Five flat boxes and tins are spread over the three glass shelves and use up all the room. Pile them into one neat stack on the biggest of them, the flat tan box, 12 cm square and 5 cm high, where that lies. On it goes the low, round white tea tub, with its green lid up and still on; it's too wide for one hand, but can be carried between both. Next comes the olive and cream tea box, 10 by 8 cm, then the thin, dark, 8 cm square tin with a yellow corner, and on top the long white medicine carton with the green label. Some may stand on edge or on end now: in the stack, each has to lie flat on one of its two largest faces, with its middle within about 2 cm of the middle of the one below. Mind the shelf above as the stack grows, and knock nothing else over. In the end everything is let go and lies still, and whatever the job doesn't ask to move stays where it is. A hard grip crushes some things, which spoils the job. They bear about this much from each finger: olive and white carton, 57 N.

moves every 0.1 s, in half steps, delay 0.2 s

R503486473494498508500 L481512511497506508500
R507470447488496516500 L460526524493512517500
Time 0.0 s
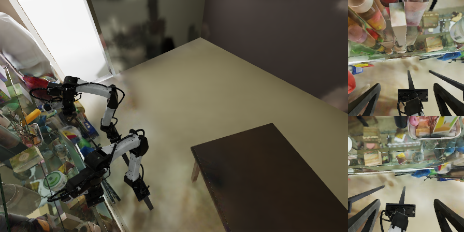C551 R330705412461587471443502582094 L403709301462589476447501585094

R510456426481494524500 L444532533491516523500
R505460448483502523500 L453510522488510523500
R501454452478508524500 L447504515488508529500
R497452447477510525500 L437508515488508532500
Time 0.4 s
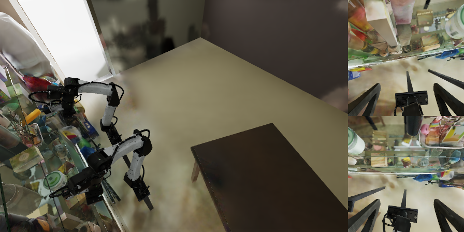C551 R334701402459583461434502575094 L398717306456587479455499589094

R499446429474506528500 L427520523486512533500
R494456450477510522500 L442504513488508529500
R489454454476514524500 L443498507486506533500
R489452448474514525500 L436500508486506533500
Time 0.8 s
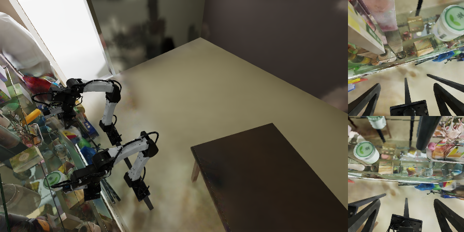C551 R336696393454575454431502572094 L391722311447583481462497593094

R501444431471508531500 L428512520486512536500
R494450450474512525500 L440498513488508532500
R491448453473514524500 L438492508486504533500
R492444446471514525500 L433490511486506536500
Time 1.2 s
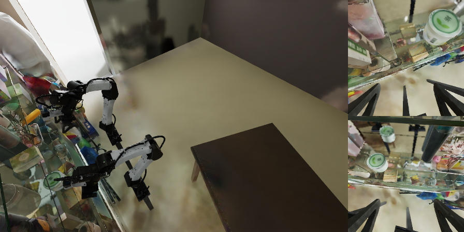C551 R339692383448566446428501570094 L383728315438576483470497595094

R502442429468510528500 L426502522486510539500
R497452442473512524500 L440494513488506535500
R497452442474514522500 L437486513487506537500
R502448438473514524500 L432480516486506542500
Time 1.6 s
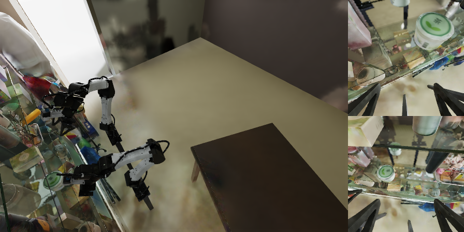C551 R343684373442552437427501568094 L373735320429569486478498598094

R514442427470510526500 L429490528487510543500
R507450444473512521500 L440484520490506538500
R507448444473514521500 L439474516490506538500
R512444444470514521500 L436472518490506538500
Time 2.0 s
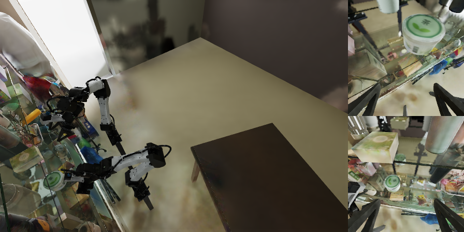C551 R346681364438542434427498568094 L367740324421561488484499599094

R520442438469510522500 L436482524492510536500
R515450447475510519500 L446482520493508532500
R499458456479512516500 L453472507494504529500
R487464461483510514500 L456464501495500525500
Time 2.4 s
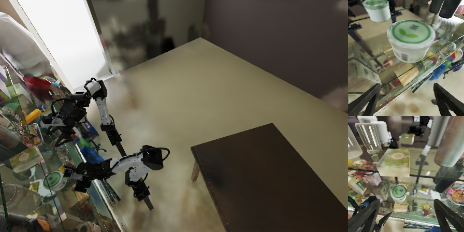C551 R351675353434528430427499569094 L358744328415552492491501600094

R483468465486508512500 L461468497496498520500
R485472468489506509500 L468474496496498514500
R486478475491506508500 L473474497496498514500
R486478481492506507500 L476472497496500514500
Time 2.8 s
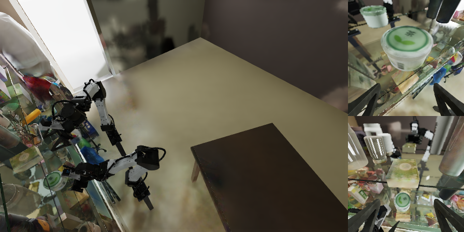C551 R351672347432522430428500570094 L354743329412547492492502600094

R486476483490506506500 L476470497496500514500
R487474485490506506500 L476472497498500513500
R486476483491504505500 L475472498498500513500
R487478485494504505500 L477470498498500513500
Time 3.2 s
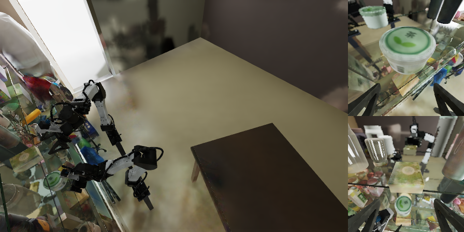C551 R350671344431520430429499570094 L352744328412547492491502600094

R489480491494504505500 L480468499498500513500
R493478495493502504500 L484468500496500511500
R494476500491502502500 L486468499498500510500
R494478500493502501500 L486470499498500510500
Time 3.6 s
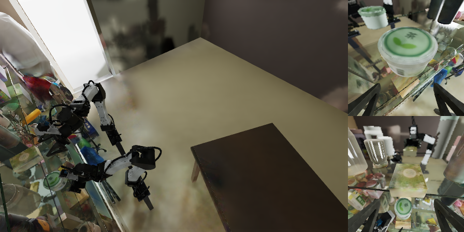C551 R349671342430518431429498571094 L351744328412546492491502600094

R494480502494502502500 L486468499498500510500
R494480502494502502500 L487470501498500510500
R496480501494502502500 L489472499498500510500
R496482501496502501500 L492478499498500507500
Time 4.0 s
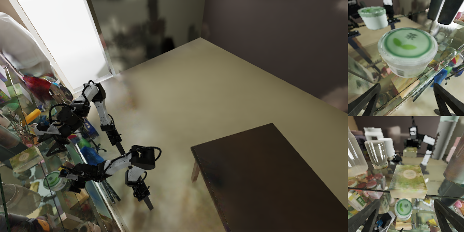C551 R349671341430518431429499571094 L350744328411545492491502600094

R497486503 L496488498
R498492501 L499496498
hold
hold
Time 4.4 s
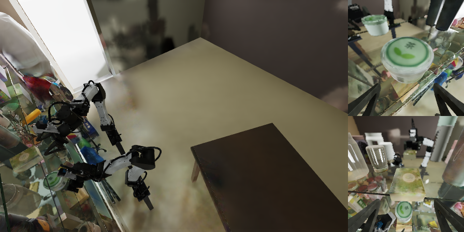C551 R349668342430515430430500571094 L349740328410542491491502600094

hold
hold
hold
hold
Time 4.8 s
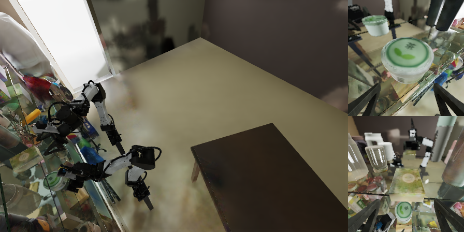C551 R348668342429516431430500572094 L349740328410542491491502600094

L483508499
L466514498
R487508488 L455514497
R473514475 L449502496
R463520463500500500500 L451488498499500508500
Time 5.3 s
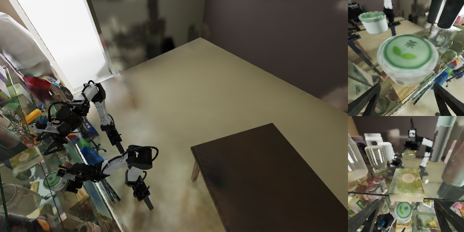C551 R348668342429516431430500572094 L346743328411544491491502600094

R466522455 L456488498501500507500
R482518460497494500500 L470488499500500506500
R490516467497492500500 L472490498
R495514473499492498500 L472490498
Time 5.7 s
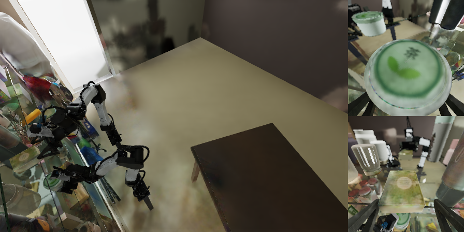C551 R342670338426516434434499575094 L339744327410544491491503600094

R493518477499492498500 L472492498
R493522474502492499500 L482494500
R493520474502492499500 L490494501
R496522477502494499500 L496494501
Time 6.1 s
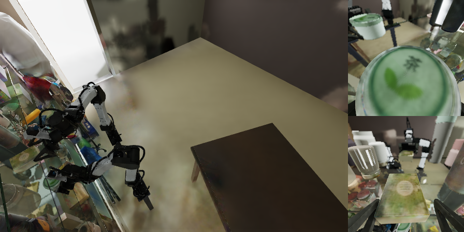C551 R339670335426514434433501575094 L335744327410543491491503600094

R500520482503494500500 L496494501
R504516486502494499500 L496496501
R504514489502494499494 L497496500501500502494
R504516489502494499494 L498500501501500502494
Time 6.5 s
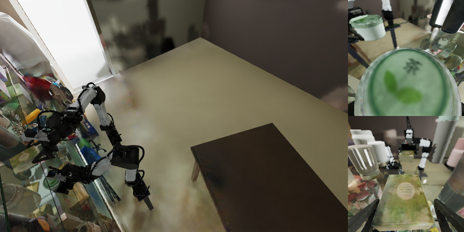C551 R338671334426514434433500575094 L334743327410542491491503600094

R504516489502492499489 L500500500500500500489
R502516490502494499489 L500500500500500500494
R502516493504496499489 L500500500500500500494
R502508496503498500489 L500500500500500500494
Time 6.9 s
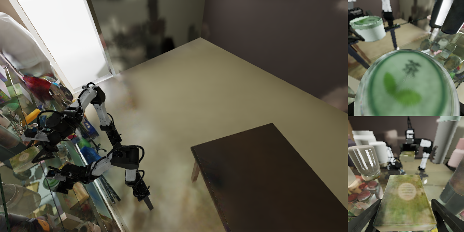C551 R339672333427515433432501573080 L334743327410542491491503600092

R502504499502500499489 L500500500500500500504
R500504500502500499489
R500504500502500499489
R500504500502500499494
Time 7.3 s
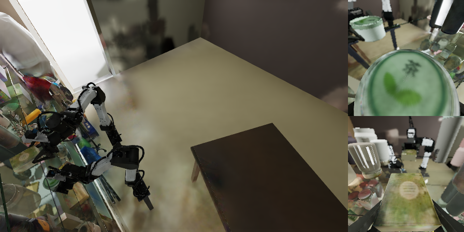C551 R339673333428515432431500573074 L334743327410542491491503600092

R500504500502500499494
R500494500502500499494 L500492500
R500486500500500500504 L500482500
R500486500 L500482500
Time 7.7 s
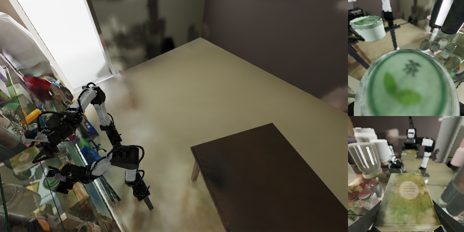C551 R339673333428515432431500573073 L334743327410542491491503600092

R498486501 L500484500
R498486504 L500484500
R500486506 L500484500
R501486504 L500484500
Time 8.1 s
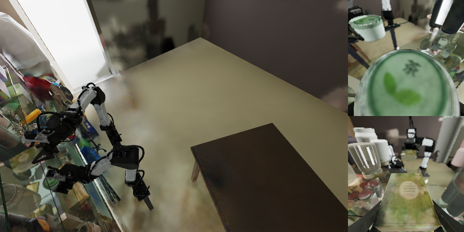C551 R339673332428515432431500573073 L334743327410543491491503600092

R500486506 L500484500
R500486506 L500484500
R500488506 L500484500
R500490503 L500486500
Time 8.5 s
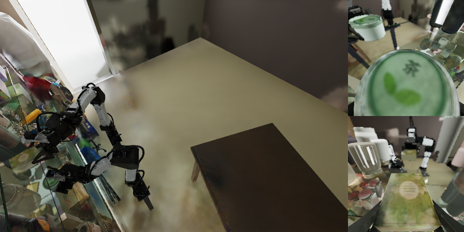C551 R339672332429516432431500572073 L334743327410544491491503600092

R500490503 L501486502
R500492503 L500486500
R500492503 L500486500
R498494501 L500490500
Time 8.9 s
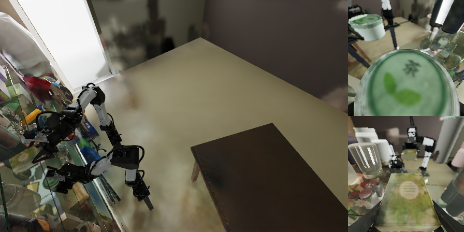C551 R339672332429516432431500572073 L334742327411544491491503600092

R498496501 L500494500
R498496501 L499496498
R498496501
R498496501
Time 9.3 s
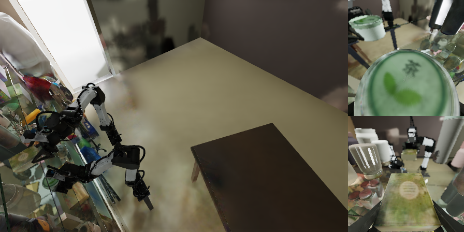C551 R339671332429516432431500572074 L334741327410543491491503600092

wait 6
R511480519 L503476503
R521462537501498502500 L507454508
R531460563 L525456526501496502500
R536468588503498503500 L545474546502494499500
R538480605 L560506557503490492500
R524496582507500502500 L549534535503488485500
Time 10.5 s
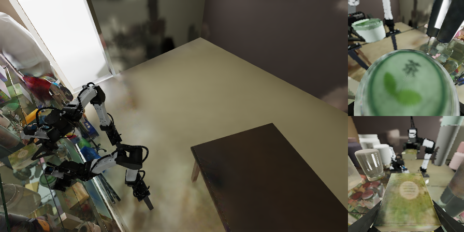C551 R341667336430515431430501571074 L335732329408537491491503600092

R523522575514500501500 L558564527503484479500
R525544568520500499500 L565582529502482477500
R536552575523498499500 L578586541500484479500
R525544563518500500500 L562570526500486482500
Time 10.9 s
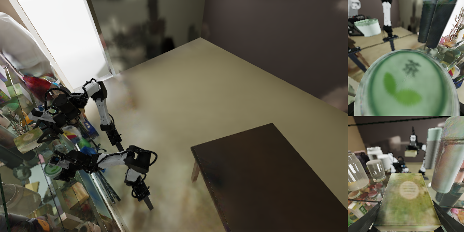C551 R346658350431510429429504570074 L341727339407534490490502599092

R519548568515504495500 L555576511500480484500
R518562572515508490500 L555592508498474486500
R526576578518508487500 L562610520497474484500
R516568561516508488500 L548586509498478489500
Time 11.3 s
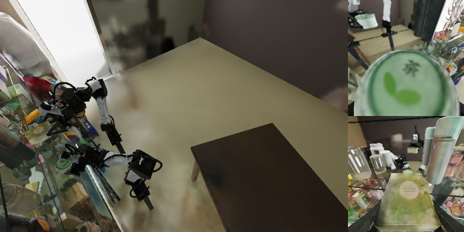C551 R351660360433512427427503568074 L349732347408536488488501599092

R503578561518512490500 L532582485499472493500
R494594561518514490500 L522592473499468496500
R498608565519514489500 L523618478496468493500
R496588554516512491500 L521604484495476491500
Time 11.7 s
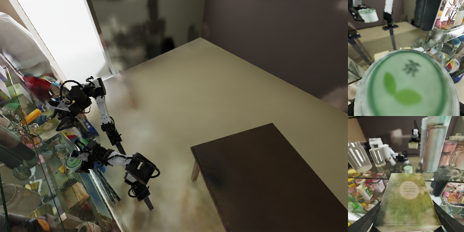C551 R354666369433519428428507569074 L355742351410538481480501598092

R488586550516512494500 L519596476496474495500
R481596545517512496500 L518590469497472500500
R480614547522510494500 L520608465497470497500
R483590536519506497500 L522592468496476495500
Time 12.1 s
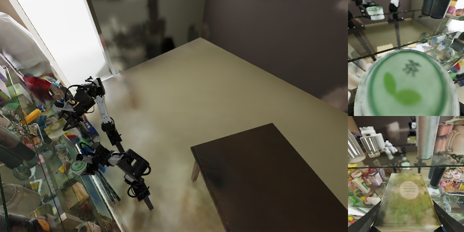C551 R354677376433525430430509571074 L356755352412540473472502596092

R482590529519504497500 L522586465496476498500
R484596524519502497500 L523584462498474501500
R484612522520500496500 L526606456496472498500
R494586511516496497500 L530588458493478495500
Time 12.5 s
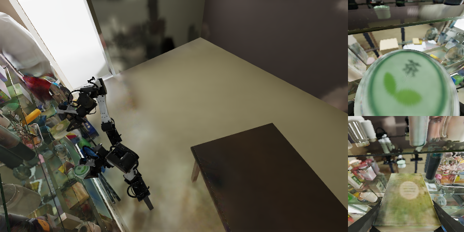C551 R351686381431529433432508573074 L356765350415541467465501593092

R492580507511494498500 L517568456496480498500
R493584501509492498500 L504552449496480501500
R487602503511492498500 L496562443493478498500
R493578498511492498500 L502554448492482494500
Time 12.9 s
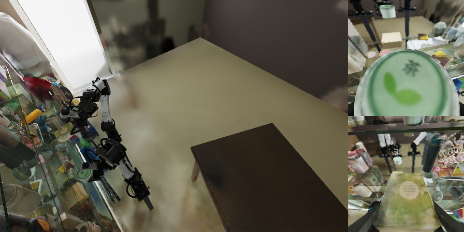C551 R348699384431534436434505575074 L356777348417541462458501591092

R495574491509490498500 L493536456495488497500
R492578488507488499500 L487524461493492498500
R486598493509490498500 L482532458492496494500
R493576492507490499500 L494536468491498487500
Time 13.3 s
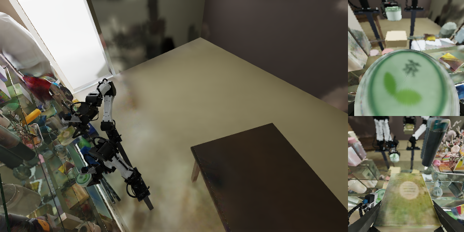C551 R345710386432538438434503575074 L352781342419540456451499587092

R496570483505488496500 L494538471491502487500
R490572482502490496500 L491540471493502485500
R480590486503492495500 L487548464491502484500
R488572486503490497500 L498546470491502484500
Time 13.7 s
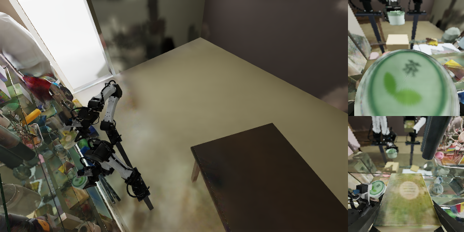C551 R342722386432541439433501575074 L347782339419537454450497586092

R487566479502490496500 L496546474491504484500
R480564477499490493500 L492546475494504484500
R469580479501494492500 L487548469494502484500
R479570481503494492500 L496546474494502484500
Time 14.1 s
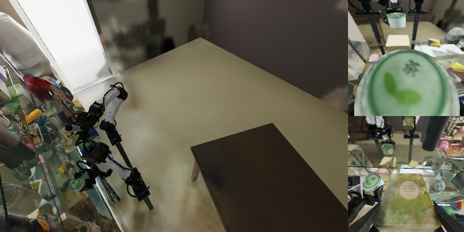C551 R337734386433545441434501575074 L342784334420537453449498586092

R479564473502488496500 L500546479494504484500
R474550473499486498500 L503548482494504481500
R465552478498488501500 L500546479496504483500
R470548478500488500500 L503546479496502483500
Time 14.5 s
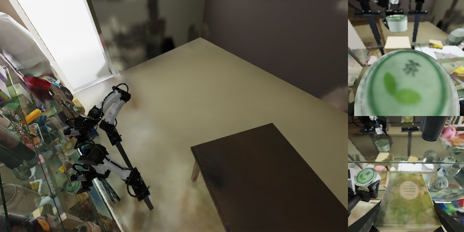C551 R332743385434549443436501576074 L338785332420537453449498586092

R481538475497484503500 L510550481494502481500
R490524477495486504500 L515550487494502481500
R498514483495488504500 L514550485496502483500
R505510488497490503500 L510548484496502483500
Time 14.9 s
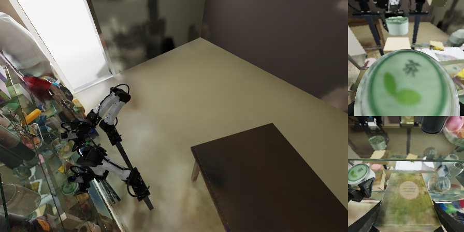C551 R326749384435551444435500576074 L335785330419536453449498586092

R506512492498492501500 L507548481497502484500
R507516496 L507546481497502484500
R509518498 L508548482496502483500
R507518499 L510548484496502483500
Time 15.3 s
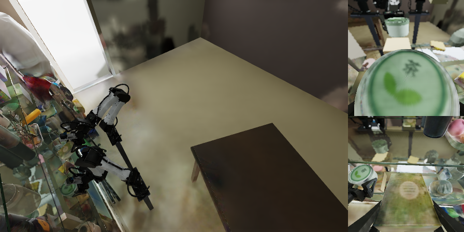C551 R325749382435548441433500574074 L332786328419536453449499586092

R506512500 L511548485497502481500
R502504499 L516548488497502481500
L522550492497502481500
L525552492497502481500
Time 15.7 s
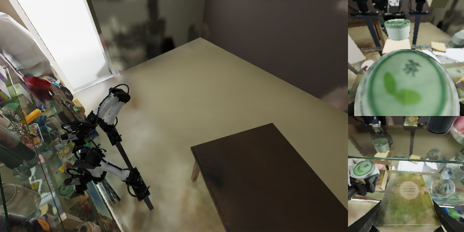C551 R326751382437549440431500573074 L330785326419536453449498586092

L526552493497502481500
L526550493497502481500
L523542493497502484500
L519528494498500489500
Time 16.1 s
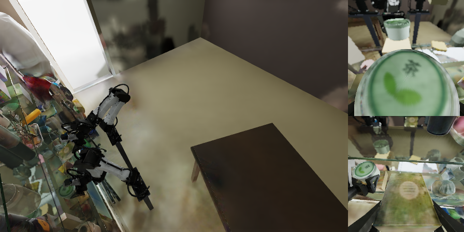C551 R326750382437549440431500573074 L331788326420538454450500587092

L517520496499500490500
L514514498499500493500
L510510499499500493500
L506506500
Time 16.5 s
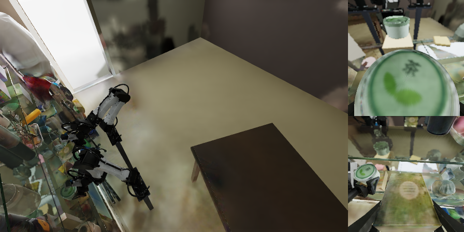C551 R326751382437549440431500573074 L333791326421540454450503587092

hold
hold
hold
L500496500
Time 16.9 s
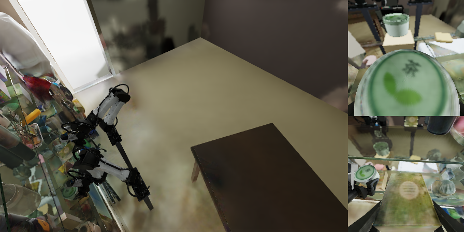C551 R326751382437549440431500573074 L334792326422542454451504587092

L499494498
L497494500
L497494500
L497494500
L497494500
L497502500
L497510500
L497518500
L496524501
L496528501
L491524502501500507500
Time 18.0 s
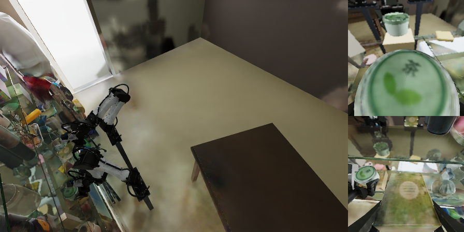C551 R326751382437549440431500573074 L335795325423544454451506587092

L489514502501500507500
L489512502
L494512502
L494512502
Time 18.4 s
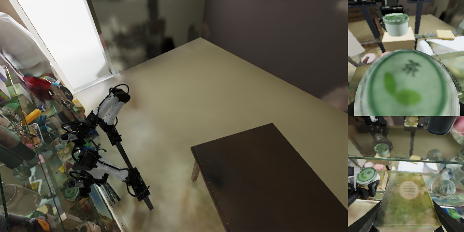C551 R326751382437549440431500573074 L334796326422542454451504587092

L494512502500500500514
L494512502
L496512501
L500510500
L501508502
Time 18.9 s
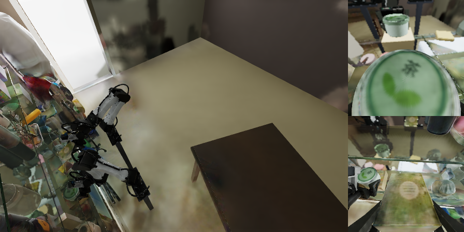C551 R326751382437549440431500573074 L333797326422541454450503587094

L501504502
hold
hold
L515496508
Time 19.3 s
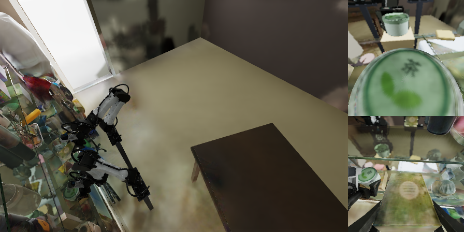C551 R326751382437549440431500573074 L333797326422541454450503587094

L529490515
L549484523
L564478531
L575472538
L580466537
L566464527503494503500
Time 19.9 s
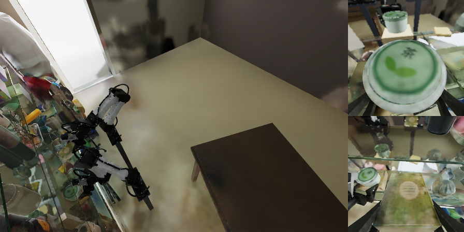C551 R326751382437549440431500573074 L341797331422543455453506588094

L560450511506502495500
L560440499508510482500
L566432488506520476494
L569440485505528472494
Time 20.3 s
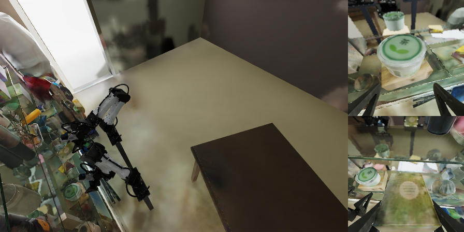C551 R326751382437549440431500573074 L349791336421544458455505589094

L568476484500530466500
R517510477497502503500 L572494482496534461494
R533518453494504508500 L572502482494536460494
R541522435489508512500 L578496480496538461500
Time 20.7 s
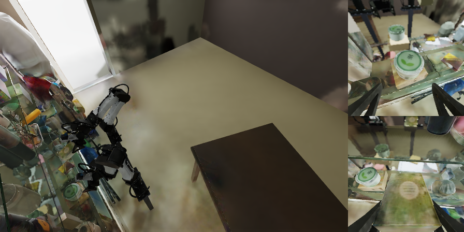C551 R326751382437549440431500573074 L356774332418546467464502593086

R513504457486516512500 L564510495497532466500
R503482461478526517500 L570524492500530466500
R507472457470528521500 L575534485504528468500
R530478440469524522500 L582514469506526476500
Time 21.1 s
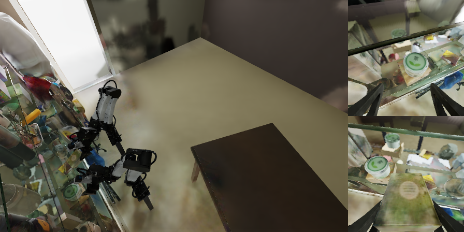C551 R336761373440552440428497569074 L363767326418551475474506596083

R513480460473524518500 L563510490507526483500
R510476465470528518500 L564522503505530485500
R518468460463528519500 L564524503506532489500
R539478447466524519500 L573514484506526495500
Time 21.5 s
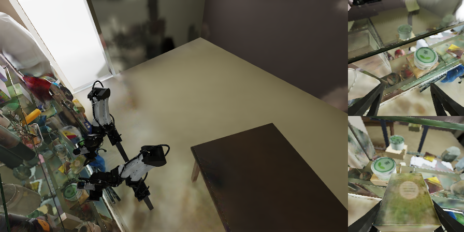C551 R343764365435545439429494571074 L372764317419555477477507597083

R524474461469522513500 L554510504506528500500
R518460450461526516500 L547510512508536501500
R522460436456526517500 L543502507510540505500
R536478426460524518500 L552490484511536509500
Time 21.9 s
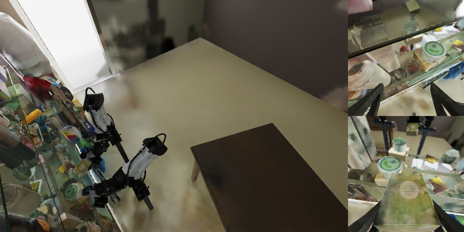C551 R351768360431539439431491572074 L381764308420554476476507597083

R514478424463522516500 L525476505506536513500
R485470428462522512500 L499472533502538517500
R465470430468518509500 L485476550499534514500
R459476432477514510500 L489480539501522513500
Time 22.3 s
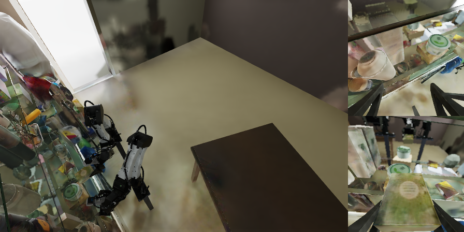C551 R356770348426526439435495576074 L389765302419556485483502599083

R459482435484510509500 L492482531504516510500
R464488441488506508500 L494484527504512510500
R475490456492502507500 L496486522504510507500
R479496463494500505500 L497490515504506505500
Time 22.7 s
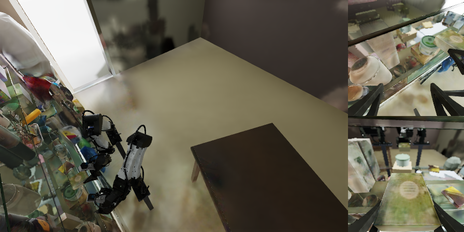C551 R351769340421519441440499580074 L388764304417554489489503599083

R480498467 L499496508
R478500469
R483498475
R487498476
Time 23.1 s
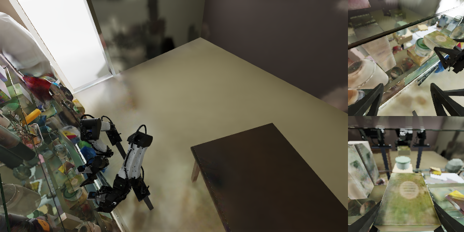C551 R347770336421517442441499581074 L388763307415552493493501600083

R487500476 L499498496
R485500476
R483502478
R483502478
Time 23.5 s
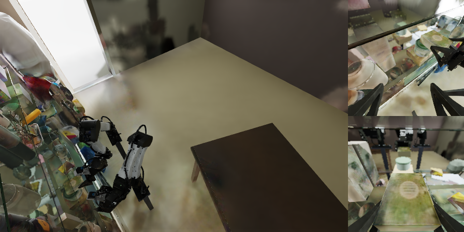C551 R345770334421517441440500580074 L388763307415552494493501600083

R487500479
R491498481
R495496485
R497496487
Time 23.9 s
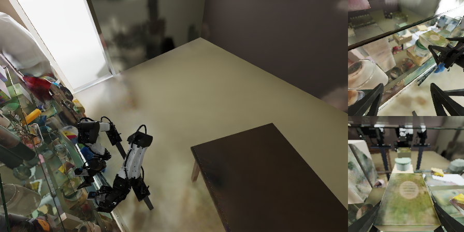C551 R343771332421517441441499580074 L388763307415552494493501600083

R495496488
R495496488
R496496490
R498498494
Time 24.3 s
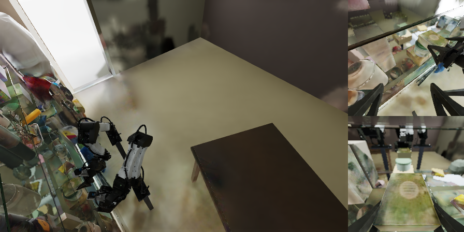C551 R343771331421516441440500580074 L388763307415552494493501600083

hold
hold
hold
hold
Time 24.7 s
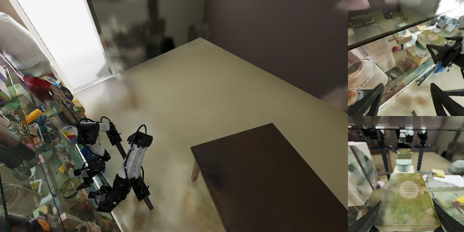C551 R343771330421516441440500580074 L388763307415552494493501600083

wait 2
R492508494
R485518486
R481524482
R483526483
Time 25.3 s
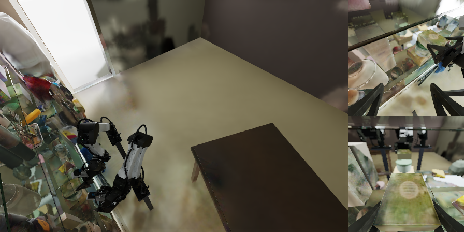C551 R342771330420515441441500581074 L388763307415552493493501600083

R490522485
R495518488
R499510493
R502508499
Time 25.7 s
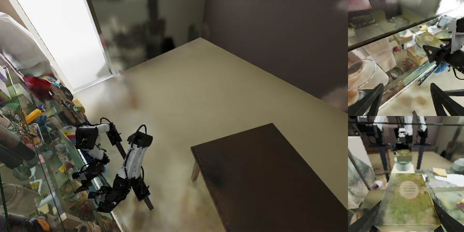C551 R339776327420515442441500581074 L388763307415552493493501600083

R501508502
R501508502
R501508502503498500521
R501508502503498500521
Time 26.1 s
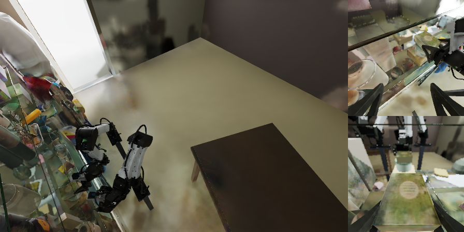C551 R339776327420515442441501581074 L388763307415552493493501600083

R501508502503498500514
R501504502
hold
hold
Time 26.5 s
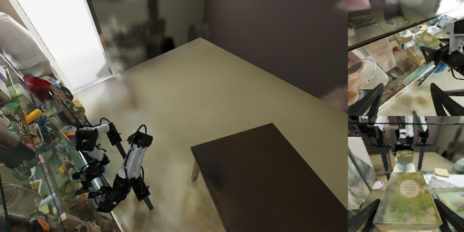C551 R339776327421515441440501580093 L388763307415552493493501600083

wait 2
R515496514
R528490523
R544484536
R555470542
R559458552497500497500
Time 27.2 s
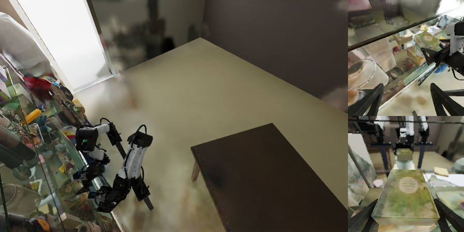C551 R340778328421517441439498580093 L388763307415552493493501600083

R554454565496498493500
R509470572507490486500
R469490572515482481500
R464502547514486483500
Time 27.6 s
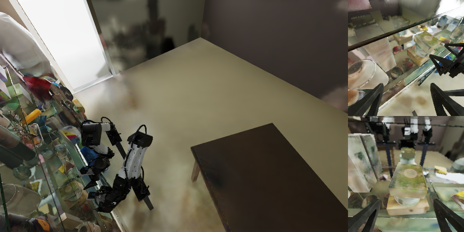C551 R350774336425518436435497576093 L388763307415552493493501600083

R462512541514482483500 L502476493497492505495
R472520538514474483500 L504450486495484512495
R464524553518470481500 L506426479492476518500
R474508534509478486500 L505444485496480514500
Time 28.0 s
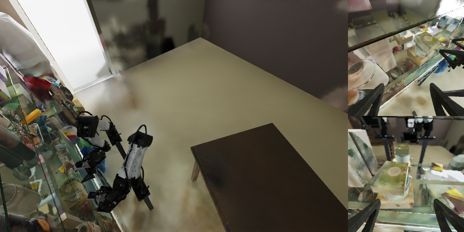C551 R342774345430528434431498572093 L387761306414551492492502600080

R483504523505474490500 L508450482502476511500
R481510524505472490500 L510450478505472512500
R464516544506472489500 L510434472500468516500
R475504529502478493500 L509446477501474513500
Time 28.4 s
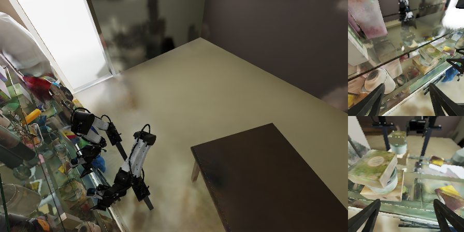C551 R335779353438539432426498567093 L387751304411541481483508598079

R483506520500476497500 L509444474501474513495
R485510519500474497500 L508440469500472516495
R465520536503476497500 L510422465494470521500
R477514528502480499500 L506434471493476517500
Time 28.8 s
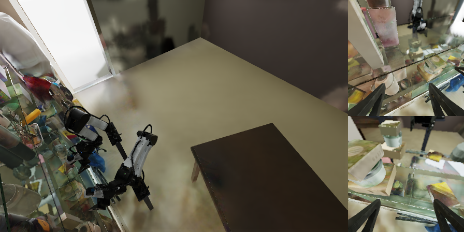C551 R326783361444545431422499562093 L388741301411535469469506595075

R484514522500478500500 L508432469492474518500
R483516523498476501500 L511426470490472519500
R466522537498478501500 L512412465488468523500
R472508522495482504500 L512426471490474519500
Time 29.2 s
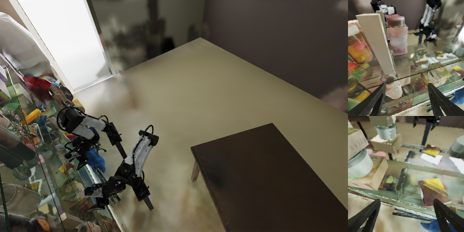C551 R319788370448550431420499559093 L388733298413527460460505591075

R475502514492478507500 L513424470489474520500
R477506520491476505500 L518422469489472520500
R469516535493480504500 L518412469487470525500
R477512528493482504500 L517422474487474522500
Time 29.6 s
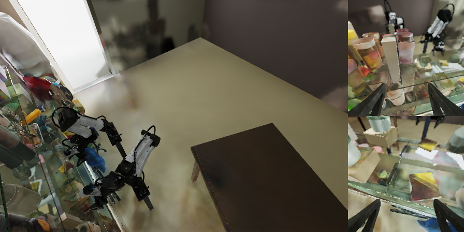C551 R313792376450551430418500557093 L389724295415520452452504587075

R489514512493478504500 L508438469489476518500
R498518507493478501500 L500450466491480514500
R498520507494480500500 L493456464492482512500
R498518510496484498500 L494462463492484509500
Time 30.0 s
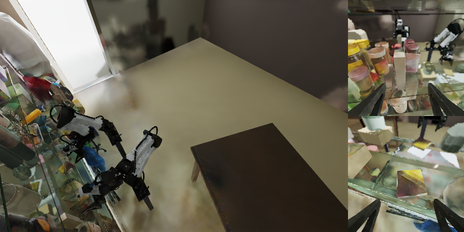C551 R307795384452548426416499554093 L389715293418511444444503583075

R501516504496484495500 L498464467491484511500
R507518502498486494500 L502462472491486511500
R508520503496488493500 L500462476491488511500
R511522504498488491500 L499464477491488511500
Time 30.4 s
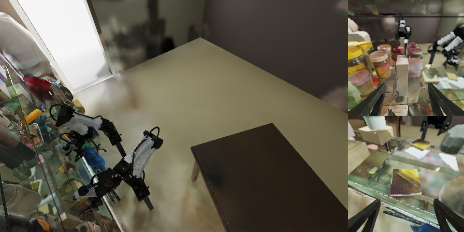C551 R304796386453545424414497551093 L387714289420510441441502581075

R510520505498490491500 L497466479492490509500
R508518503498490491500 L500466479491490508500
R513516499496490490500 L503468482491490508500
R516514497496492490500 L504472486491490508500
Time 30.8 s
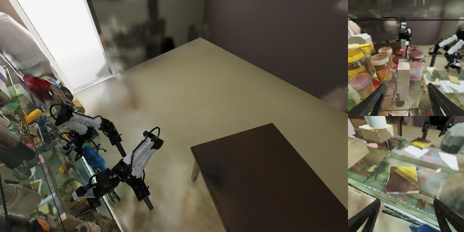C551 R302798388455545423413497549093 L385712287421508439439501579075

R518510493496492490500 L506474489492492507500
R518510493496494490500 L506478489494492505500
R516508494498494491500 L506480489494492505500
R515508495498494491500 L506480489494492505500
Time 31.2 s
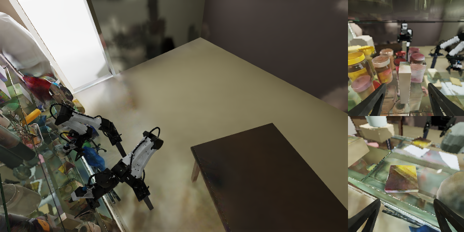C551 R302799389456545422412497548093 L385711287421507439439502579075

R512506495498496491500 L506482492495494504500
R507504496498498494500 L503486495
R504502499 L503492497
hold
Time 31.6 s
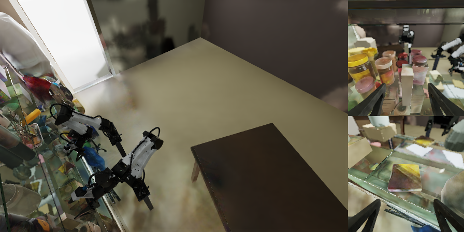C551 R304800388459545421411501546093 L386709285423504436436503577075

hold
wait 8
R490506482 L484510490500502500500
R484514466497502503500 L469518477
R473520454495504504500 L457524469500504500500
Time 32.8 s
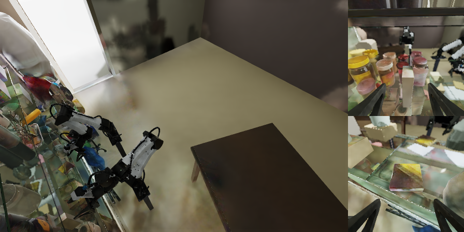C551 R304800388460545420411502546093 L385708285423504436436503577075

R469516452495506510500 L457524469
R466502466496508511500 L469516479497504503500
R463494476498510513500 L477508486495502504500
R467492481498508513500 L478510487
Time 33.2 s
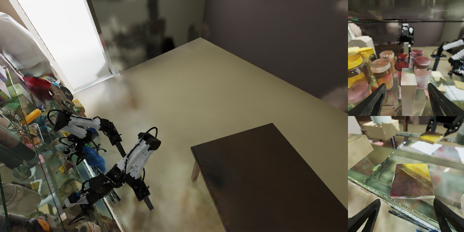C551 R303806381462544419411505545093 L379712279422507438438502578075

R474494485499506511500 L483508493
R480498486499506508500 L486512493
R478498487499506508500 L486512493
R481500487501506507500 L489510496
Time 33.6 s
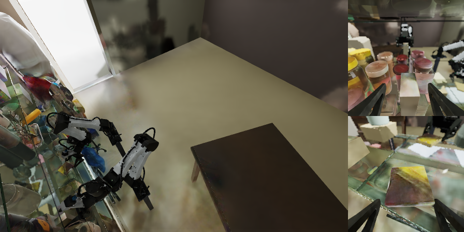C551 R301806379460543419411504546093 L376713277421506438438502579075

R483498493501504507500 L493510498
R489498499502506506500 L498508501
R492498499502504506500 L498508501
R492498499502504506500 L498508501
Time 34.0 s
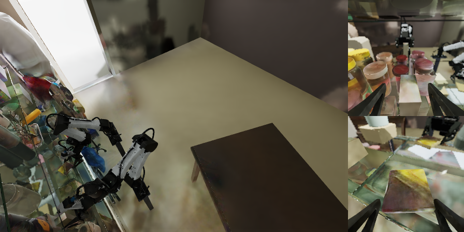C551 R300806377459542419411504546093 L375713276421505438438502579075

R492498499502504506493 L498510501500500500493
R492498499501504504493 L498512501502500499493
R493498498501502504486 L498514501502500499486
R496496498500502503486 L498514501502500499486
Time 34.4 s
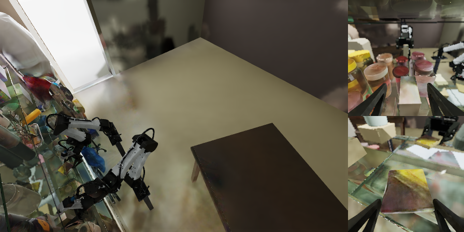C551 R299806377458542419412502547089 L375712276421504438438503579070

R496496498501500502486 L500510500502500499486
R497496500501500502486 L500504500502500499486
R497496500501500502493 L500500500500500500486
R497496500501500502493 L500500500500500500486
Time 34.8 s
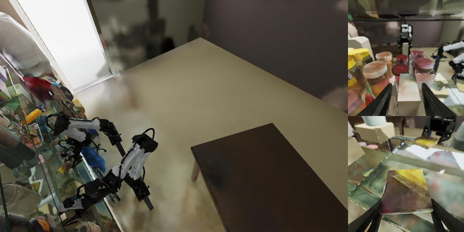C551 R299806377457542420412502548079 L375714277421505438438502579047

R497498500501500502493 L500500500500500500486
L501500502500500500486
L500500500500500500486
L500500500500500500486
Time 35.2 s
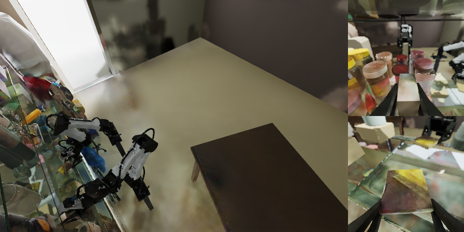C551 R299806377457542420412502548079 L375714277421505438438502579028

L500500500500500500486
L501500502500500500487
L501500502500500500493
L500500500500500500493
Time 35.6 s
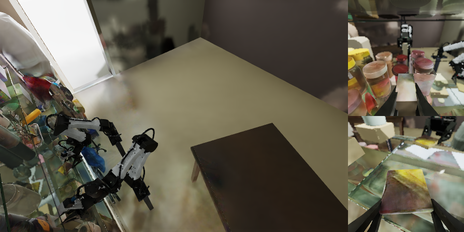C551 R299806377457542420412502548079 L375714277421505438438502579024

R499486498 L500492500500500500493
R499476498 L500484500
R500476500 L500484500
R504482502 L500484500
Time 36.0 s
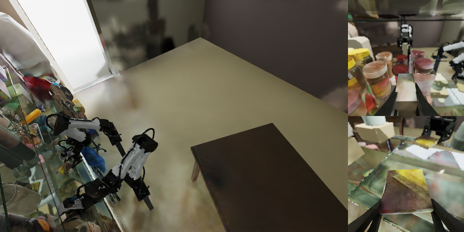C551 R298806377457542420413501548079 L375714277421505438438502579024

R510492502 L500484500
R513498502 L500484500
R511496501 L501486502
R508494501 L501486502
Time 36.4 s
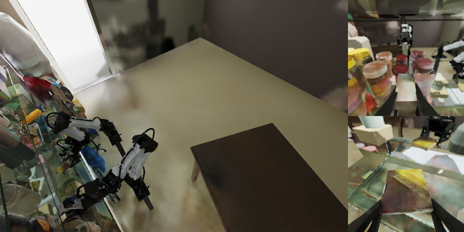C551 R297804377456543421413501549079 L375714277422505438438502579024

R507492499 L501486502
R504492499 L501486502
R500490497 L501486502
R497492497 L501488502
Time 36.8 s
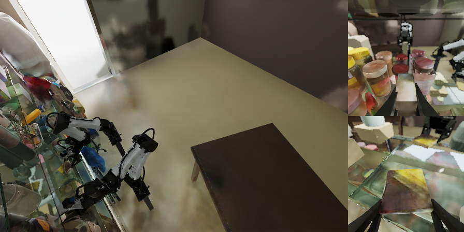C551 R299805378456544421413502549079 L375714277422507438438502579024

R500492497 L500492500
R500494497 L500494500
R500496497 L500496500
R499496498 L500496500
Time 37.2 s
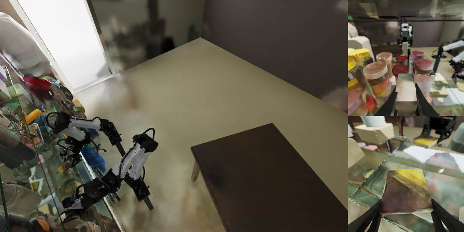C551 R298804377457543421413501549079 L375713277422506438438502579024

L500496500
L500496500
L500496500
L500496500
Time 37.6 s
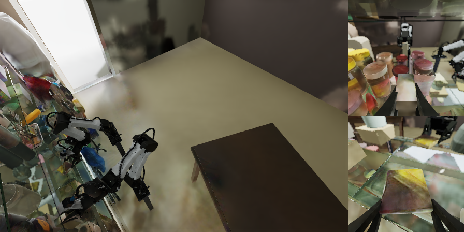C551 R299804377457543420412502548079 L375713277422506438438502579024

L500496500
hold
hold
hold
hold
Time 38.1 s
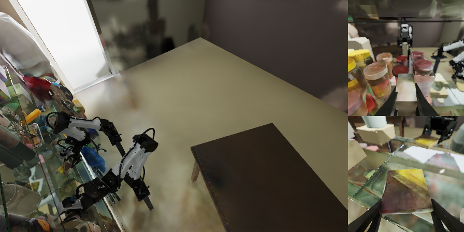C551 R299804377457543420412502548079 L375712277422505438438502579024

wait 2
R506474492503508497490 L516498512
R512448484509516495490 L531492526
R532440472509528492490 L548492540
R548458469509538486490 L555504545506502495490
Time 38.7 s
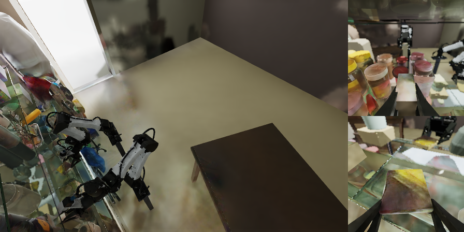C551 R299798375455541421413498548079 L376709278421501438438503579024

R548496482511544480490 L548526537512502490490
R543498495508552482490 L535550541514510480490
R534480500505556490490 L528564547515518471490
R528476502502554496490 L521564548511520470490
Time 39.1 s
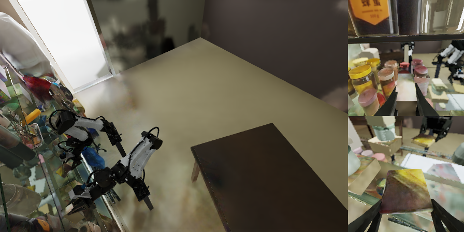C551 R309790367452544424415499553079 L385702284423494436436505577024

R529468506497550500490 L508576549507526465490
R527468516494550502490 L494584548501534462490
R525472523497546503490 L490584540501534465490
R526462517492542507490 L486594539498536464490
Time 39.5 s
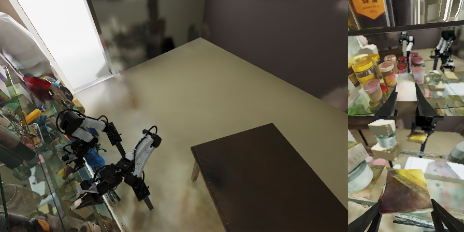C551 R318784361442543431423500564079 L390706290420501440440511580024

R523456514492542509490 L484606540497538463490
R523466517494538508490 L483606536498536467490
R520468514497536508490 L485618534500538466490
R518468511499534508490 L485624534497540466490
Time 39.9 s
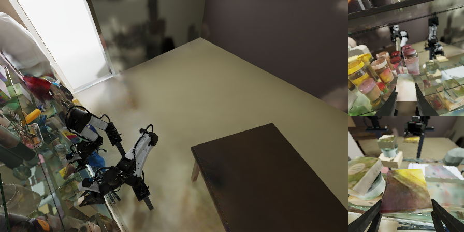C551 R328773357433533433430502571079 L390714294414511451455525585024

R512474511501530507490 L489616530499536469490
R512468495499528508490 L491624532502538469490
R508466482499526511490 L492626536499540469490
R509472479501524510490 L493616535503536473490
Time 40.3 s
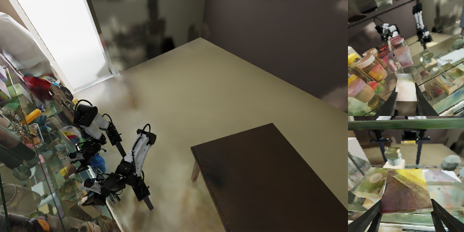C551 R334766355429527435433503574079 L389724296410518460468536588024

R509480471501522510490 L496620541502538472490
R508492464501522510490 L500622545500540473490
R507500468502520509490 L501612544503538476490
R505518466505518506490 L504618550503538476490
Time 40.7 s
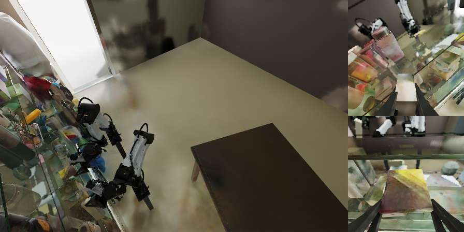C551 R338759348426520436435503576079 L388735298409528471486545588024

R502528472507518508490 L505610554502538477490
R501530470505516506490 L506606556501538480490
R502530469504516507490 L506582550508530488490
R500524473501516507490 L505556546513522494490
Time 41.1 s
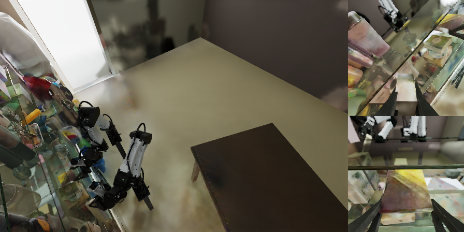C551 R341759340424517437436502577079 L388748300410539481504552585024

R499522477500514506490 L504538544516516500490
R495518488502514506490 L504532541520512501490
R493518492502514506490 L504532541523510502490
R493520492504514505490 L504532541523510502490
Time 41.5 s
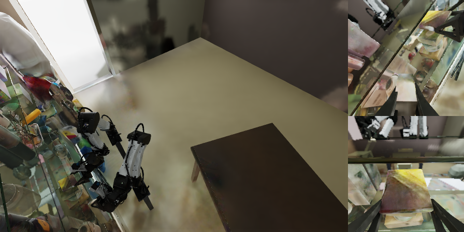C551 R343761335424516437437502577079 L389753300411542485512556582024

R495524491504512505490 L505528536523508502490
R496526493505512506490 L502518527517506501490
R496526493505512506490 L502510517513504499490
R498526491505512506490 L501504510507502499490
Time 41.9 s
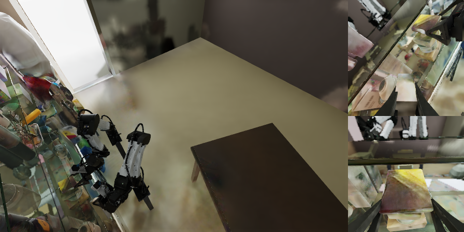C551 R343762332423514438437503578079 L389756304410543491515550585024

R496522495504512505490 L501502504
R493520501505512503490
R492520507505512503490
R491520508505512503490
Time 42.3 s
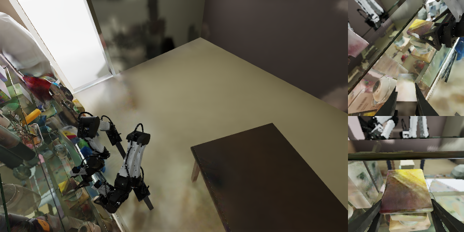C551 R344763330423513438437503578079 L389757306410543493516547587024

R491520508505512503490
R492520507505512503490
R492518507505510503490
R495512507504508502490
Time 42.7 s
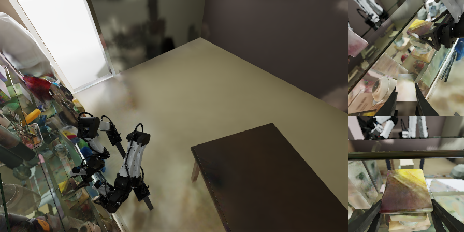C551 R344764330422513439439502579079 L389757306410543493516547587024

R497504505
hold
hold
R502504499
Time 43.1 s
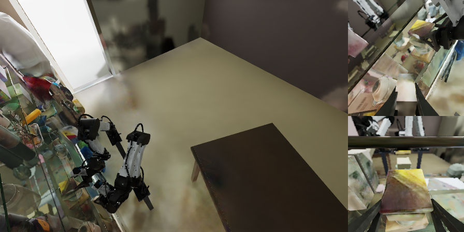C551 R343765331420513442442501581079 L389757306410543493516547587024

R502504499
R502504499
R500506500
R500506500
R500504500
R500504500
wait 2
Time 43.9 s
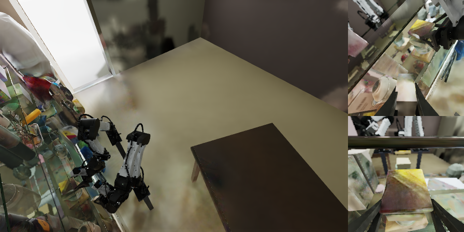C551 R343765331419513443442500581079 L389757306410543493516547587024

hold
hold
R493512492
R485522486
R484528485
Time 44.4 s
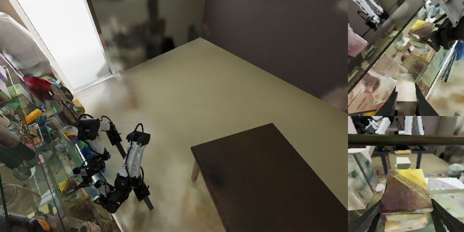C551 R343765331419514443442499581079 L389757306410543493516547587024

R485524489
R488506492493498501490
R492504497
R494502500
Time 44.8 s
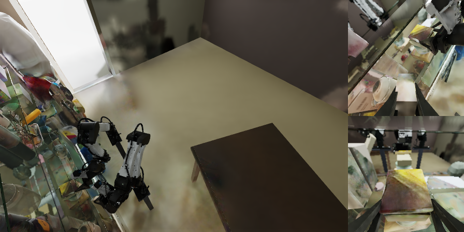C551 R342770329419514443442500581079 L389757306410543493516547587024

R494502500
R494502500500498500505
R496502501
hold
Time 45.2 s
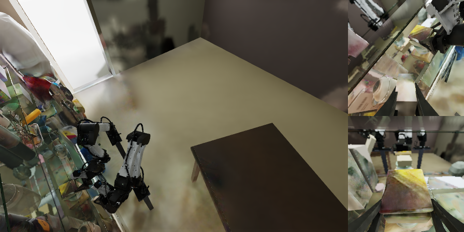C551 R342770328420514442441501581079 L389757306410543493516547587024

hold
hold
R500502503501500502507
hold
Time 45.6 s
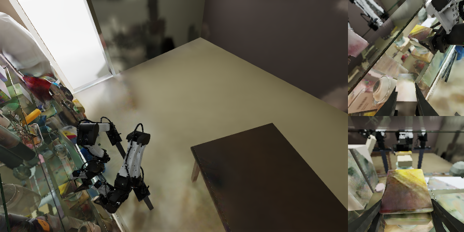C551 R341770328420514441441500581079 L389757306410543493516547587024

hold
hold
hold
hold
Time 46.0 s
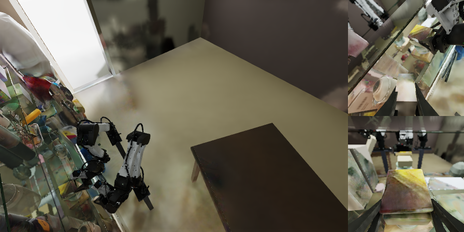C551 R341770328420513441441500581079 L389757306410543493516547587024

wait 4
R500502503502500499514
hold
R498500501500500500495
R500500500500500500486
R500498500500500500492
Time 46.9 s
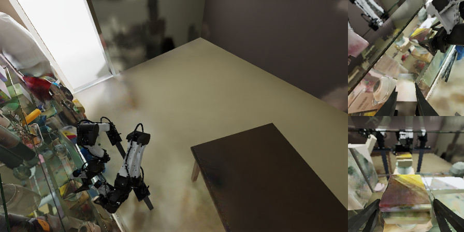C551 R341770329420513441441500581087 L389757306410543493516547587024

hold
hold
hold
R500498500500500500515
R500498500500500500515
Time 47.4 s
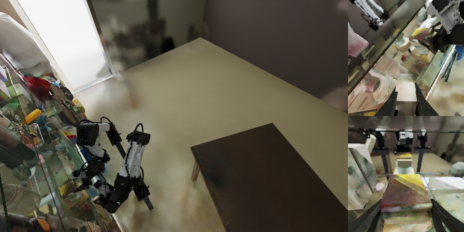C551 R341770329420514441441500581079 L389757306410543493516547587024

R500500500500500500508
hold
hold
hold
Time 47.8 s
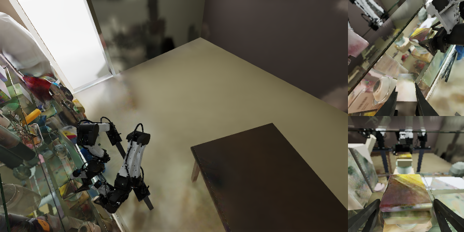C551 R341770329420514441441500581093 L389757306410543493516547587024

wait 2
R514494509
R528486520
R546480532
R560466535
R533460548499494493500 L472502511486500496490
R500466564505488488500 L443506520474500491490
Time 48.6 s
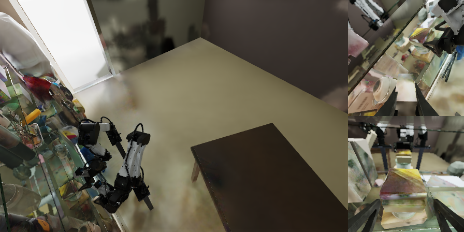C551 R347771333421515440439496579093 L389757306410543493516547587024

R482476555507490486500 L443508520475500493490
R468486546507486483500 L453520509479488491490
R466496540510480484500 L458528494479478491490
R455500552514478483500 L448530508475480493490
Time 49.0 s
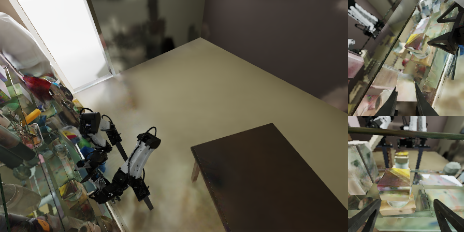C551 R346766342424519438436496577093 L381755311410544495524559577024

R472496532509480486500 L465522496480480496490
R480496526511476488500 L467516489476474497490
R478502532514474488500 L464516492472474498490
R465502549515472487500 L452522512469480498490
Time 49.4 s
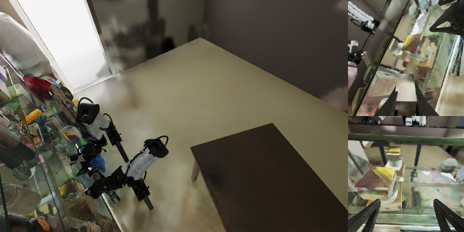C551 R336764352429528435432498573093 L374757315412547487525567570024

R478500532511476491500 L469518498476478500490
R485502529512472490500 L471508491473474505490
R486508533516470488500 L466500498470474508490
R474504552516470488500 L455498515465478509490
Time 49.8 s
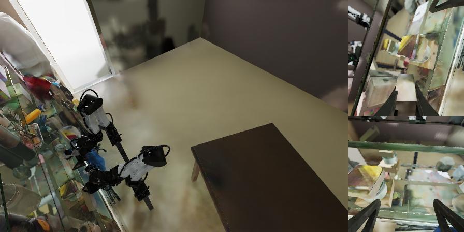C551 R328764360434535433428497569093 L367761320415550481529573562024

R489502533512474490500 L469500503473478508490
R499510533514468488500 L468484496472474514490
R497514537514466485500 L459464504470474521490
R478502554512470487500 L447466522466478519490
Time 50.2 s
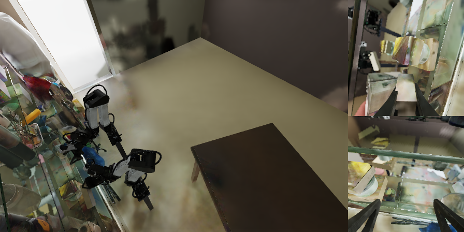C551 R321763370438541433426497567093 L363765325418551474532579552024

R490492528506472492500 L458464510475480519490
R493482519503466495500 L460458506474476522490
R487478525503466495500 L461460513472476522490
R470474547503470495500 L455468531468480518490
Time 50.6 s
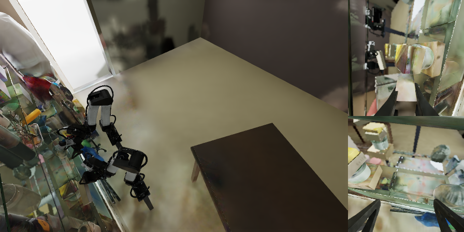C551 R317767381447552433421498561093 L356764330418544463528587541024

R483470526500472500500 L469472519473482515490
R488480523500468497500 L472470511473480518490
R491492532502466490500 L472470514471478515490
R472492551501470489500 L468478528466478513490
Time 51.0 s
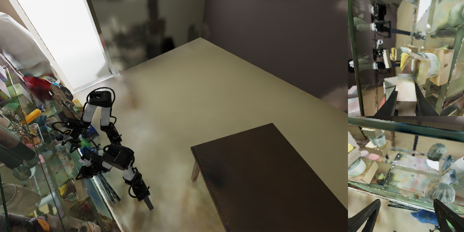C551 R310765390450554433419497558093 L350763336418537457525592531024

R482486531499472493500 L479478518474482512490
R507486502496474495500 L472480514469476513490
R522488483495478497500 L462482512462472512490
R517486480493484498500 L447488506465468512490
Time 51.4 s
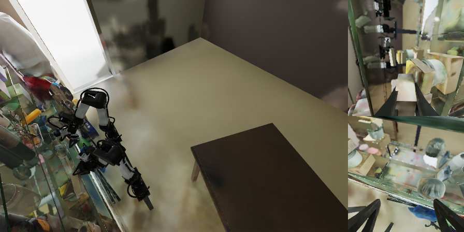C551 R304766399457559432415499553093 L344762341418528449520596520024

R508484482494488500500 L450492491472468514490
R505482485493490501500 L457492471479466516490
R499482487494492500500 L464496465485468513490
R499486490496496501500 L479498463488472510490
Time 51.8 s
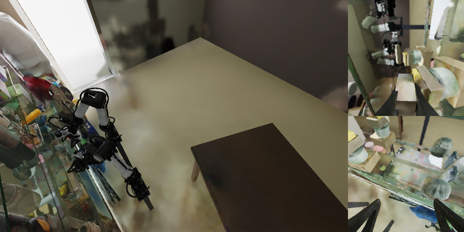C551 R307766399462559429412501548093 L332761345423515438514599506024

R498492494 L487502464491476508490
L494508468492478507490
L495512470493480504490
L502510475494484502490
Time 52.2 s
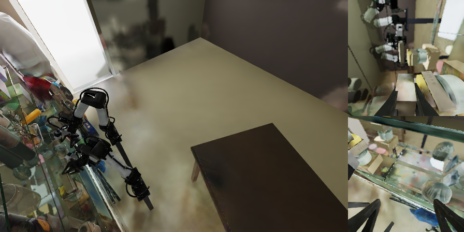C551 R307764397463558427411501545093 L327761341428510432509599504024

L504510478496484501490
L504512478496486501490
L502516477496484501490
L505520475494484500490
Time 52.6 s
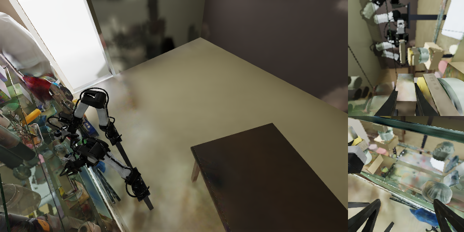C551 R307764397463558427411501545093 L325761339430507429507600503024

L505518475494484500490
L507514481494486500490
L511512485497488500490
L514512488497490500490
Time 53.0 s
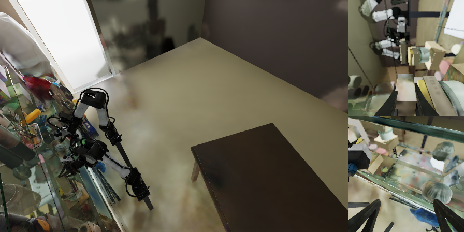C551 R307764397463558427411501545093 L323762337433506426507600502024

L515512490496490498490
L515512490496490498490
L515514490496490498490
L513512491499492498490
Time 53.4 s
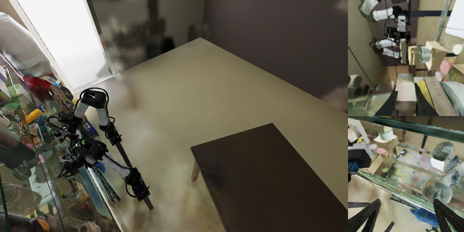C551 R307764397463558427411501546093 L323762337433506426506600502024

L510508494
L506502498
L504504499
hold
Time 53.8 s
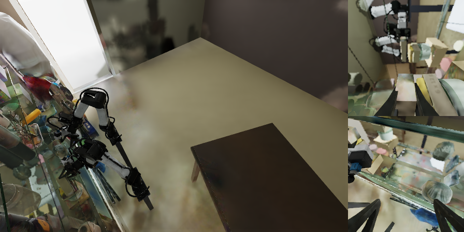C551 R307764397463558427411501546093 L324763336436505423507600501024

hold
hold
hold
hold
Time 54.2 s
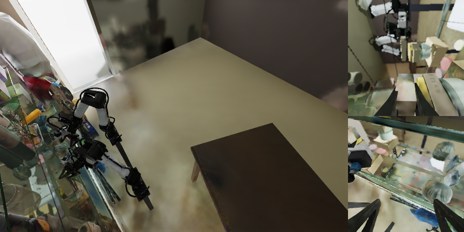C551 R307764397463558427411501546093 L324763335437505423506600501024

hold
hold
hold
hold
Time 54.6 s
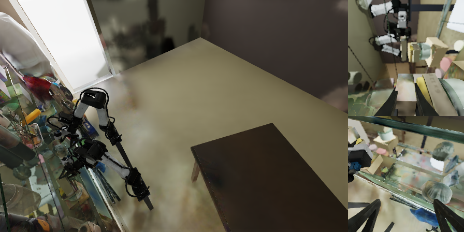C551 R307764397463557427411501546093 L324763335437505423506600502024

L499510496
L495518491
L492522491
L492524491
L490512495
L490500498
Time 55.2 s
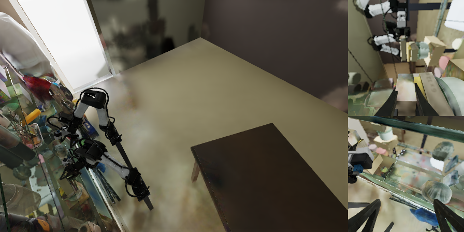C551 R307764397463558427411501546093 L325766335437506422508600501024

L489496499
L489498499
L490498501500504503518
L489498499500504503518
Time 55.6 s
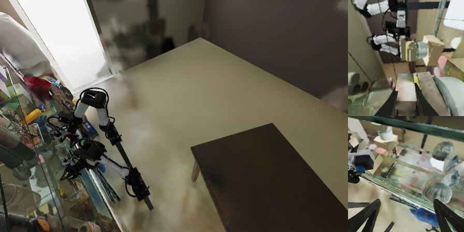C551 R307764397463558427411501546093 L325767334438506422508600501024

L492496499500504503514
L493496501
L494496502
L495498504
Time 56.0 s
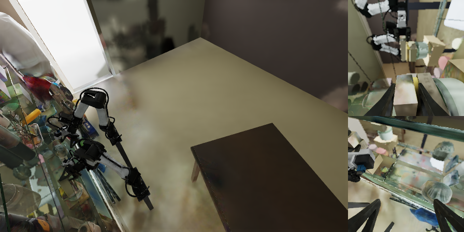C551 R307764397463558427411501546093 L324767334437505422507600501041

L506500519
L515500532
L525500547
L533500556502500499500
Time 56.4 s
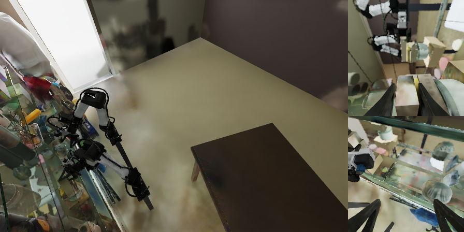C551 R307764397463558427411501546093 L324767334436505423507600501041

L533500541
L535496528500498497500
L535490520502498499500
L535486520502500499500
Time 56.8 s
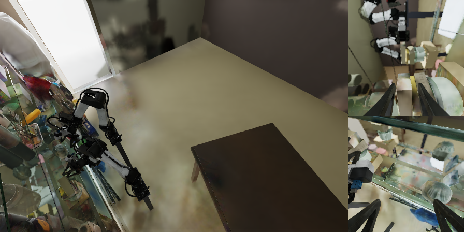C551 R307764397463558427411501546093 L326768343433506426507600501041

L532480522
L529474518504498502500
L527474513504498502500
L530476511
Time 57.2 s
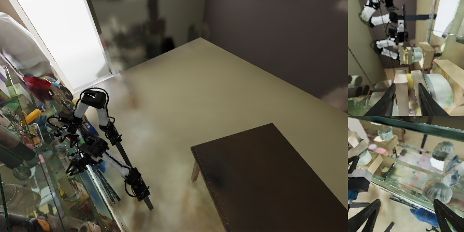C551 R307764397463558427411501546093 L328769346431507428509600501041

L530478511501498502500
L529480512
L527480506
L523478502
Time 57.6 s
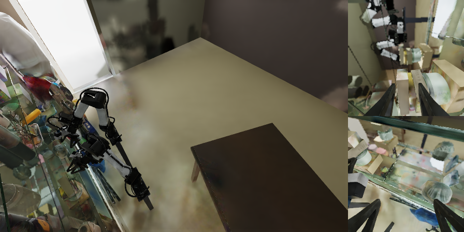C551 R307764397463558427411501546093 L330769349429508430510599502041

L520476496501494502500
L520476496501494502500
L520476496500494503500
L514480498
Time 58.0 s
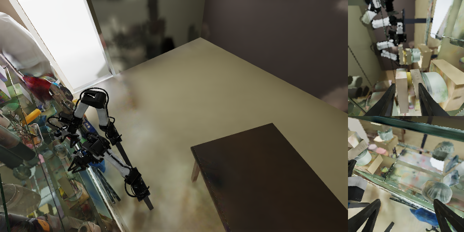C551 R307764397463558427411501546093 L331769349429509430511599502041

L510492499
L506498498
L503498497
hold
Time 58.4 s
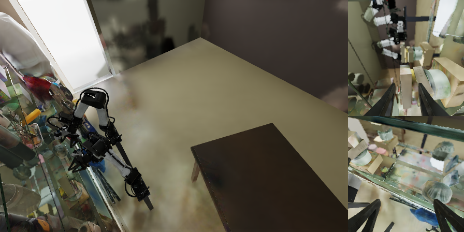C551 R307764397463558427411501546093 L333766349430508429509600502041

hold
hold
hold
hold
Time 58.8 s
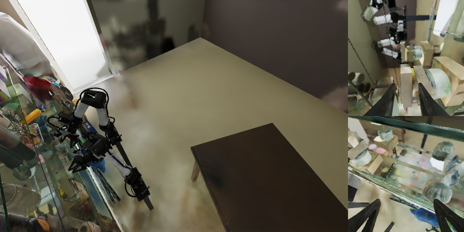C551 R307764397463558427411501546093 L333766349431508428509600502041

hold
hold
hold
hold
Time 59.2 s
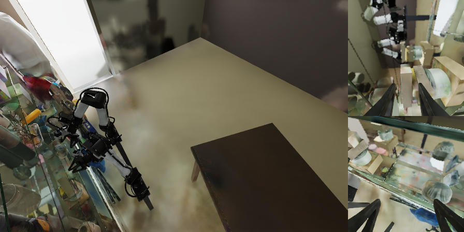C551 R307764397463558427411501546093 L333766349431508428509600502041

hold
hold
hold
hold
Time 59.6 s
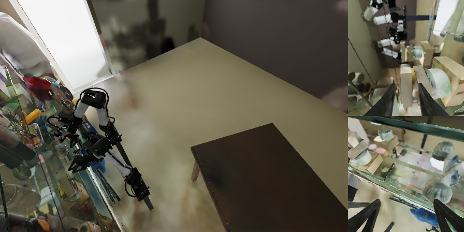C551 R307764397463558427411501546093 L333766349431508428509600502041

hold
hold
hold
hold
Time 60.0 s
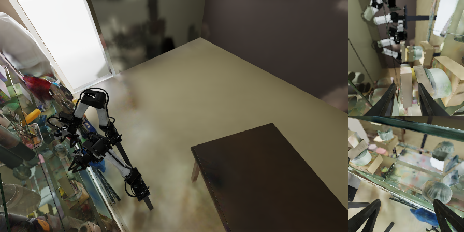C551 R307764397463558427411501546093 L333766349431508428509600502041

done
